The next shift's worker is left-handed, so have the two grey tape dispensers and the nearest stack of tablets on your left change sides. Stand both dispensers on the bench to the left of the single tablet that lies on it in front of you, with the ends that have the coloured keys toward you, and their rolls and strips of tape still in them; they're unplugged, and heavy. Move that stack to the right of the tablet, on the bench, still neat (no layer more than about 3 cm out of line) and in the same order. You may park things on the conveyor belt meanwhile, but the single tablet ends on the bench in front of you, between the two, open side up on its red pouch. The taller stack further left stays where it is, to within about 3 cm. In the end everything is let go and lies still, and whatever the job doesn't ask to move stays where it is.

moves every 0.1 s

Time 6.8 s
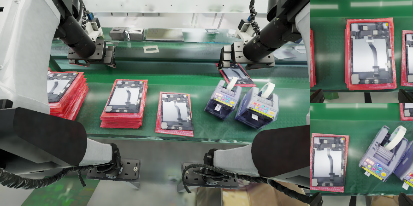C551 R569564338505587550600497496093 L451563342504588548600499494093

R493519497498500502495 L521518496497502498493
R486538494496500505495 L542536491494504495493
R480551490494500507492 L558548487492504493489
R478549492496501508494 L558545487494502493493
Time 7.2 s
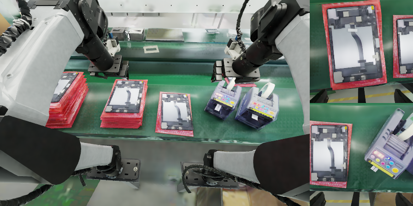C551 R565578334501591541600501497085 L465577339511592537599494485082

R478545495498501508491 L555540491496499492490
R477545497499501509494 L555541493496498492493
R477546497499501509492 L557542494496497491489
R477547498499502509494 L559544495495497491493
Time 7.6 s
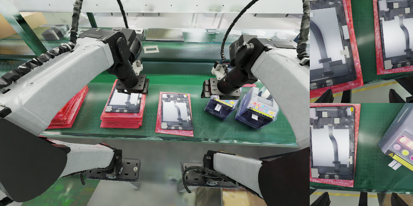C551 R558597330494594534600508497074 L484594333518595527597487480069

R477547498498502509492 L557545497495497491490
R477546498499502510494 L556547499495497491494
R478542499499502509492 L547547500496497491493
R479539500500501509494 L540545501497497491500
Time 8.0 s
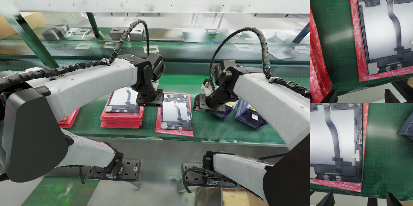C551 R551614327487595527599515495064 L500611330523595519596481480059

R481531502500501508493 L526540504499497493500
R483528502500501507500 L516537507501497494500
R486523503500501506500 L510528507502498495500
R488519502500501506500 L508521506502499496500
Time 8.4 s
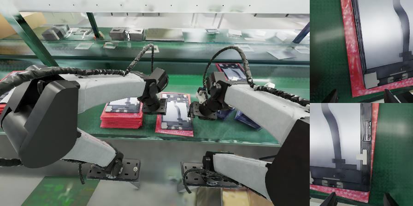C551 R547624326482595526598520494058 L504624330525595518596478482058

R492510503500501505500 L508510506502499496500
R494504502500501503500 L506504504501499497500
R495500502 L504501502
R496500500 L502501500
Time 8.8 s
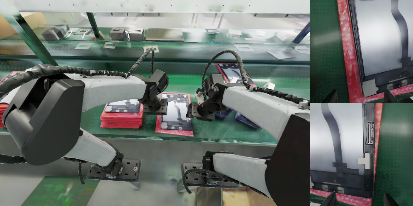C551 R546626327481594527597522494058 L505625332527594521595476482058

R497500498 L501502499
R497500497 L501502498
R497500497 L501502498
R498500497 L500501498
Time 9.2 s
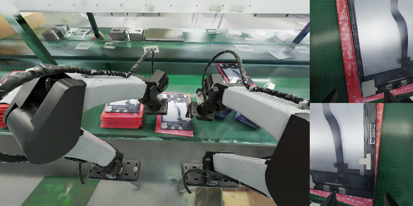C551 R545626327480594527597522494058 L505626331528594520595475482058

R499500498
R499500498
hold
hold
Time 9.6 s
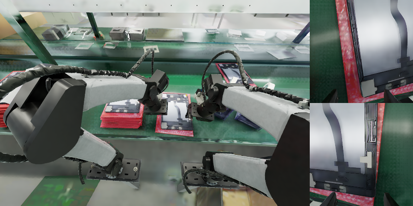C551 R545626326480594526597523493058 L506626331528594520595475482058

hold
hold
hold
R500510502 L500511500
R500518503 L501519500
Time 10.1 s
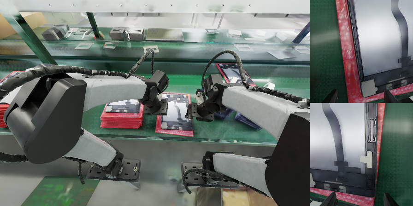C551 R545627326480595525597523493058 L505627331528594519595476483058

R500520502 L501519501
R500519502 L503517504
R501515505503500500500 L505512507503500498500
R501515505503500500500 L505512507503500498500
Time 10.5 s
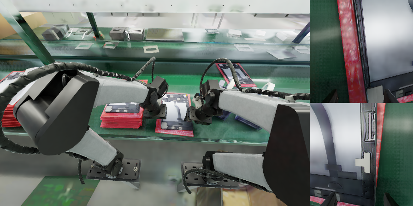C551 R545633326479595524597523493058 L505633330526595517596476483058

R501511504 L504508506503500498500
R501509504 L503506505503500498500
R501508504 L503505505503500498500
R501510503 L503507504
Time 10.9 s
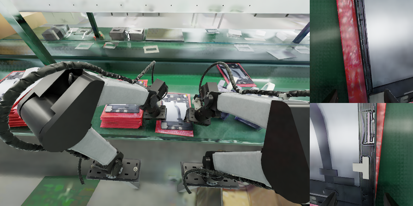C551 R545636326479595525597523493058 L505636330527594518596476483058

R501511502 L503508504
R501511502 L503509504
R501509502 L503506504
R501505502 L503503505
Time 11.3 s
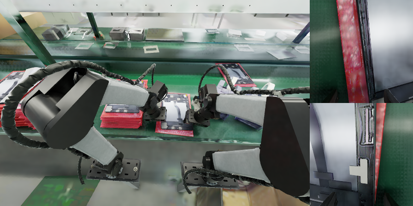C551 R545638326479595524597523493058 L505638330527595518596476483058

R501505502 L503503505
R501505502 L503503505
R501505502 L503503504
R501505501 L503503504
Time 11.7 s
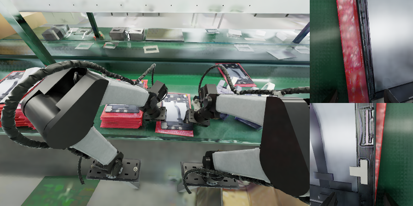C551 R545638326479595525597523493058 L505638330527595518596476483058

R501505501 L503503504
R501505501 L503503504
R501505501 L503503504
R499502501 L505501504
R497499501 L507499504
R494501499 L509501502501500500500
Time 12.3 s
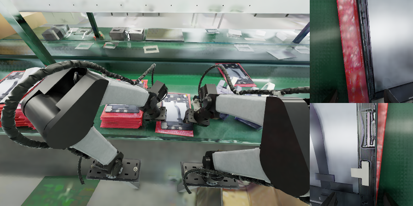C551 R545638327479594525597523493058 L505638330527595518596476483058

R493503497499500500500 L510503501
R492502497499500501500 L513501501500501498500
R491502497499500502500 L516500501499501496500
R486500497499498506500 L523496502499503492500
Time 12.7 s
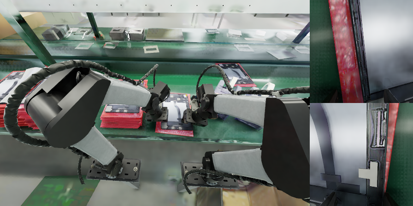C551 R542638327479594526597523494058 L507638330527594519596476483058

R481498498500496510500 L530493502500505488500
R481498498500496510500 L526493503501504489500
R481497499501496509500 L526492503501504489500
R481488503503496510500 L528482506503504488500
R480478507504495510500 L530472510504505487500
R480468506504495510500 L530462509504505487500
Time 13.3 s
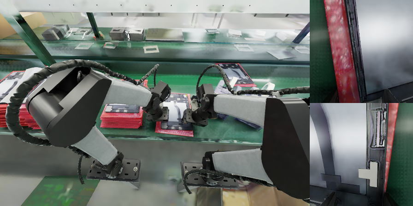C551 R542637327479595525597523494058 L508637330527595518596476483058

R481458507504495510500 L530452509504505487500
R481463507505495510500 L530455509505505486500
R481473507505495510500 L530462509506505486500
R481482506505496510500 L530470508506505486500
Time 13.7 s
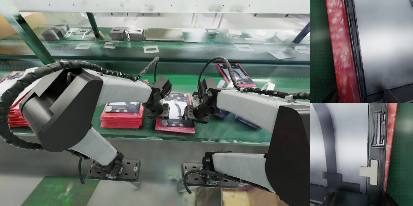C551 R542631327479595525597523494058 L508633330526595518596476483058

R481484506505496510500 L530473508505505486500
R481484507505495510500 L530473508505505486500
R481484507505495510500 L530473508505505486500
R481485507505495509500 L529475508506505486500
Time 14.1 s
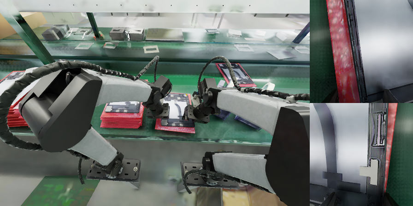C551 R542631327479595525597523494058 L508632330526595517596477484058

R481486507505496510500 L529476508506505486500
R481486507505496510500 L529477508505505486500
R481486507505495509500 L529477508505505486500
R481487507504495509500 L529477508505505486500
R482487514505495509500 L530477515505505486500
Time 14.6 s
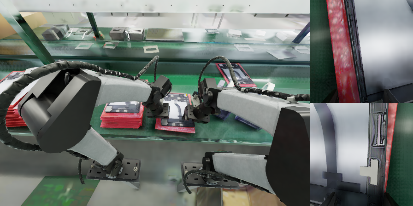C551 R542631327479594525597523493058 L508632330526595518596476483058

R482487521504495509500 L530478522505504486500
R483487534505494509500 L532478534505504486500
R483488545505494510500 L533481544505504487500
R484488552506493510500 L534483550505505487500
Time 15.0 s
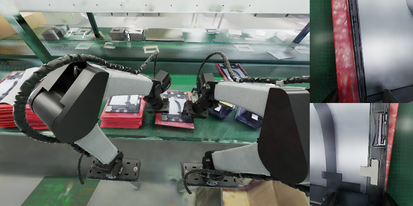C551 R542631334479595523597523493058 L508630338525595519596477486058

R484488556507493510500 L535483551506506486500
R483488543508493510500 L533483537505507486500
R482488543509492510500 L533484536506507486500
R482488545510492510500 L534484538507506486500
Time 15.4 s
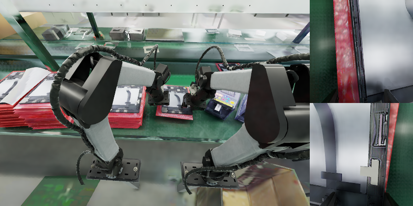C551 R543631346480595524597522494058 L509630350525594522596477487058

R481489539509493510500 L533485533506506486500
R481488543510493510500 L534485537507506486500
R480488546510492510500 L534484540508506486500
R480489540509492510500 L534484534507507486500
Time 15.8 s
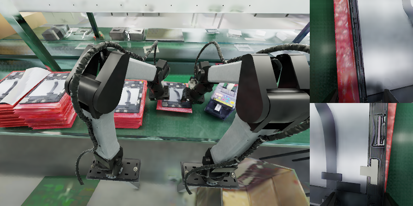C551 R544630356480594527597522495058 L509630360525593525597477488058

R479489542510492510500 L535484537508506487500
R479489544510492510500 L536484540508507487500
R478489538509492510500 L535485534507507487500
R475489542510491510500 L534485537507507487500
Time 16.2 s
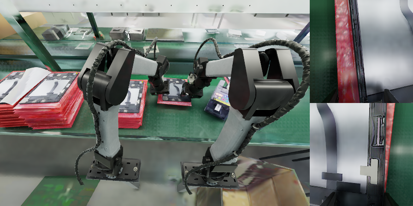C551 R545630367480593531597522496058 L510630370526592528597476489058

R474489543509491510500 L533485537508507488500
R473490538508491510500 L533485532507507488500
R471490540509491510500 L531486533507507488500
R468490541509491510500 L530487536507507488500
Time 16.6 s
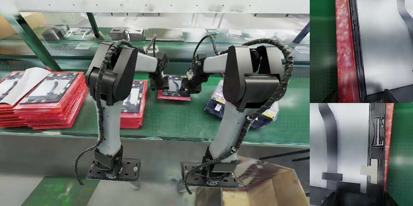C551 R545630377480592534597522497058 L510629380526591532597476490058

R468490537508491510500 L530487531507507489500
R465490540509490510500 L529488533506507489500
R462490541508490510500 L527489534506507489500
R462491536508490510500 L527490529506507490500
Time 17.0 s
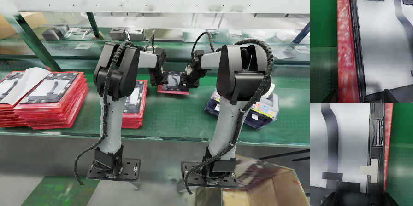C551 R545630388480590538597522498058 L510629391526589537596475491058

R459491537508490510500 L526491529505508490500
R458491538507490510500 L527492531505508490500
R460491535507491510500 L529491527505508490500
R458491537507490510500 L529492528505508490500
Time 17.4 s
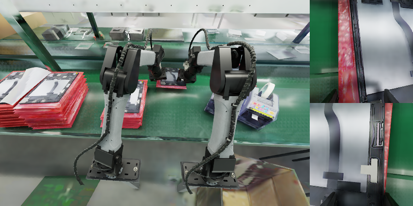C551 R543630398480588542597522501058 L508629401526587541596475492058

R457492537506490510500 L529493529505508491500
R459492532506490510500 L531492524504509491500
R458493532506490510500 L532493525504509491500
R457494532505490510500 L533494525504509491500
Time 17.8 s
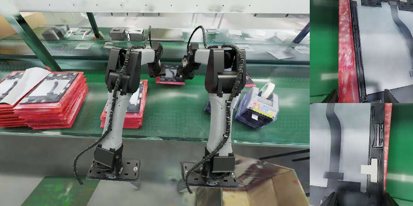C551 R542629408479587545597522502058 L507628410526586544597475492058

R458494534506490510500 L534494526504508491500
R458495529505490510500 L535496520503509491500
R458504514503490509500 L535506507501509492500
R458511506502490509500 L535513499501510492500
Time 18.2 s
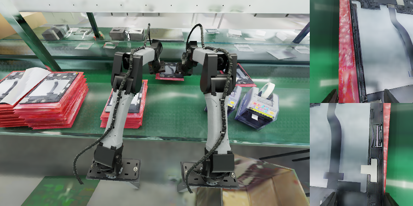C551 R542629418479585548597522503058 L507628420526584548596474493058

R458513501502489509500 L536514494501510492500
R458515500502490509500 L535516494501510492500
R458516500501490509500 L535515494500510492500
R459516500501490509500 L535514494500510492500
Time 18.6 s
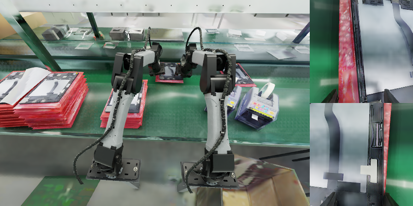C551 R542633418479585548597522502058 L506632419526584547596475493058

R459513500501490509500 L536513494500510492500
R459513500501490509500 L535512494500510492500
R459512500501490509500 L535512493500510492500
R459513499501490509500 L535513493500510492500
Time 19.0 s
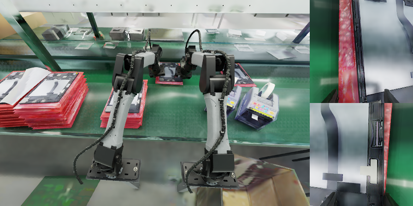C551 R542636418479586547597523502058 L506635419525585546597475494058

R459513499501490509500 L535513493500510492500
R459510499501490509500 L535510493500510492500
R459508499501490509500 L535508493500510492500
R459505499501490509500 L535506493501510492500
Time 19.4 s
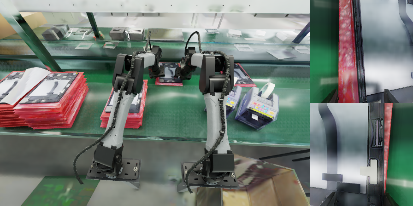C551 R542638417479586547597523502058 L506637419525585546597475494058

R459505499501490509500 L535505493501510492500
R459505499501490509500 L535505493501510492500
R460504499501490509500 L535503493500510492500
R459504499501490509500 L535503493500510492500
R459504499501490509500 L535503493500510492500
R459507499501490509500 L535505493501510492500
R459510499501490509500 L535508493500510492500
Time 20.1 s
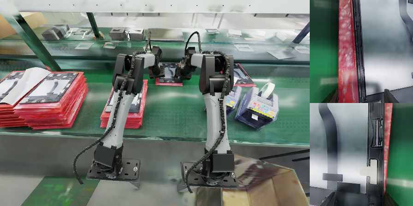C551 R542638417479586546597523502058 L506637419525585546597475494058

R476511501501494506500 L518511496500506496500
R493512502501498502500 L501513499499502500500
R500508502501498501500 L494509500499501500500
R507505502501499500500 L488505500499501501500
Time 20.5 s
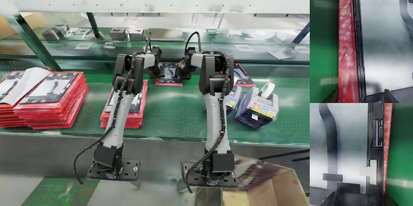C551 R542638418479586547597523502058 L506638419525585546597475494058

R509480500 L488478499
R511455497500501500500 L491452496
R524440484499505498500 L487428492
R537432471498508497500 L481410490500500501500
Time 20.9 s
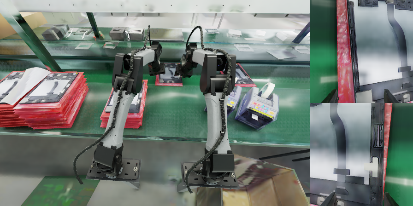C551 R543629416478586545597524502058 L507628418527585544596474492058

R553436457496513495495 L462419474498500500492
R563447450494516494495 L444435460495500499492
R565462445492517493500 L427464446491500498489
R563471443490518492500 L423483445490501497492
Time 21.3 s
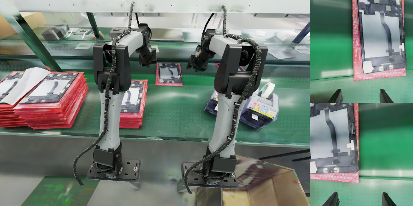C551 R556612405483587546597523491054 L495607410530585543595470493048

R562472442489518492500 L427496446490502496489
R561468442490517492500 L434499447491504496493
R561466441490517492493 L438497446493506495489
R561467439490517491493 L438494444493506494492
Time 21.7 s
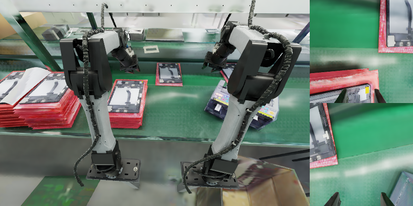C551 R576600388496591541595517472049 L469607392535587533593463498032

R560468438489517491494 L438492443494506494489
R559466438489517491500 L439492442493506494493
R559464439490516491500 L442495439492507494489
R558463439490515491500 L444496438491508494492
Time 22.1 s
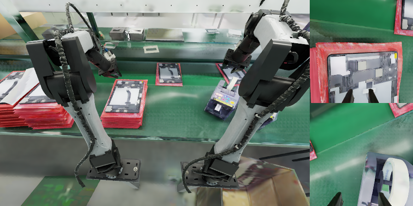C551 R593591373506594533589510455045 L447605377541587529591458500019

R552477442491513492500 L448499437491508493490
R545491445490512492500 L452500439491508493494
R529512460492507494500 L468508452493508494495
R517526474493503495500 L482516465494508495500
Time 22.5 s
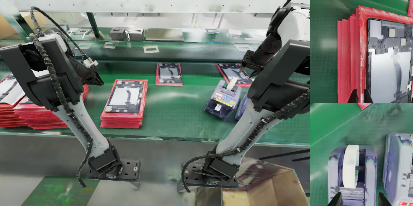C551 R605589360512596526583505445045 L429605363544586524589455500009

R511527486496501495500 L494520476495507495500
R511519495499501494500 L499524481494505495500
R513504498501501493500 L500520484494503495500
R512495498502501492500 L499514488495502496500
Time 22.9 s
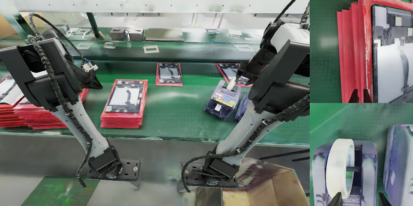C551 R605598359511597523583504444045 L429608360547586521588453496008

R512492496501501493500 L499510490496501496500
R510493493500501494500 L500509491496501497500
R509495492499501494500 L500509491495500496500
R509495492499501494500 L500509491495500496500
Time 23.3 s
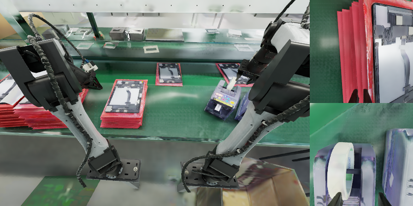C551 R606597359513596525583503445045 L428609359547586520588453495008

R507495494499501495500 L501508491495500497500
R505497496499501497500 L502505492496500497500
R504500497 L503501495
R502501498 L502500497
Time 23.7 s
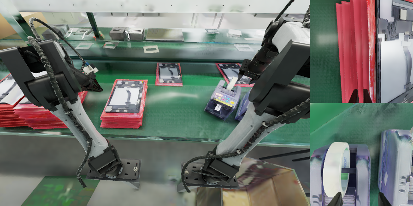C551 R607596358517596524583500444045 L429611357549585518587451497008

hold
hold
hold
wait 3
R498501497500499501500
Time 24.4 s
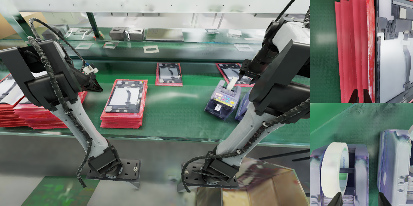C551 R607596358517596524583499444045 L429611357550585517587450497008

R496501493
R498509497
R501516504
R503519509
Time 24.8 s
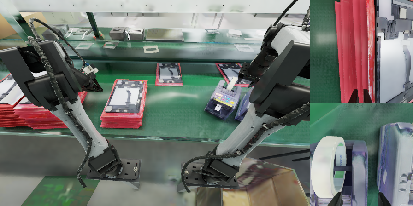C551 R607599356516596522583499444045 L429611357550585517587450497008

R504521510
R503519510
R503519508
R502518507
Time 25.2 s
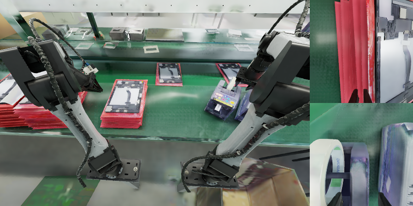C551 R607604356517596523583499444045 L429611357550585517587450497008

R501519507
R501519506501498500494
R501520506501498500494
R500521506501499500490
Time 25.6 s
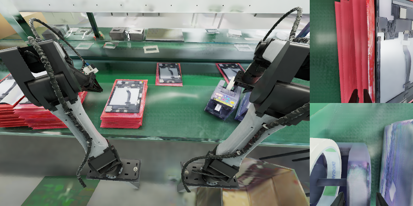C551 R607610357517596523583499445038 L429611357550585517587450497008

R501521506501499500493
R500519505
R500517505
R500512505
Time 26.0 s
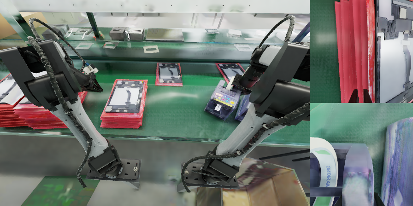C551 R607614357517596524583499445033 L429611357550585517587450497008

R500509504
R499507503500499501468
R499507502499499501468
R498507502499499502475
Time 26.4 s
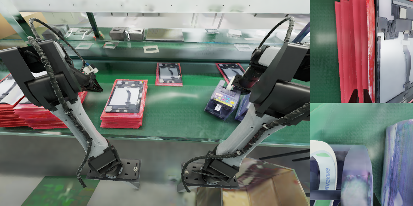C551 R608615357518595525583499444026 L429611357550585517587450497008

R498507502499499502475
R498507502499499502475
R498506502
R499506502
R499506502
R499506502
R499506502
R499506502
R499506502
R499506502
R499506502
R499506502
R498493501 L501515500497502501500
R498478500 L502531501495503501500
R497465500 L503544500492505501500
R497451500 L503549500490506502500
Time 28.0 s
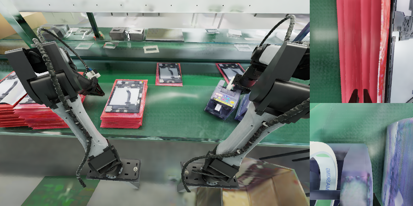C551 R608615357516596522583499444026 L429618357552585513585448499008

R498433500502498498490 L504546502490508503500
R498415499504499498490 L504542502491508504500
R497407503508499498490 L504536501493507503500
R496405508512500498490 L503530500495506502500
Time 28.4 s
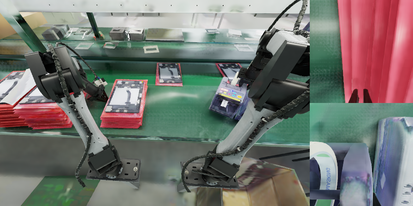C551 R609603356516598513584494446026 L432633357553585501585447500008

R495418508514500498490 L503525499497505500500
R492433504512500499490 L505524498498504499500
R489450499509500501490 L508518497498503497500
R489458499509500501490 L511512497498503495500
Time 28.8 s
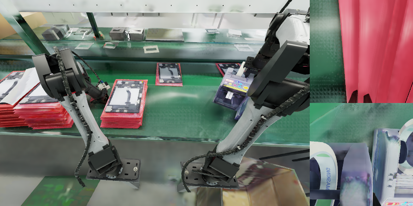C551 R610593357516598514584494446026 L433639357555584498584445499008

R490461500510500500490 L513504499500503494500
R492458504512500499490 L515503499500503493500
R494456507514500498490 L516503497499502493500
R494456508515500497490 L517503497499502493500
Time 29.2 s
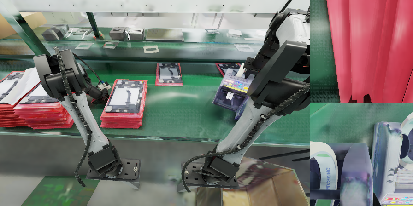C551 R609593356515598512584494446026 L435639358559581499581441499008

R494459507514500498490 L514503496498503494500
R494465505512501498490 L514503496498503495500
R494469503511501498490 L514503496498503495500
R495475501508501498490 L514503496498503495500
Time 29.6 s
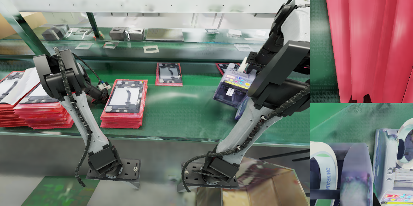C551 R608586357516597520584497446026 L435639358559581499581441499008

R497484501506501499490 L514503496498503495500
R500495503 L514503496498503495500
R503504505 L514503496498503495500
R504506507 L514503496498503495500
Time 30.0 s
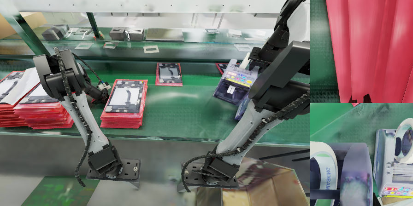C551 R607582356516596523584499445026 L435639358559581499581441499008

R505506507 L514503496498503495500
R504506506 L514503496498502495500
R504506506 L514503496498502495500
R503507504 L514503496498502495500
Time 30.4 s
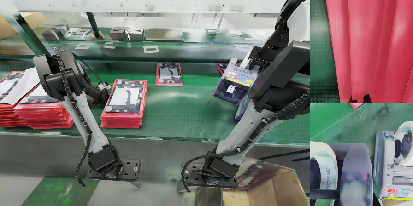C551 R607581357517595525583499445026 L435639358559581500581441499008

R502507503 L514503496498503495500
R502508501 L514503496498503495500
R501508500 L514503496498503495500
R500508500 L514503496498503495500
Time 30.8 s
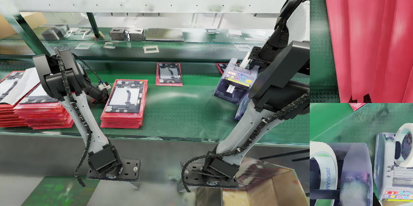C551 R608582357517595525583499445026 L435639358559581500581441499008

R500506500 L514503496498503495500
R500503500 L514503496498503495500
L514503496498502495500
L514503496498502495500
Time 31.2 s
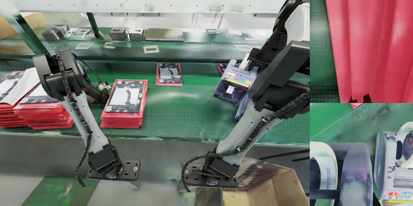C551 R608583357517596524583499445026 L435639358559581500581441498008

L514503496497502495500
L514503496497503495500
L524496496495502488500
L533489496493502481500
L545483494491501475500
L557477493490500471500
L563474492490498469500
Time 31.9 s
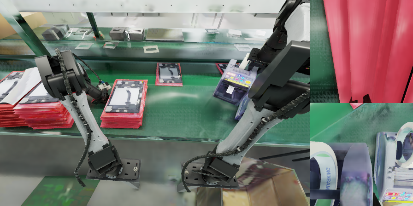C551 R608583357517596524583499445026 L435639358561579497579439499007

L569470492489498467500
L568470492490497467500
L566471491489498468500
L565472491490499470500
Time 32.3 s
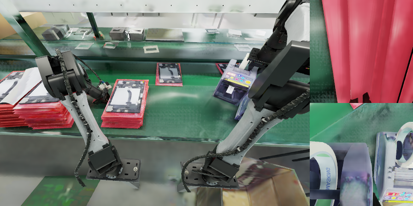C551 R608583357517596524583499445026 L437639358565576498576435499007

L564472490489499472500
L564472491489499472500
L564474491489499471500
L565473491488499470500
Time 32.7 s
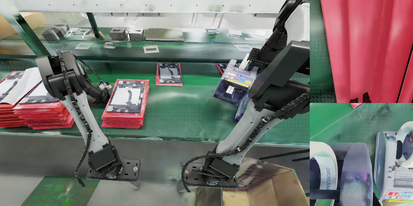C551 R608583357517596523583499445026 L438638358566575498575434499007

L566474492488500470500
L566474492488500470500
L567474493488500469500
L567474494488500468500
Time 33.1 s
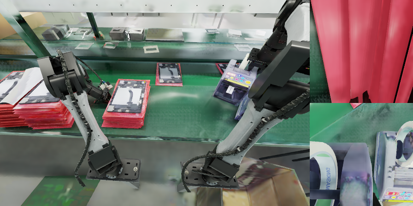C551 R608583357517596523583499445026 L439638359570571498571430499007

L566476494488500468500
L565477494488501469500
L566477494488501470500
L566477495488500470500
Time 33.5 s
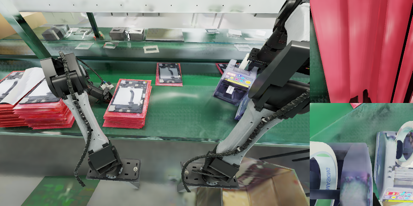C551 R608583357517596523583499445026 L441638359574567497567426498007

L566477495488500470500
L565478495488501469500
L565478496487501469500
L562478495487501472500
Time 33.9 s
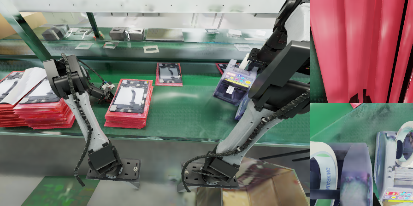C551 R608583357517596523583499445026 L443637360579561497561421498008

L559479495488501476500
L550482494489502481500
L542486494490502485500
L536491494491502487500
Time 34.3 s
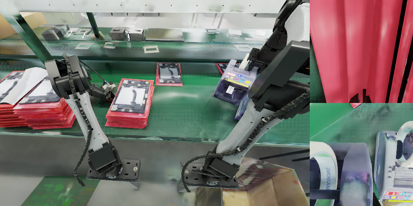C551 R608583357517596523583499445026 L445637360582558497557418497007

L533492494492503488500
L531494494493503490500
L528494495493503491500
L526496495494504492500
L523497495494504493500
L521498495495504494500
L520498495495504494500
L520498495495504494500
L520497495495504494500
L520497495495504494500
L520496495495504494500
L500500500500500500500
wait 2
L504499499
L505498499
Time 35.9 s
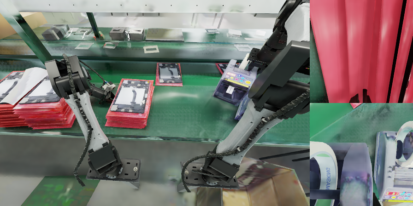C551 R608583357517596523583499445026 L445637360581558497558419497007

L504498498
L503498498
L502498498
L502498498
L502498498
L502499498
L502499498
L502499498
L502499498
L502499498
L502499499
L502499499
L502499499
L502499499
L502499499
L502499499
L501499499
L492497499
L483496500
L481496498500502507500
L481495495502504515500
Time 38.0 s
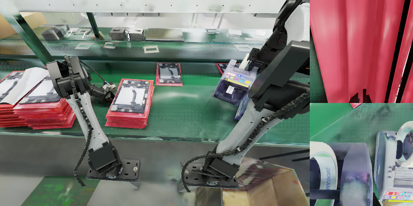C551 R608583357517596523583499445026 L445637359582556493556417499007

L479497492503506522500
L477497493506507527500
L478503500508504521500
L481510505508501512500
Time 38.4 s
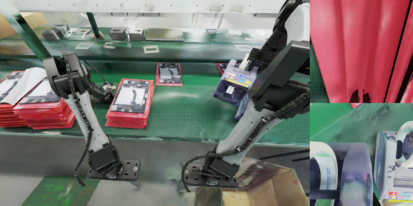C551 R608583357517596523583499445026 L444636355575565487566425498007

L487512507507497503500
L493512508506496499500
L498512507506495495500
L502510507505495492500
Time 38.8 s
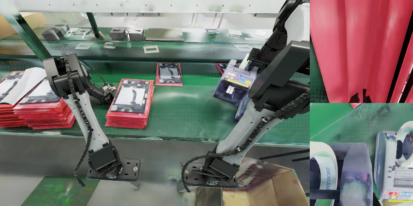C551 R608583357517596523583499445026 L444637355576564488564424499007

L501508507505496493500
L498506507506497496500
L497507507506498499500
L498507507505499500500
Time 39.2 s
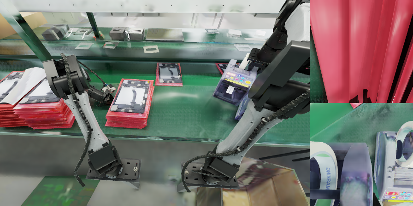C551 R608583357517596523583499445026 L444637354580560490560420501007

L497507507505499500500
L497507507505499500500
L498507507505499500500
L498507507505499501500
L497507507505499501500
L490501507506501507500
L482496508506502514500
L476494509507504520500
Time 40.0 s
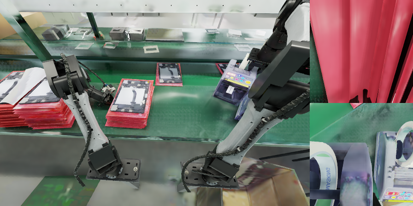C551 R608583357517596523583499445026 L444637354579560490560420501007

L469492510508505527500
L464490513510506531500
L460488517511505533500
L464491516511503527500
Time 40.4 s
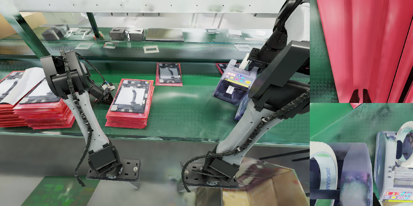C551 R608583357517596523583499445026 L441636354567573485573432496007

L469494516510501520500
L474496515509500515500
L477495514509500513500
L478495515509500512500
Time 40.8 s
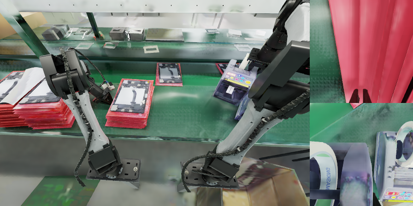C551 R608583357517596523583499445026 L439636354562577484577437495007

L478494516510499512500
L482493515509499510500
L486494511507499507500
L491497507504499504500
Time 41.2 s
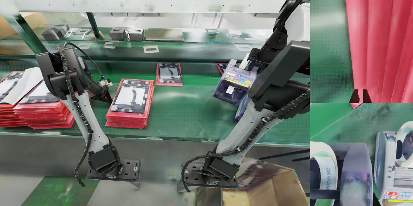C551 R608583357517596523583499445026 L435634358554583490583445490007

L495502502
L498503499
L500502499
L501502498
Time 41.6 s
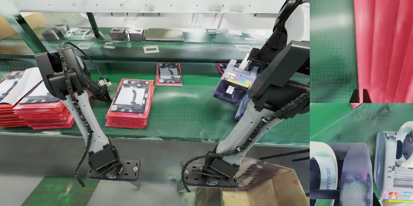C551 R608583357517596523583499445026 L434634358553584491584446490007

L502502498
L502501499
L502501499
L502501499
L502501499
L502501499
L502501499
L502501499
L502501499
L502501499
L502501499
L501501499
L508508498499500493500
L514515497499499487500
L516520497499496484500
L515522496499493483500
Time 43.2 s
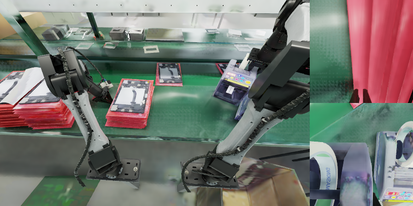C551 R608583357517596523583499445026 L437637357562578491578437494007

L514515497500494485500
L512508501502496488500
L513504502503499489500
L514504500502500489500
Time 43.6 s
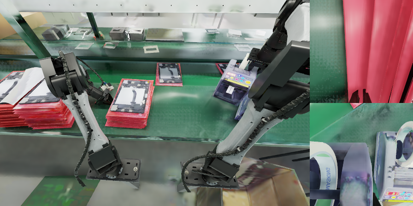C551 R608583357517596523583499445026 L440639357571570494570429497007

L515504498501501488500
L516503496499501488500
L513503496499501491500
L508504497499501494500
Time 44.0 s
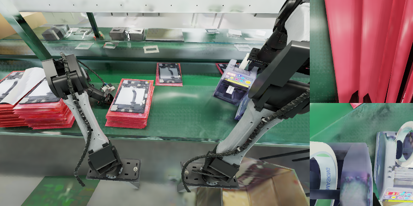C551 R608583357517596523583499445026 L443639357577564495564423498007

L506504497500501496500
L505504497499501497500
L506504497499501497500
L506504497499501497500
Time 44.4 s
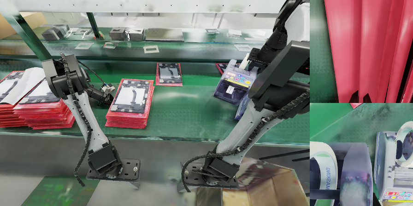C551 R608583357517596523583499445026 L443639357577563496563422497007

L505504497499501497500
L505504497
L505504497
L505504497
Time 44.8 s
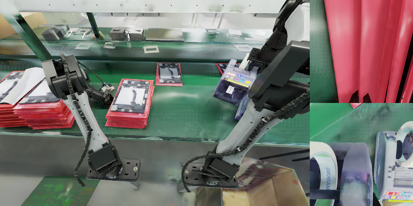C551 R608583357517596523583499445026 L443639357579562496562421497007

L505504497
L512502495495501495500
L520500492492500491500
L529495490489500488500
L538491487487501485500
L545487485484500482500
L552483483482500479500
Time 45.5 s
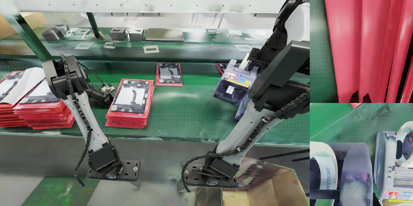C551 R608583357517596523583499445026 L443639357580560496560420497007

L555482483482502479500
L557482484482504480500
L556485484483505480500
L551491485485504481500
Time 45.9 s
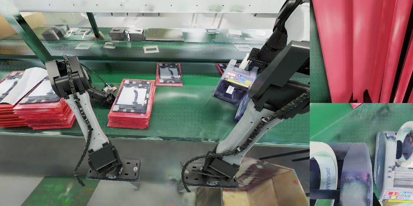C551 R608583357517596523583499445026 L447638357584555494555416499008

L552492485485504481500
L553493485486504481500
L556493486487506483500
L557491487488508485500
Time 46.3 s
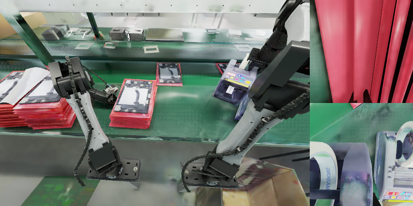C551 R608583357517596523583499445026 L450638356587549494549413499008

L558491487489508487500
L558492486489506489500
L556491485489505490500
L553491486490504492500
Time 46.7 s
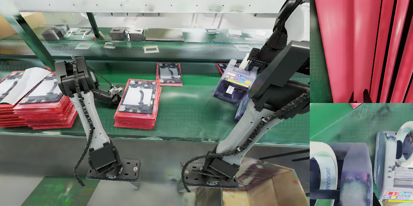C551 R608583357517596523583499445026 L456638356590544492544410500008

L557491485490506493500
L557490485492506495500
L555490486492507495500
L551492487493506495500
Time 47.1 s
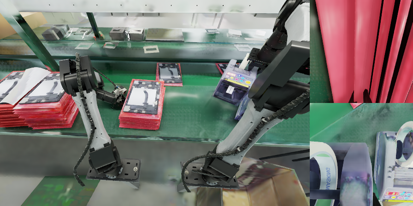C551 R608583357517596523583499445026 L464638355590542491542409501008

L546492488493505496500
L544493488494505497500
L546493488495505497500
L547491489495505497500
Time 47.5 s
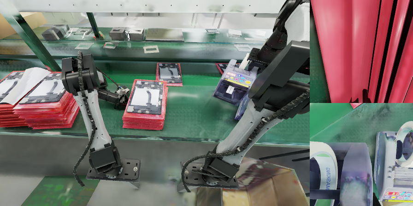C551 R608583357517596523583499445026 L468637354590542491542409502007

L547492489496505497500
L547492489496505496500
L546492489496505496500
L546491489496505496500
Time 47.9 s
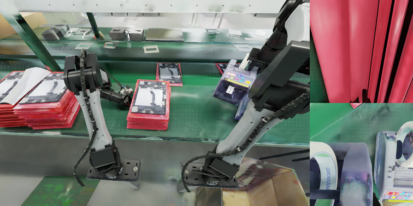C551 R608583357517596523583499445026 L473637354590543491543410501006

L546489489496505496500
L546489490496505496500
L546491490497504495500
L546491490497504495500
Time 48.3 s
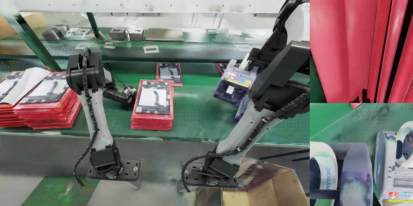C551 R608583357517596523583499445026 L478637353589543489544410501006

L550489490498505495500
L552488490498504495500
L553488490498505494500
L556487489498506493500
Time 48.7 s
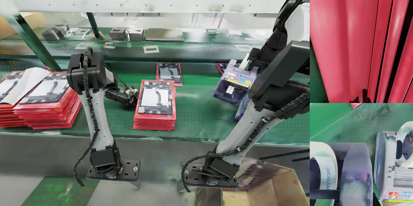C551 R608583357517596523583499445026 L481637353589544490544410501007

L555487490500505494500
L559485490500507493500
L554485491500506494500
L547486491499506493500
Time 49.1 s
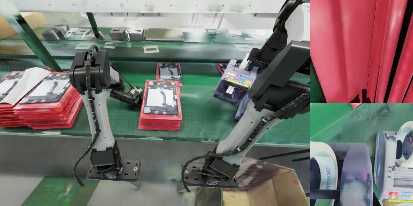C551 R608583357517596523583499445026 L487637352589545489545411500006

L528490494500503495500
L522493495500503497500
L515496498502503500500
L512497499502503501500
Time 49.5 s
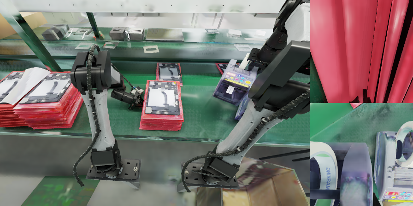C551 R608583357517596523583499445026 L489637352589544488545411501007

L509498499503503502500
L507500500503503503500
L505502501504503504500
L502503501504503505500
L501504502504502506500
L501504502504502506500
L501504502504502506500
L501503502504503506500
L501503502505503506500
L500500500500500500500
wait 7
L495503501504498506500
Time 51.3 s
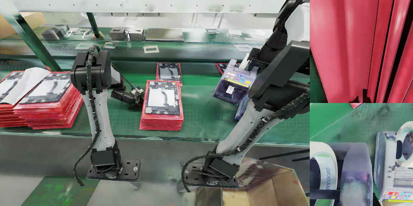C551 R608583357517596523583499445026 L489637352589544489545410502007

L490505502508496512500
L491505508508496512500
L492503515507498511500
L497501521508499507500
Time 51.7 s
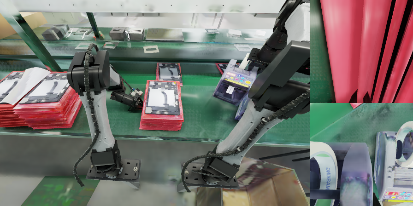C551 R608583357517596523583499445026 L488639350587548490549413505007

L501503520510500507500
L504504518510500506500
L507504516509500506500
L506504515510501505500
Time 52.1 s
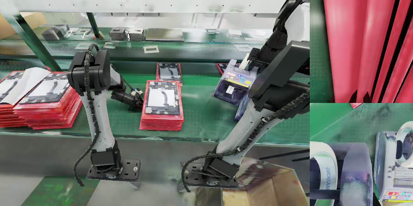C551 R608583357517596523583499445026 L488639351587549491550414508008

L506504515512502505500
L506504515512502505500
L506504515513502505500
L506504515513503505500
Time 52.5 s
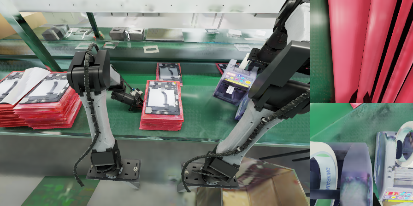C551 R608583357517596523583499445026 L488639351586549491550414509008

L506504515513503504500
L506504515513503504500
L506504515513503504500
L508504506513504503500
L509503497513505502500
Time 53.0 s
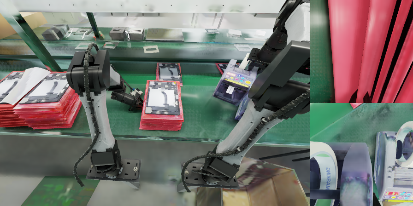C551 R608583357517596523583499445026 L488639351586550492550414509008

L515498498513506499500
L521494499512507496500
L525491499509507494500
L530487498510507492500
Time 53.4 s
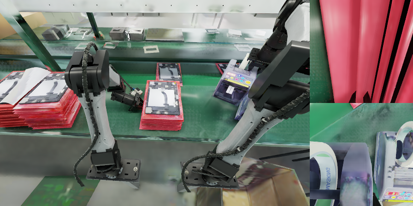C551 R608583357517596523583499445026 L488639351586550495551414504008

L533486499510508491500
L537484499509508491500
L540484500509508491500
L544483500509508491500
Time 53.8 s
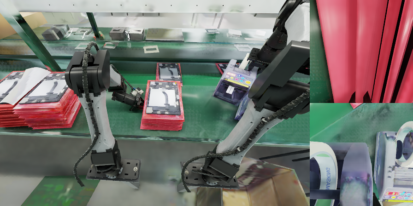C551 R608583357517596523583499445026 L490639351586551495551414502008

L545484500509508491500
L545483500508508491500
L545482500507507491500
L553479500508509490500
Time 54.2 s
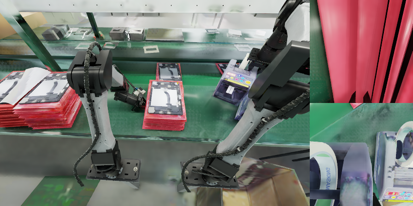C551 R608583357517596523583499445026 L493639351586551494551414502008

L553479502509508491500
L552478502510509491500
L547478501509508490500
L553476502510508490500
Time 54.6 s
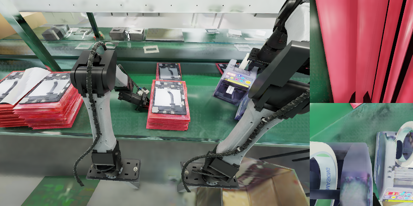C551 R608583357517596523583499445026 L498639351586551492551414502008

L552477504511508491500
L552478504512508491500
L555475504512509489500
L555476506513508490500
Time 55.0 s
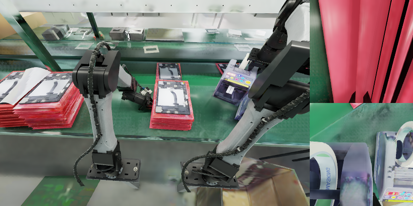C551 R608583357517596523583499445026 L503639351585552492552415502008

L554476506513509490500
L556474505513510489500
L556475508514509490500
L555475508515509490500
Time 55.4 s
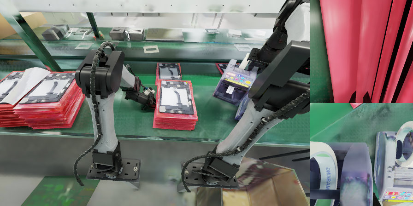C551 R608583357517596523583499445026 L507639351585552491552415504008

L563473508517510489500
L561474511517509490500
L557473510517509490500
L565473511519510489500
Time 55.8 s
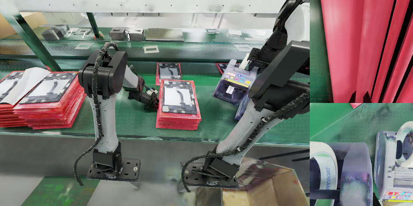C551 R608583357517596523583499445026 L511639351585552489552415505008

L562474513519509490500
L557474513519508489500
L564473513520509489500
L562474516520508490500
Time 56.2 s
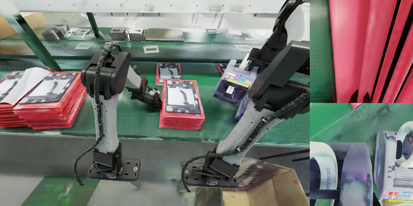C551 R608583357517596523583499445026 L514639350585551488552415507008

L569474517523510489500
L568473520524508490500
L564473518524509490500
L563475521525507491500
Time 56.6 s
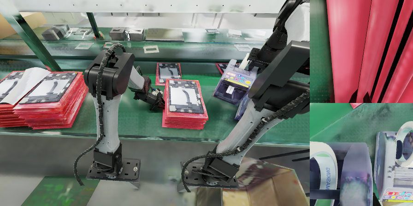C551 R608583357517596523583499445026 L518639350585550486552415509008

L564474520526509490500
L565474524528508491500
L565473525529508491500
L577472527534510491500
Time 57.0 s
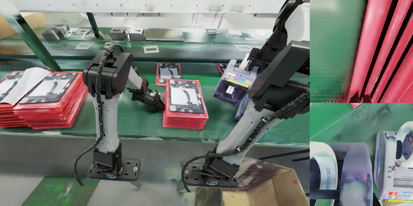C551 R608583357517596523583499445026 L519639349586549484551415511007

L574473528534510492500
L500500500500500500500
L500500500500500500500
L498499499
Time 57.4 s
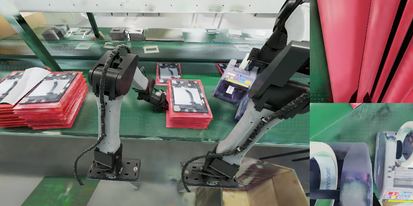C551 R608583357517596523583499445026 L523639348585549483551414509007

L497499500
L496499503
L498499503503500500500
L499500504503500500500
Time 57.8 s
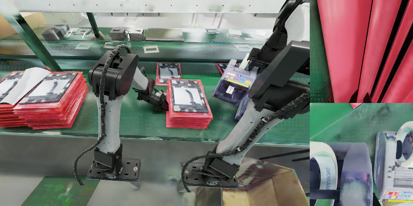C551 R608583357517596523583499445026 L523639347585549481551414509007

L499499505504500500500
L499499505504500500500
L499499505504499500500
L494499508512496502500
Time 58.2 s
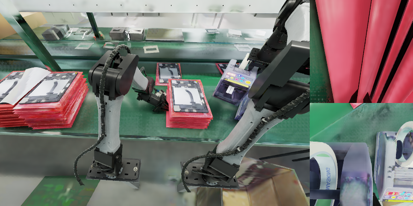C551 R608583357517596523583499445026 L523639347585549481551414508008

L488499511521494504500
L490498521519494505500
L493497533514494505500
L498496543510495503500
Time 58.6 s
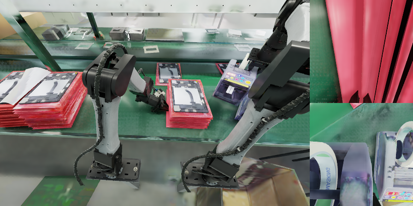C551 R608583357517596523583499445026 L521639349585552490552415499008

L499496546508496502500
L503500533505498501500
L505503518502499501500
L508503508
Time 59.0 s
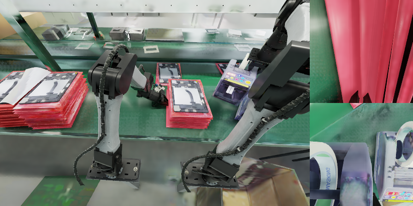C551 R608583357517596523583499445026 L521639357585553493553415496008

L511502506
L509502507
L507502507
L505502507502498502500
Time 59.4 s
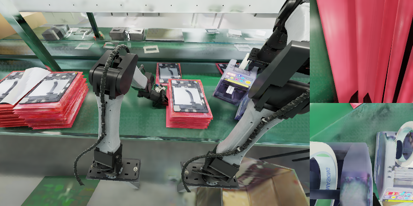C551 R608583357517596523583499445026 L522639357585553493552415497008

L505502507502499502500
L505502507503499502500
L504502507503499502500
L504502507503499502500
L504502507503499502500
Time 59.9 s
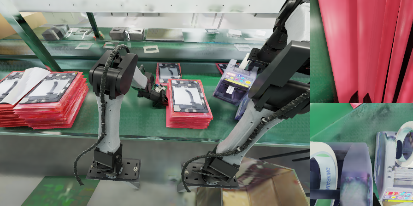C551 R608583357517596523583499445026 L522639357585553493552415498008

L505502501503501501500
L506503494502503501500
L513499491503506498500
L519495488504508495500
L525491486504510493500
L530488483504512491500
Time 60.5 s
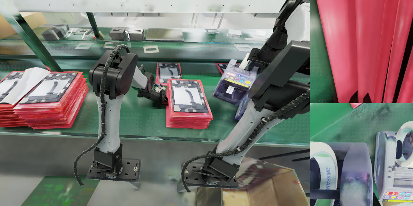C551 R608583357517596523583499445026 L522639357585553493552415497008

L534488482504512491500
L537487482505512490500
L541487482505512491500
L545487481505512491500
L548486481505512491500
L551485481505512491500
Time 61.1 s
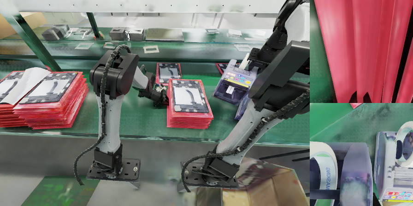C551 R608583357517596523583499445026 L524639358585552493552415497008

L557485478506513490500
L556485480506512491500
L562484477507514491500
L561484480507512491500
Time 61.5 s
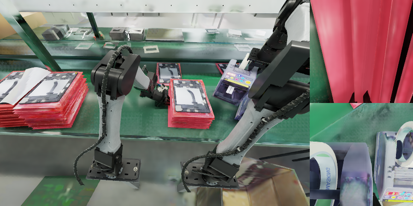C551 R608583357517596523583499445026 L527639358585552494552415497008

L558484480507512491500
L554486480505512491500
L557485479506512490500
L563483476507514490500
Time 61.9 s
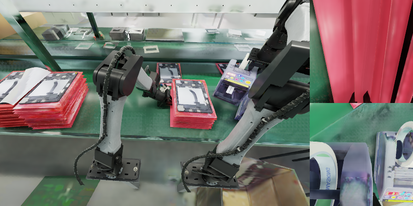C551 R608583357517596523583499445026 L529639358585553494553415497008

L562483479507513490500
L567482475508516489500
L563481479508513490500
L574479473509516489500
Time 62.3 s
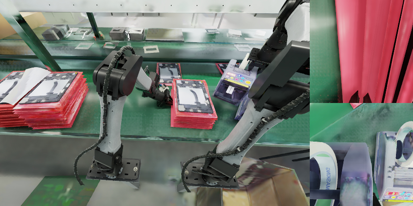C551 R608583357517596523583499445026 L531639358585553495553415499007

L569479475509515490500
L564479474508515489500
L562479479508513489500
L570479474509516489500
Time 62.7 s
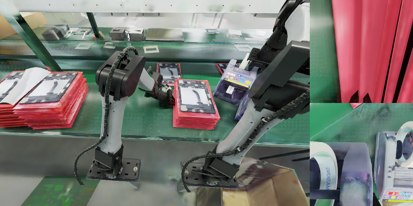C551 R608583357517596523583499445026 L532639358585553495553415499007

L567481477509514490500
L500500500500500500500
L500500500500500500500
L492501499
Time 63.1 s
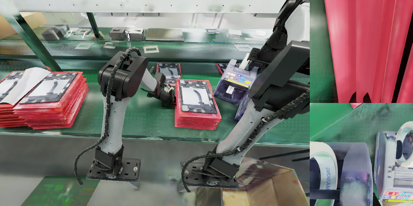C551 R608583357517596523583499445026 L536639357585553494553415497007

L494501497
L494500498
L495500498
L495500499
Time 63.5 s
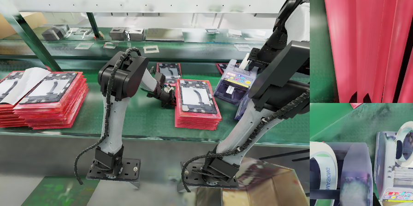C551 R608583357517596523583499445026 L535639357584553494553415497007

L495500499
L501503492497505499500
L506506486496510499500
L514502481497512497500
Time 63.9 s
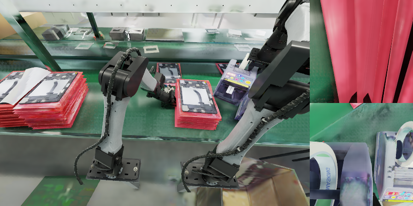C551 R608583357517596523583499445026 L535639356585552490551414496007

L519498479497512495500
L523495476498512494500
L528491471497513492500
L531490470497513491500
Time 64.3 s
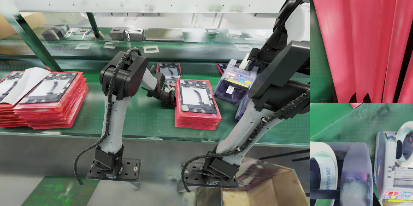C551 R608583357517596523583499445026 L535639356585552488551414494007

L535490469498513491500
L538490468498513491500
L541489467498513491500
L544489467498513491500
L547488466499513491500
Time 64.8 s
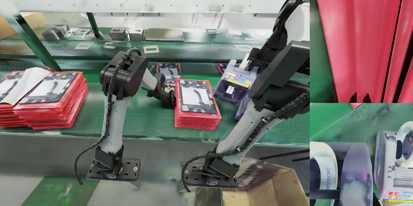C551 R608583357517596523583499445026 L535639356585551488551414497007

L551487466500514491500
L553487465502514491500
L553487465502514491500
L559486460502516490500
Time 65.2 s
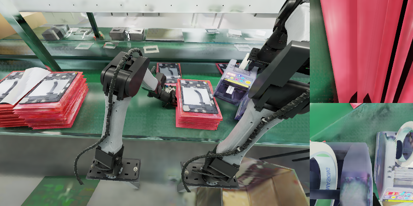C551 R608583357517596523583499445026 L537639355585551488551414498007

L556486465503514491500
L556487465504515491500
L558487460504516491500
L557486465504514491500
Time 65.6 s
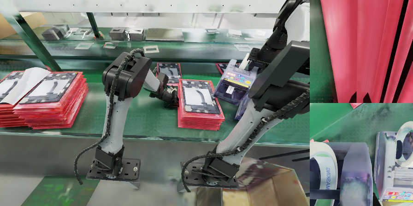C551 R608583357517596523583499445026 L539639355585551487551414499007

L556486466505514491500
L565486460506517490500
L562486463506515491500
L561485462506516491500
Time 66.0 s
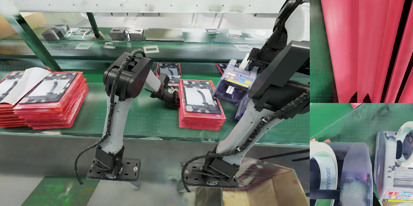C551 R608583357517596523583499445026 L540639354586550487550414499007

L557485467506514491500
L567484460507516491500
L564486462507515492500
L560486464506514492500
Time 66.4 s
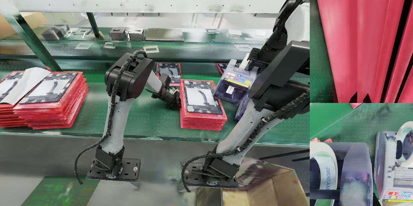C551 R608583357517596523583499445026 L543639353586549486550413498007

L558487469506512492500
L554487471506512492500
L553487471506512492500
L553487470506512492500
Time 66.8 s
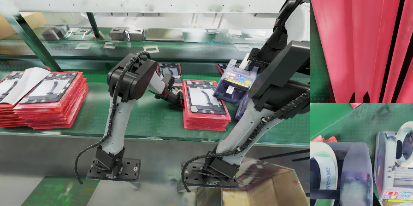C551 R608583357517596523583499445026 L547639352586549487550413498007

L553486470506512492500
L554485470506513492500
L560484465506514492500
L559483470507513492500
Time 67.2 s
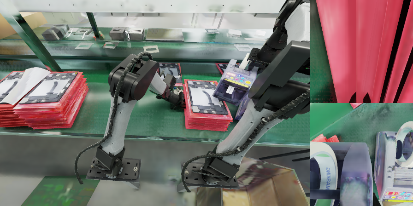C551 R608583357517596523583499445026 L549639351585550487550414499007

L558483470507513491500
L555484470507512491500
L554482470506512490500
L554482470506512490500
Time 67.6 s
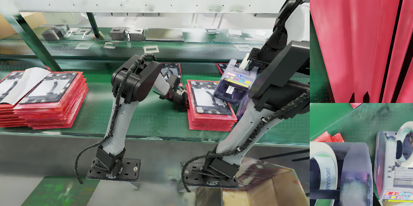C551 R608583357517596523583499445026 L553639351585551487551414498007

L554482470506512490500
L551483471506512490500
L547484472506512490500
L539488477505510493500
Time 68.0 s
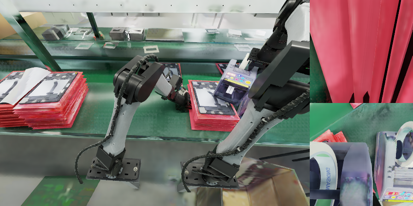C551 R608583357517596523583499445026 L556639350585551487551414498007

L532492480504508495500
L528495482504507497500
L528495482504507497500
L525497484503506498500
L523498486503505499500
L521499487503504500500
L519500488502504501500
L517502489502503502500
L515503490502502503500
L514504492502501503500
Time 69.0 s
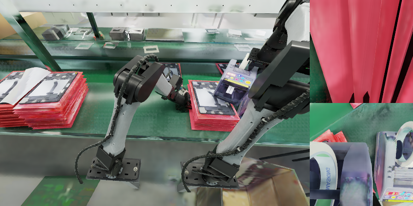C551 R608583357517596523583499445026 L556639350585551487551414498007

L514504492502501503500
L514504491501502503500
L514503491501502503500
L514503491501502503500
L500500500500500500500
hold
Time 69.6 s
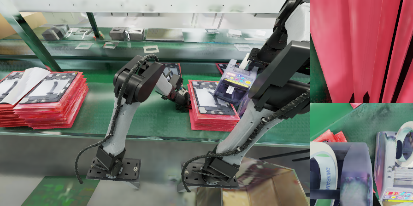C551 R608583357517596523583499445026 L556639350585552487552415498007

hold
L502501498
L502501498
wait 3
L507501495503500500500
L513503490507499500500
L522494487509502497500
L530485484509505494500
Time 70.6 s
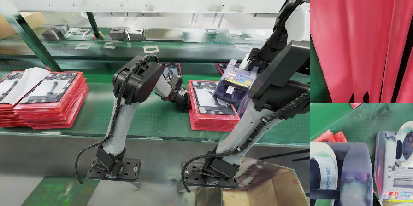C551 R608583357517596523583499445026 L556639350586551490551414496007

L536477481509508492500
L543470479511511488500
L546468478511511488500
L550465478512511487500
L552464477512511487500
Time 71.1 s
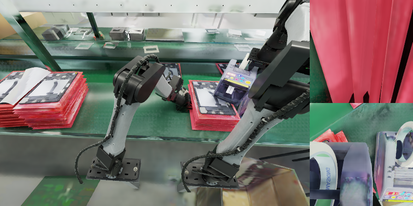C551 R608583357517596523583499445026 L557639350585551491551414496008

L554463478512511487500
L555463478511511487500
L555461478510511486500
L552460478510512486500
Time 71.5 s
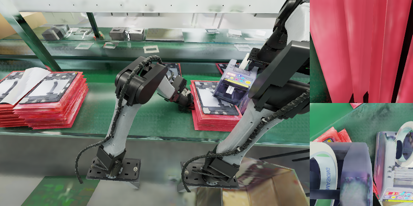C551 R608583357517596523583499445026 L559639350585553493552415496008

L549460479510512485500
L543466479508512488500
L534474484506509491500
L528479485505507493500
L528479485505507493500
L525482487504506495500
L522485487503506496500
L520487488502505497500
L518488489502504498500
L516490489501504499500
L514491490500503499500
L512493490500503500500
L511494491500502501500
L511494491
L511494491
L512494490
L512493490
L500500500500500500500
hold
L500499499
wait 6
L488499500499499503500
L477499501499498506500
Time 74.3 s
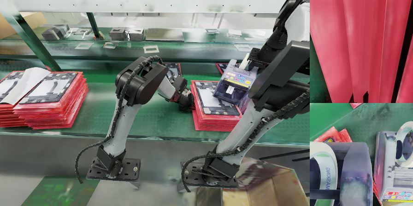C551 R608583357517596523583499445026 L560639349585553493553415495008

L468494514499499506500
L461488528499499506500
L469479542500498504500
L480472548
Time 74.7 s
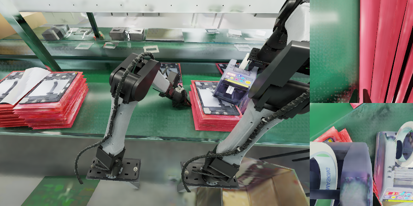C551 R608583357517596523583499445026 L550637357582558494558418499007

L502474531
L514485511
L517496497497502500500
L520498495498502500500
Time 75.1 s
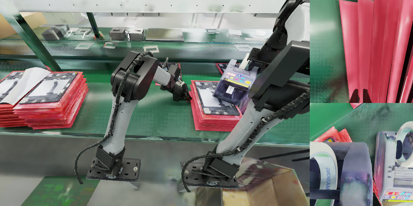C551 R608583357517596523583499445026 L552634362581558494558419497007

L521493501
L520489507
L517488509502498498500
L514489510502498498500
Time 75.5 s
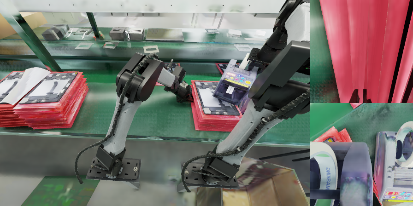C551 R608583357517596523583499445026 L557635360580559491559419498007

L511487510502498498500
L510486510503499497500
L509485510503499497500
L508484510504499497500
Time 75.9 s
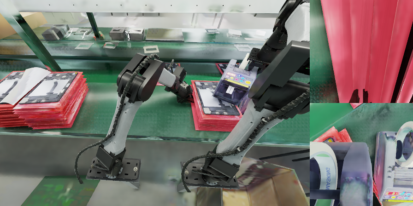C551 R608583357517596523583499445026 L558636360580559491560420500007

L508484510504499496500
L508484510504499496500
L508485510504500496500
L508485509505500496500
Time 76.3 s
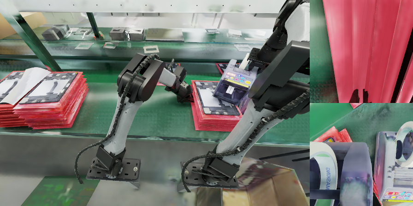C551 R608583357517596523583499445026 L558636361579560491560420501007

L508485508505501496500
L507486506505501496500
L506486505504501496500
L506488504503501496500
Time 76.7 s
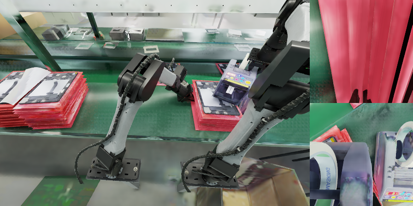C551 R608583357517596523583499445026 L558635362579561493561421500007

L505488502503501496500
L505489501502501496500
L505490501502502496500
L504490501502502496500
L496495502502501496500
L488500502502501496500
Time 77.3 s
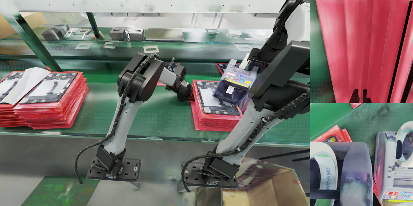C551 R608583357517596523583499445026 L558635363580559494560420499007

R477500500499497500490 L477500502502501497500
R454500499500494500490 L465502498
R434500497500492500490 L459495496497501502500
R421495495501491501490 L455493494496499505500
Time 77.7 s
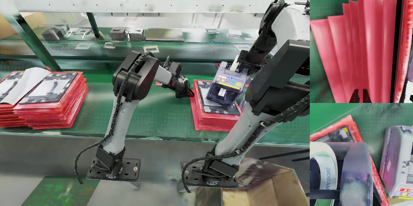C551 R595585357516596523587497451026 L555627367586551496550414490007

R423492494501492502490 L437494486494494513500
R431493493502494501490 L418500475491489521500
R436499493501496500490 L403505469488485527506
R438505493499497499490 L398507470488482530506
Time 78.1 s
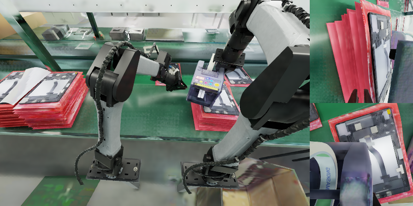C551 R569583356511596526593500463026 L538611366585553506553416488011

R440508495499498498490 L398512468487481532506
R440509497499498499490 L399518464485481533500
R444510497500498499490 L398521461483482533505
R448510498501499498490 L396521458482482533500
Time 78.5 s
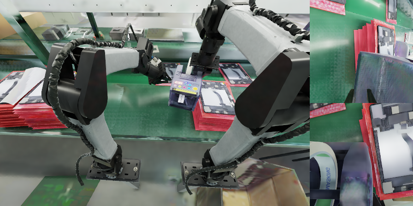C551 R546585354508597525596499473026 L514599365573564524567426494017

R450511499501499498490 L395521455481481533500
R451512501502499497490 L396519452480481532500
R450514503501499498490 L399517451480482531505
R449518505501499498490 L403513452479483529505
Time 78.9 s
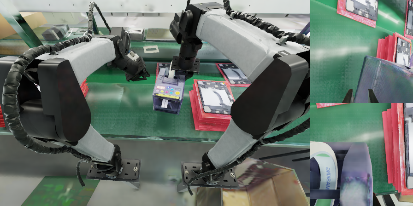C551 R530586351506596527598500480026 L491592361557574536578437506020

R447522507500499497490 L404509452480484528506
R445523510500498497490 L405506449480484527500
R443520512501498497490 L406505447479484526505
R443515514503498498490 L409504445478484525500
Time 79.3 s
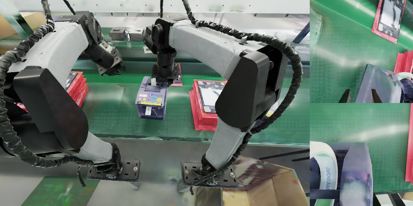C551 R509594348506597522599497488026 L460580358531581549586454522028

R443510514505498499490 L414504446478485523505
R443509512505498499490 L418505445477485521500
R443511510504497499490 L419505445477485519505
R442513508503497498490 L420504446477485518500
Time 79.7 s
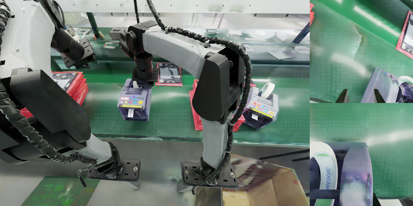C551 R489597349502597524600499495026 L434568352504583556588471536034

R443514507502496498490 L420507449476484516500
R445514505502496497490 L422510451476484514500
R452511504502497497490 L432515454476485510505
R460509503502498497490 L443518456476487507505
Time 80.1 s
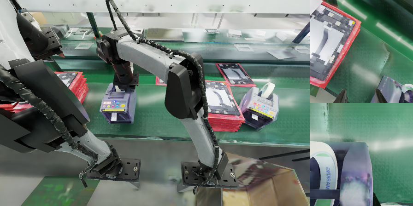C551 R471602349500597524600499501026 L411558346481581556586485550036

R473506503502499497490 L459524461477490503500
R484503503502499497490 L470528464477491499500
R496501502502500496490 L483535467477493496500
R503499502502501496490 L492538470477494494500
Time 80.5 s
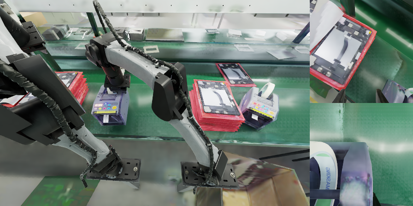C551 R461604348499597524600500505026 L400553344470579554583494555039

R505499503502501496490 L497542471478494492500
R505499505502502497490 L498541471478494491500
R503498506503502498490 L499541472479494491500
R501499507504501498490 L499541472479494491500
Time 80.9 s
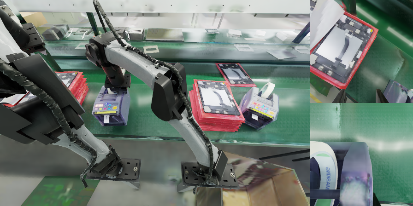C551 R462604348501597523600498504026 L399555342470581551583495556039

R501500506503501498490 L500538474480495492500
R501501506503501498490 L503531477483496493500
R501501504 L506521481488498494500
R502500501 L507512486492499496500
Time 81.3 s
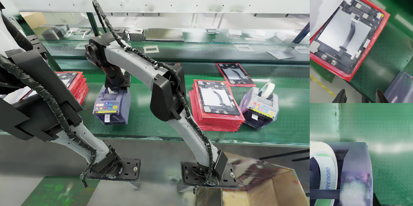C551 R462604349502597525600497503026 L398562339472587540581499559039

L506506490496499497500
L505502495
L504500498
L502498500
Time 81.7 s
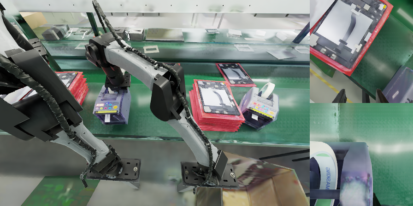C551 R462604350503597525600496503026 L399564336475590536580499559039

L501497501
L501497501
L501497501
L500497500
L500497500
L500497500
L500497500
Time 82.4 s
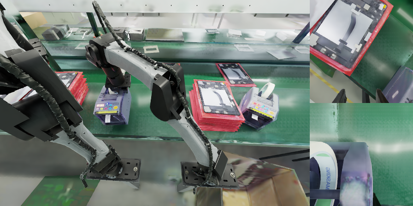C551 R463605349503597525600496503026 L399564336475590536580499559039

R499497500 L500498500
R499497501 L500498501
R499497501
R500497501
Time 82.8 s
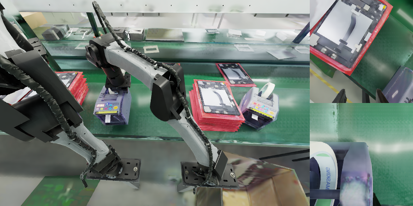C551 R463605349503597525600496503026 L400563336474590536580499559039

R499497500
R494503501
R488510501
R484516502
R478522502
R479528502
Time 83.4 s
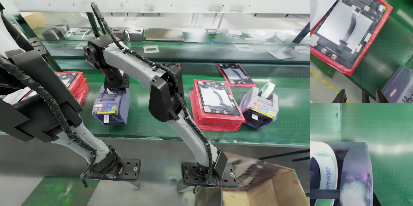C551 R460606350502596526600497503026 L399563336474589537580499560039

R483530502
R490529501
R496529501
R498528501
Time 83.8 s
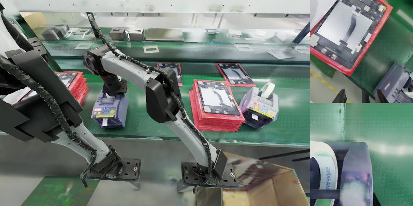C551 R457613350503597526600497503026 L399563336474589537580499560039

R498521500
R497514500
R496514500
R496513499
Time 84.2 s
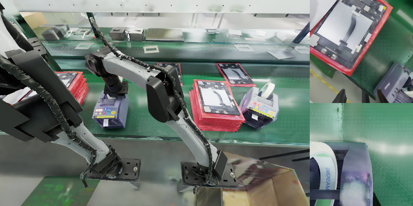C551 R458614350502597525600497502026 L399563336474589537580499560039

R496513499
R495513499
R495513499
R495513499
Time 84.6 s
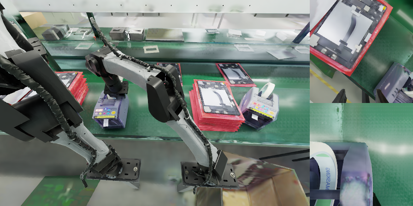C551 R458614350502597525600498502026 L399563336474589537580499560039

R496513500
R496513500
R496512500
R496512499
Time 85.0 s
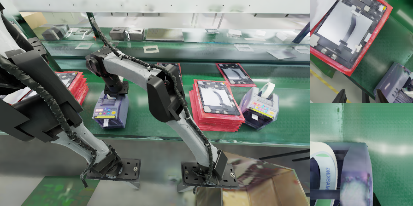C551 R458614350501597526600498503026 L399563336474589537580499560039

R496512499
R499507500499499499514
R502501500499500499509
R503499500499500499508
R507502498498499497500
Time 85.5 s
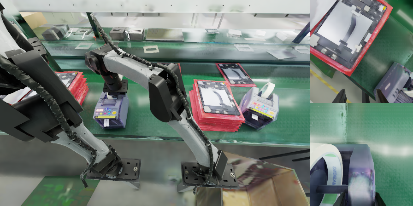C551 R457612350499596527600501502035 L399563336474589537580499560039

R508500496498498496500
R509497494499498495500
R509492492499498494500
R510490490499498493500
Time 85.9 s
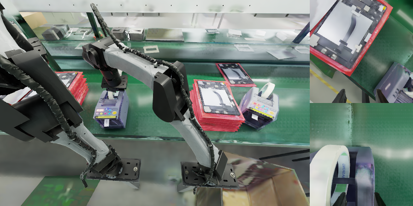C551 R455602351491594533600508502035 L399563336474589537580499560039

R513491487498498490500
R523500484496500484500
R529506484497501480500 L520512515500505498500
R532510484500502477500 L540524531501509497500
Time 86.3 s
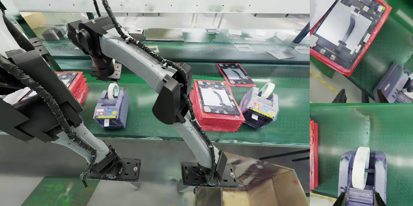C551 R451586349481589542598519505035 L402565339476590537582498558039

R552535502497502476500 L555534542501512496500
R570549523496503479500 L557532543503510496500
R583556541496503482507 L551525541505508498500
R579553556498502487507 L548524541506507498500
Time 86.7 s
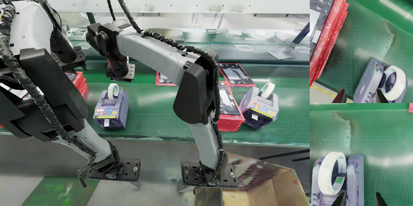C551 R469589355489588545599513500039 L423578354490592539590493542039

R568556553497499489508 L548525542506507498500
R562561545494496490500 L549527544506507498500
R561564540492495490506 L549531546505507497500
R563563539491495491500 L549537547503507496500
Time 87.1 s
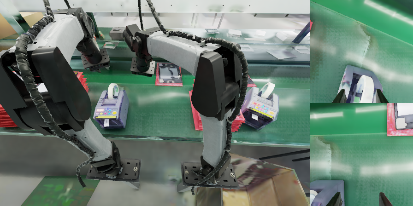C551 R487596374488585551599516497048 L441587368498590544595487530039

R566562539491495492506 L549540548503508496505
R566563537490494492500 L551539549503509496505
R566566534489494493506 L553538549503509496500
R563571532487494493505 L553536549503509495500
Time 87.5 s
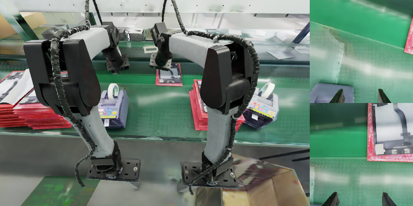C551 R504597389486581557598520497054 L457599381506590543597484520043

R562582531484494493507 L553532549504509495500
R561591530482494494500 L553527551506510494500
R560588530482494495506 L554526551507511494500
R560582529484495497500 L556527550506511494500
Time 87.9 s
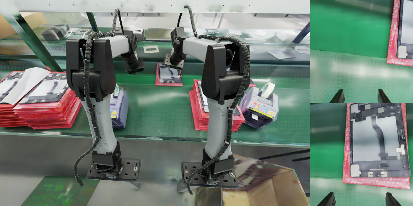C551 R525606407486579559598520497064 L477612397517588544597478506043

R553577524484495498506 L556529549505511494500
R547578517483495498500 L557531548504511494500
R535578506482495498500 L550528542503510495500
R527578497480495498500 L544525536502510496500
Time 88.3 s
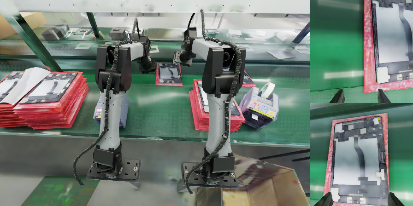C551 R538609420484576563598522498068 L495623413527585544596473493043

R517575487479495498500 L532519525501508497500
R511572482479496498500 L524515517500506498500
R508573477478497497500 L511512505498504499500
R509573476477498497500 L503509500498502500500
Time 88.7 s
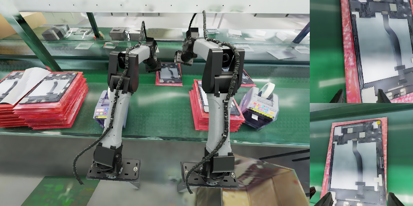C551 R540610423483575564597522500068 L503626420533583545594470487043

R509573476477498497500 L499508496497502501500
R509573476477498497500 L499508496498502501500
R509570476478499498500 L499508496498501501500
R507558478481499498500 L498507497
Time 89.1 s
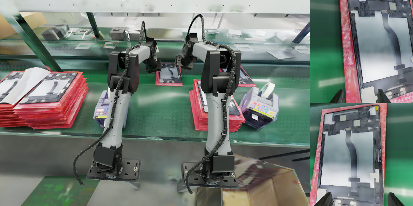C551 R541617421483580558598521500068 L503626420533583545594470487043

R504541482486500499500 L498507497
R500525486490500500500 L499507497
R499513491494500500500 L498507497
R499508494497500500500 L499507497
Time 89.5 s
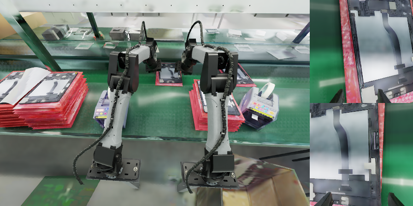C551 R542626417484586549598520498068 L503626420533583545594470486043

R499505497 L499506497
R499504499 L499505498
L499503499
hold
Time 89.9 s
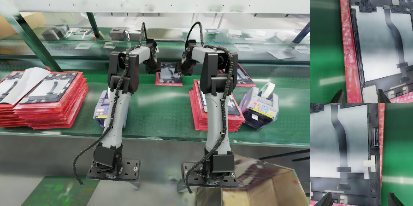C551 R542628416484587547598519498068 L503627419533584543595470487043

hold
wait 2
R502510503 L500510502
R504518504 L500518504
R503520504 L500519505
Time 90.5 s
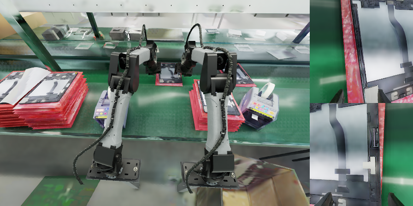C551 R542631416484587547598519498068 L503631418532585542595470487043

R503520503 L501518505
R503515503 L501512506
R503511503 L501507507504500499500
R503506504 L501502508504500499500
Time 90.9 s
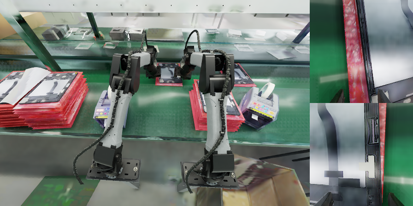C551 R542636416484587547598519498068 L503637418532586541595470488043

R503506503 L501502508504500499500
R503506503 L501503507504500499500
R503508502 L501504506503500499500
R503509502 L501505505
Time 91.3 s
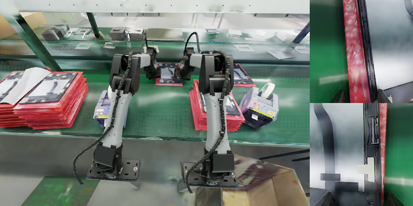C551 R542638417484587547598519498068 L503639418532585541595470487043

R503510501 L501505506
R503509501 L500506505
R503509499 L500506504
R503509497 L500506502
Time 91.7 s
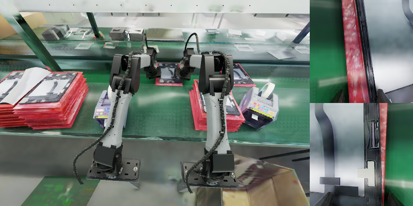C551 R542638418484585549598519499068 L503639419533584543594470487043

R503509497 L499506501
R503509496 L499506501
R503509496 L499507500
R503509496 L499506500
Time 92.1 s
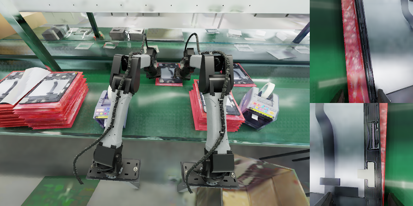C551 R542638418483585550598520499068 L503639420533583544594470486043

R503509496 L499506500
R503509496 L499506499
R502509496 L499506498
R502509496 L499506498
R500504496 L500502498
R498499496 L503498498
R495503494496500499500 L505502495497499501500
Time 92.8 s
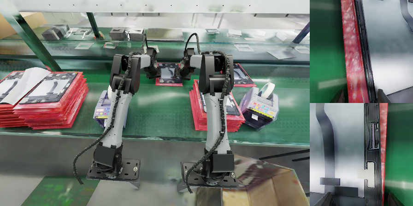C551 R542638418483585550598520499068 L503639420533583544594470486043

R493508492494500499500 L507507493496499502500
R486509491494499501500 L513508490495501501500
R481509490494498502500 L516508489495502499500
R469509488494495505500 L528507484494505496500
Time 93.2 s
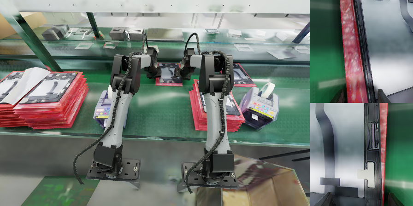C551 R542638418483585549598520499068 L504639420533583544594470486043

R456509486493492508500 L539506479494508493500
R457507487494492508500 L538505481494508493500
R462505489495493508500 L534503483495507494500
R462489495499492508500 L536486488499507493500
R461473500502492508500 L538470494502508492500
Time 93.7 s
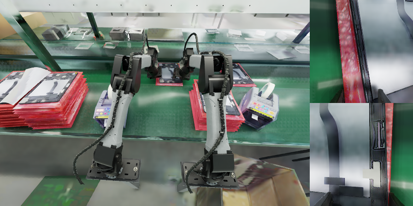C551 R541638418482585549598520500069 L505639420534583544594469485044

R462459500502492508500 L538455493502508492500
R462445499502492508500 L537441493502508492500
R462446502503492508500 L537443494503508492500
R462452504505492508500 L537449496505507491500
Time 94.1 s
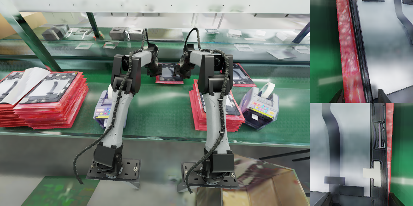C551 R541634417483587546598520499069 L505634420533585541594470486044

R462462503506492508500 L537459495505507491500
R462467503506492508500 L537462495505507491500
R462466505507493508500 L537462496506507491500
R462466505507493508500 L537462497506507491500
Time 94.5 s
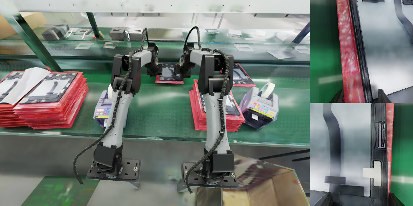C551 R541633417483588545598520499069 L505634419533585541594470487044

R463466506507493508500 L536462497506507491500
R463466506507493508500 L536462497506507491500
R463466499507492508500 L535463491506507491500
R463467493507492508500 L535463485505508491500
R463467480505492508500 L533463472504508491500
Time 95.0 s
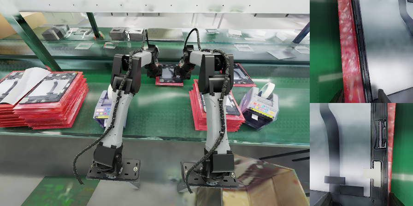C551 R541635415483589543598520498069 L505636417533586539594470487044

R464460474506492508500 L531457464504508491500
R464452472508492509500 L530449461506508490500
R465449474510492509500 L529446462507507490500
R465453473510492509500 L527450463507507489500
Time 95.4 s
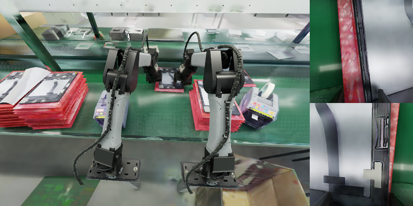C551 R540636398482592535598520498069 L504636402532589532595470488044

R465459473509493509500 L525456463507507489500
R464464471508493509500 L523460462506507490500
R465466471508493509500 L522462462505506490500
R467467471508493509500 L522463462505506489500
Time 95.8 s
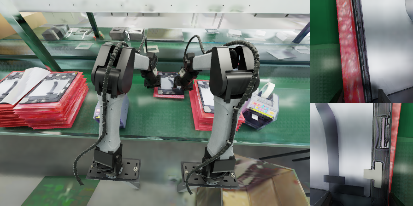C551 R538635386482593532598520499069 L502636389532590529595471488044

R468468471508493509500 L522464462505506489500
R468468471507494509500 L521464462505506489500
R469468471507494510500 L520464463505506489500
R470469471507494510500 L520465462505506489500
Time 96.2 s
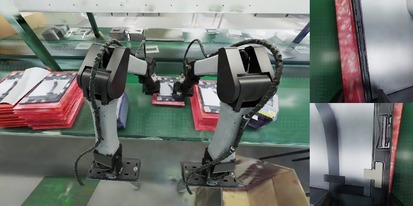C551 R536634370481594527598520499069 L500635373531592525595471488044

R471470470506494510500 L520466462504506489500
R471472469506495510500 L519467462503505489500
R471473468505495510500 L518469462503505489500
R472475466504495510500 L517470460502505489500
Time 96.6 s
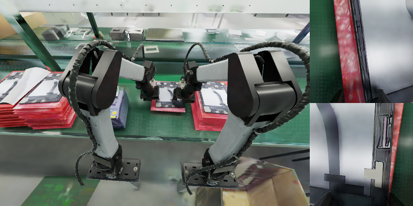C551 R534633356481595525598520500069 L499633359531592522595471488044

R473476465503495509500 L518471458502505489500
R474477466504495509500 L518472459502505489500
R475479466504495509500 L519474460503504489500
R476480479505496510500 L520475474503504489500
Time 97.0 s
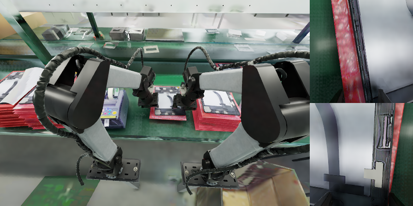C551 R533631343481596522598520501069 L497632345531593519595471488044

R477480487506496510500 L521476482504504489500
R477480492507496510500 L521476488505503488500
R478488496507496510500 L521483491506503488500
R478493502507496510500 L521488497507503488500
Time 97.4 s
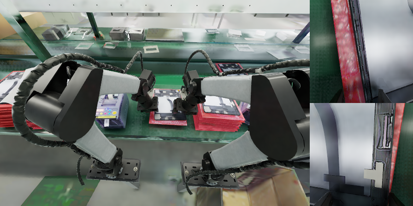C551 R532632337481596521598520501069 L497632340531593517595470489044

R479494508508496510500 L522489504507504488500
R479494511508497510500 L522489507507503488500
R479494512508497510500 L522489507507504489500
R479495511507497510500 L522491507506504489500
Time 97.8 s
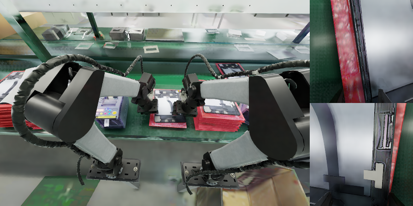C551 R532635336481596521598520501069 L497635339532593518595470488044

R479493511507496510500 L522490507506504489500
R479493511507496510500 L521491507505503489500
R479494511506496510500 L521491507505503489500
R479494510506496510500 L521491507505503490500
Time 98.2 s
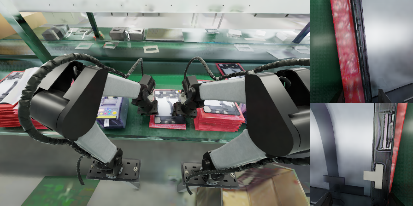C551 R532637336481596521598520500069 L497637339532593518595470488044

R479492510506496510500 L521489507505503490500
R479489510506496510500 L521486507505503489500
R479489510506496510500 L521486507505503489500
R479489510506496510500 L521486507505504490500
R479489510506496510500 L521486507505504490500
R479489510506496510500 L521486507505504490500
R479489510506496510500 L521486507505503489500
R479489510506496510500 L521486507505503489500
R490491509506499506500 L510490506504501494500
R500494507505501501500 L499494505504499498500
R506493506504501500500 L493493505504499499500
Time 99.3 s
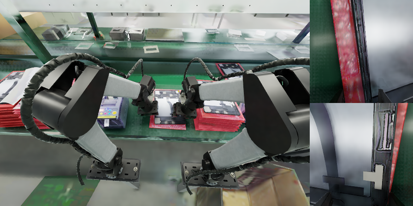C551 R533638336481596521598520500069 L497638339532593518595470489044

R512492506504501500500 L487492505503498500500
R511466505504501500500 L489474504503499500500
R509440505504501499500 L489455504504499501500
R505416506505500499500 L488438504504498502500
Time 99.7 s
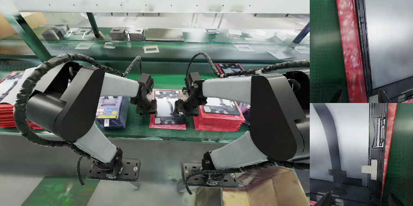C551 R534629338480595522598521500069 L496633339532593517595469489044

R505407504504500499500 L485429506506497502500
R518416494500502497500 L474434502504496503500
R531426485496505496500 L465443496502495506500
R554445483495509495495 L455450494502494508500
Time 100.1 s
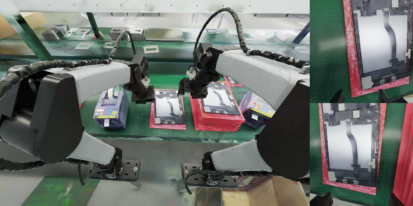C551 R536605343479594528598521500069 L493616342533592523595469490044

R569458482495510494495 L450453493503494509500
R578474482496511493494 L444455493504493509500
R578482485497510493500 L443456494505493510500
R577488489497509493495 L443456494505493510500
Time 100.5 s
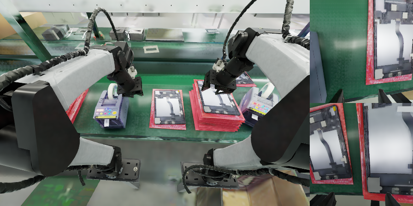C551 R563595340489596527597517481061 L477603342525593527597475498044

R578488493498508493500 L444457493506494510500
R578487495500508493494 L444457493506494510500
R577485495501508492500 L445457491506495511500
R576485495501508492495 L446456491506495511500
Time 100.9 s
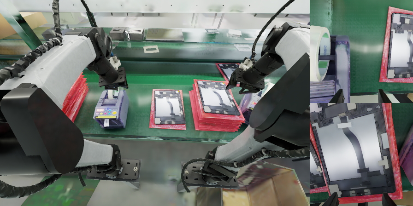C551 R589594341496596527594513467054 L461592343517593533598481504044

R576485496500508492500 L446456491506495511500
R578485496499509491495 L446458491505494511500
R580485495499510491500 L447461491504495511500
R579485493498511491495 L449463491503495510500
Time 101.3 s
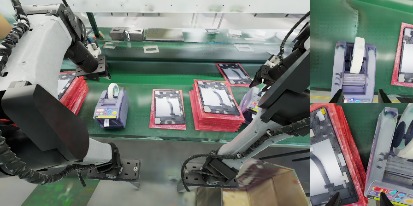C551 R611593342503596528590510458049 L447580344509591540599486510044

R578486491498512492500 L449464490502495510500
R572488490497511492495 L455466490502495509500
R567491489497511493500 L461469490502496509500
R548501488496508495500 L468473489502497507500
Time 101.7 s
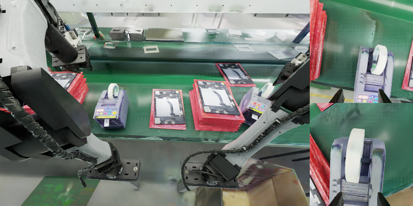C551 R639591344513595527584504446043 L431570344499590543598493517044

R532510487496506496500 L472476489502497507500
R517511487496504497500 L477478489502497506500
R514508491498503496500 L481480490501497505500
R513502492499503495500 L488485491501498504500
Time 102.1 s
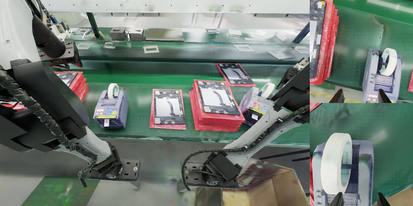C551 R643596343513596525583504444043 L424566344495590544598496519044

R512499492499503495500 L493489491501498503500
R510495492499503495500 L497492490501499503500
R509493492499502496500 L497492491501499503500
R508493491498502496500 L497491491501498503500
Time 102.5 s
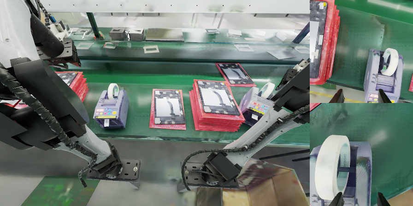C551 R644598343514596525582503443043 L423565344495590543598497519044

R507493491498502496500 L497491491501498503500
R506493492499502497500 L497491492501498503500
R504493495499501497500 L498491493502499503500
R502493498 L499493495502499503500
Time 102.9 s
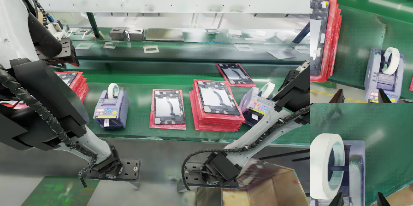C551 R646598341516596523581501442043 L422565343494590543598497520044

R501493500 L500494496
R500493501 L500497498
R499494501
R498496500 L499502501
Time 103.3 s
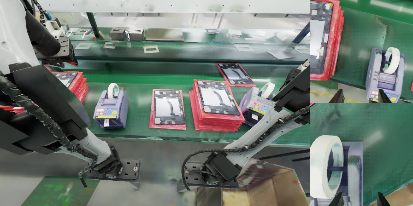C551 R646596341517596523581499442043 L423563341491589545598499520044

R497498500 L499502502
R498498500 L500502502
R498498500 L500502501
R498498500 L500502502
R499498500 L499502501
L499502501
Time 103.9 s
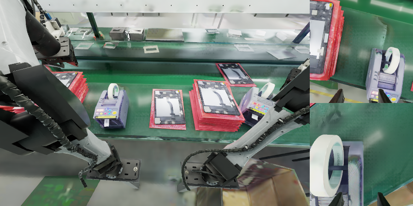C551 R646596341517596523581499442043 L422563341491589545598499520044

L500502501
L500502501
L500502501
L500501501
L500501501
hold
R495501502
R491501504
R494510506
R500519510
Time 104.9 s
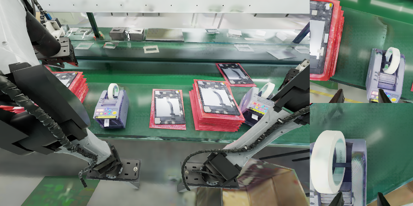C551 R644597341517596523582499443043 L422563341491589545598499520044

R505524510
R507525510
R507522509
R506521508
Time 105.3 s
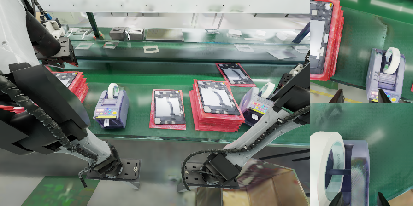C551 R644603342516596522582499443043 L422563341491589545598499520044

R504520507
R504519506
R503518506
R503518506
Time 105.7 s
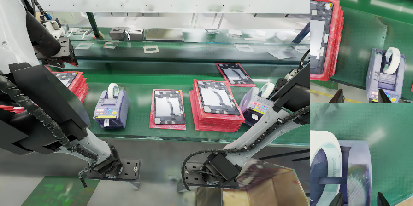C551 R645609342516596522582500443043 L422563341491589545598499520044

R503518505502501499490
R503517505502501498490
R503514505503501498494
R502512504502501498500
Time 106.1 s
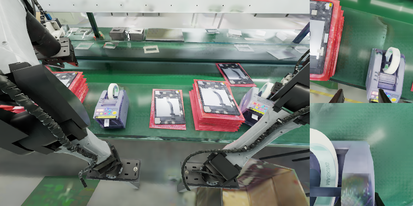C551 R645615342516596522582500443033 L422563341491589545598499520044

R501508504
R500506502
R499506502500501501468
R498505502500501501468
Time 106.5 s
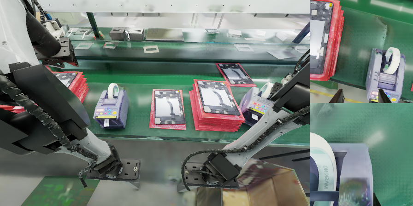C551 R645615343518596523582499442026 L422563341491589545598499520044

R498505502500501501475
R498505501500501501475
R498505501500501501475
R498505501
R498505501
R498505501
R498505501
R498505501
R498505501
R498505501
R498505501
R498505501
R498505501
R498494501
R498482501
R498471500
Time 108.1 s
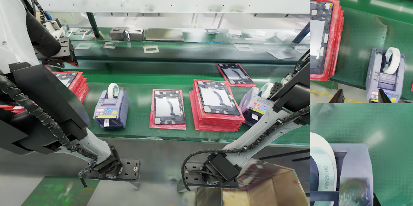C551 R645615343518596523581499442026 L422563341491589545598499520044

R498460499
R498447496
R497435492
R497421490505500498490
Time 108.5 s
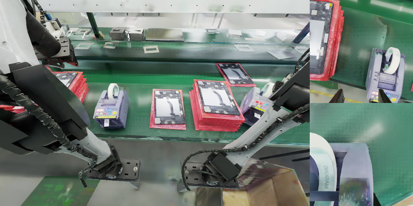C551 R645613341514598516581497441026 L422563341491589545598499520044

R498411491509499496490
R500413492511499495490
R498420491510499496490
R494436492509498498490
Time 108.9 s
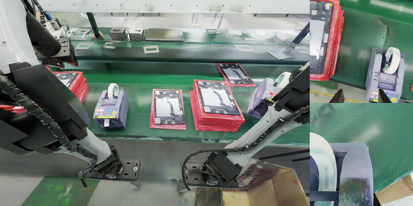C551 R648595338518597517580495441026 L422563341491589545598499520044

R490448494508498500490
R487460497508497500490
R488464500508498499490
R490465502510498498490
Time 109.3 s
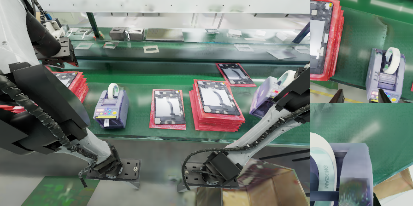C551 R646592335515598514581496441026 L422563341491589545598499520044

R493464504511498497490
R495463505511498496490
R496463506511498495490
R495466506511499496490
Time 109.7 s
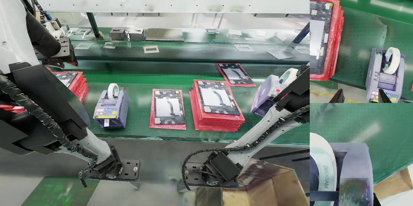C551 R646589335516597516581497442026 L422563341491589545598499520044

R495474505509499497490
R495479504507499498490
R495481503506499497490
R497482502505500497490
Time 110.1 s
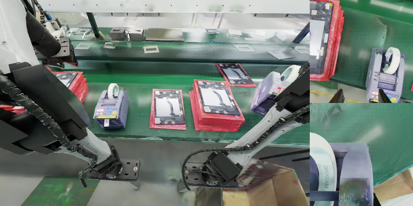C551 R645586336515597520582500442026 L422563341491589545598499520044

R499487501504500497490
R500493501502500498490
R502498501
R503501501
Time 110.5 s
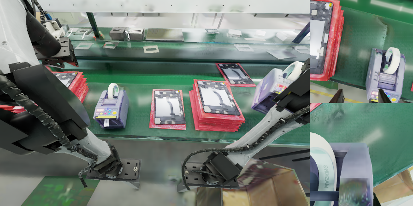C551 R644583336516596523582500442026 L422563341491589545598499520044

R503502501
R503502501
R480502504500498500490
R457502506500495500490
R437501507500493500490
R425496511501491500490
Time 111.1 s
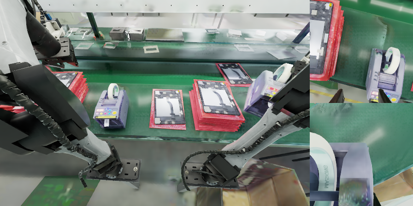C551 R631584336515596523585499447026 L422563341491589545598499520044

R426495512501492499490
R434500512501494499490
R441506512500495499490
R444511512499496499490
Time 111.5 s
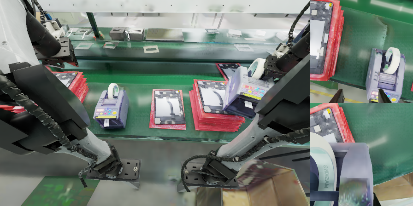C551 R605580338512595527591501459026 L422563341491589545598499520044

R445513512498497499490
R444512511498497499490
R444511511498498499490
R444510512498498498490
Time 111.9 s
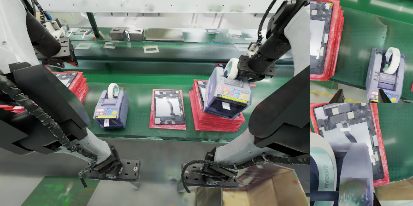C551 R582580340508595529595501470026 L422563341491589545598499520044

R446512513498499498490
R447513513497500498490
R447517513497501498490
R446518514497501498490
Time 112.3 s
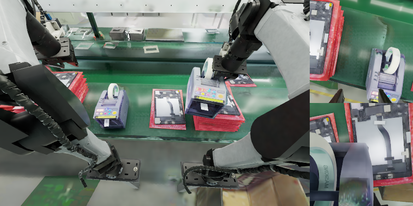C551 R560580341505596529598501479026 L422563341491589545598499520044

R449520514497501497490
R451521516498501497490
R453524517498502496490
R453529520497502496490
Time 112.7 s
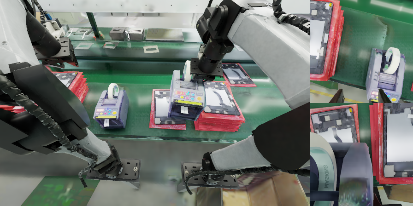C551 R543582340502596528599502486026 L422563341491589545598499520044

R451533524497502496490
R450536527497501496490
R448534528499501496490
R446532528500500496490
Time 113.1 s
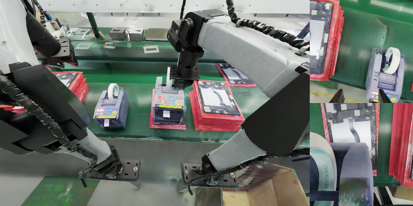C551 R524590340501598522600500493026 L422563341491589545598499520044

R444529528501499496490
R442526527502499497490
R440524527503498498490
R439524526504498498490
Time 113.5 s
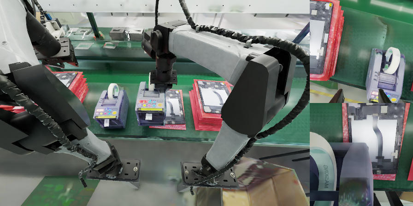C551 R506596343501598519600499499026 L422563341491589545598499520044

R446523524503498498490
R452522522503499497490
R465519519503500497490
R474516516503500497490
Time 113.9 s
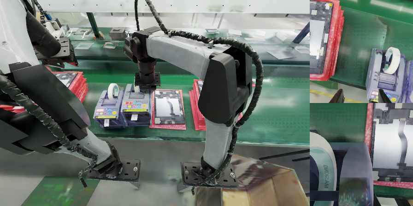C551 R492601345499598518600500503026 L422563341491589545598499520044

R485512514503501497490
R491509512503501496490
R494508512503501496490
R495509511503501496490
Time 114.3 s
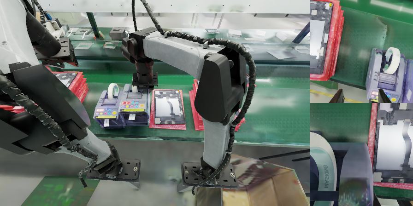C551 R490601346499598519600501503026 L422563341491589545598499520044

R495510511503501496490
R495510511503501496490
R496509510503501497490
R497505509503501498490
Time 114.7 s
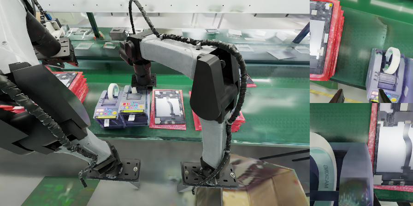C551 R489604347502598519600497503026 L422563341491589545598499520044

R498500506
R499497504
R500497502
R500498500
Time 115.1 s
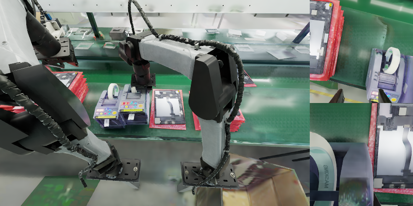C551 R489604349503598521600497502026 L422563341491589545598499520044

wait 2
R498508499
R496518499
R494525500
R495531499
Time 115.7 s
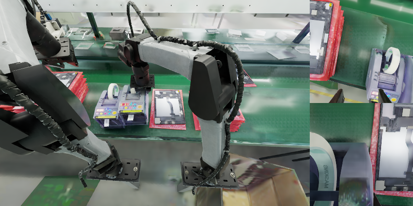C551 R488606349502597522600497503026 L422563341491589545598499520044

R498531498
R497530499
R497528499
R497527500
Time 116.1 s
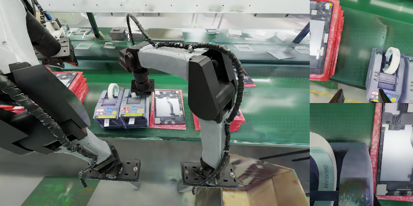C551 R488611349503598522600496503026 L422563341491589545598499520044

R497523500
R497518500
R497514499
R497513499
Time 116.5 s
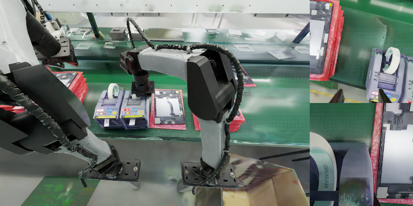C551 R488614349503598522600496503026 L422563341491589545598499520044

R497513499
R497513499
R497512499
R497512499
R500507500499501501514
R502502500499501501509
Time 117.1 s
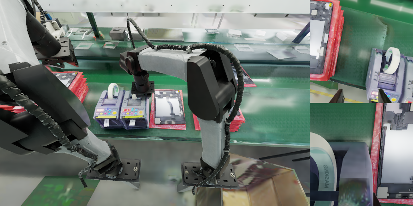C551 R487613349501597522600498502031 L422563341491589545598499520044

R503500500499501501508
R509503499498500497500
R509502495498499495500
R511500492499498494500
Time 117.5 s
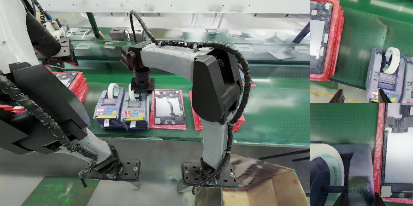C551 R487609350497597525600503500035 L422563341491589545598499520044

R511493490501498494500
R512489488501498493500
R512488486501498491500
R520495483499499487500
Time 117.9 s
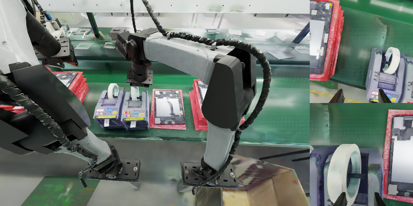C551 R482595350486592535599514503035 L422563341491589545598499520044

R527501482497501483500
R530502481497502480500
R541495477498504479500
R552489472498506479500
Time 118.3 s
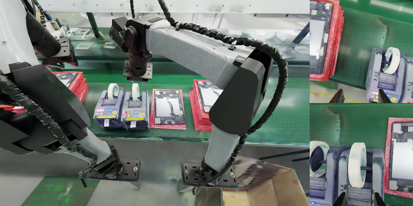C551 R483584346484590541599516504035 L422563341492589545598499520044

R558489471498507479500
R557492473498507479500
R549505478495506478500
R542516483493505477500
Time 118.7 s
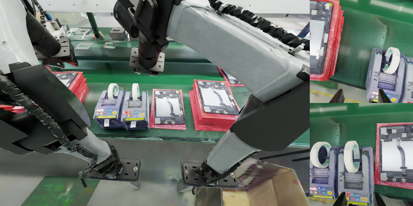C551 R492569339484586549598518500035 L422563341492589545598499520044

R534527489492504476500
R529533493491503477500
R527534494491502478500
R525533496492502479500
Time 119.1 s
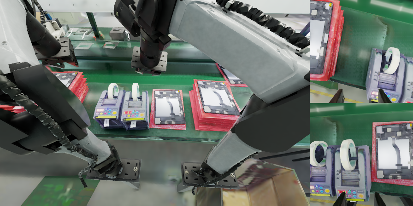C551 R493569338487587548599516498035 L422563341492589545598499520044

R525533497492502479500
R524533497492502479500
R522532497492501480500
R517528497492501483500
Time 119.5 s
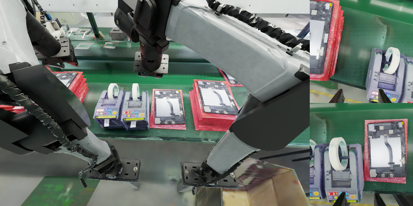C551 R497573338497589546600506496035 L422563341492589545598499520044

R512519497495500488500
R508508497497499494500
R505501498
R502498499
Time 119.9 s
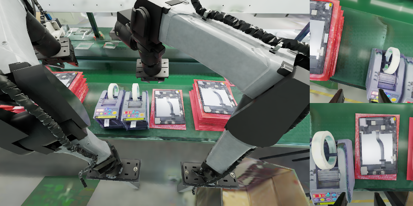C551 R499577337504591542600497497035 L422563341492589545598499520044

R500498500
R499497500
R499497500
R499497500
R499498500
R499498500
R499497500
R499497500
R499498500
R499498500
R499498500
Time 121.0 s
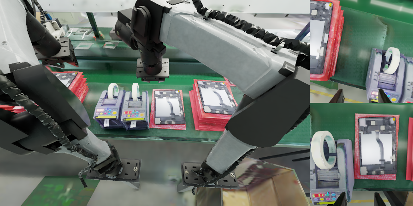C551 R500577337504591542600497497035 L422563341492589545598499520044

R498499500
hold
hold
hold
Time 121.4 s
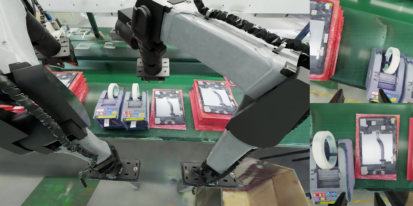C551 R499577337503591542600498497035 L422563341492589545598499520044

hold
hold
hold
hold
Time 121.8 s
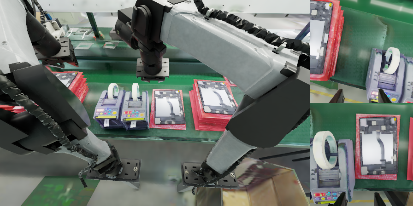C551 R499577337503591542600498497035 L422563341492589545598499520044

hold
hold
hold
hold
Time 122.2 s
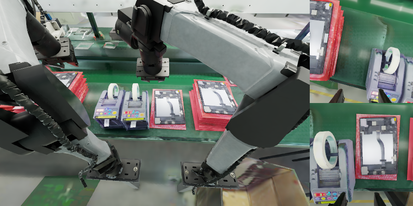C551 R499576337503591542600498497035 L422563341492589545598499520044

done
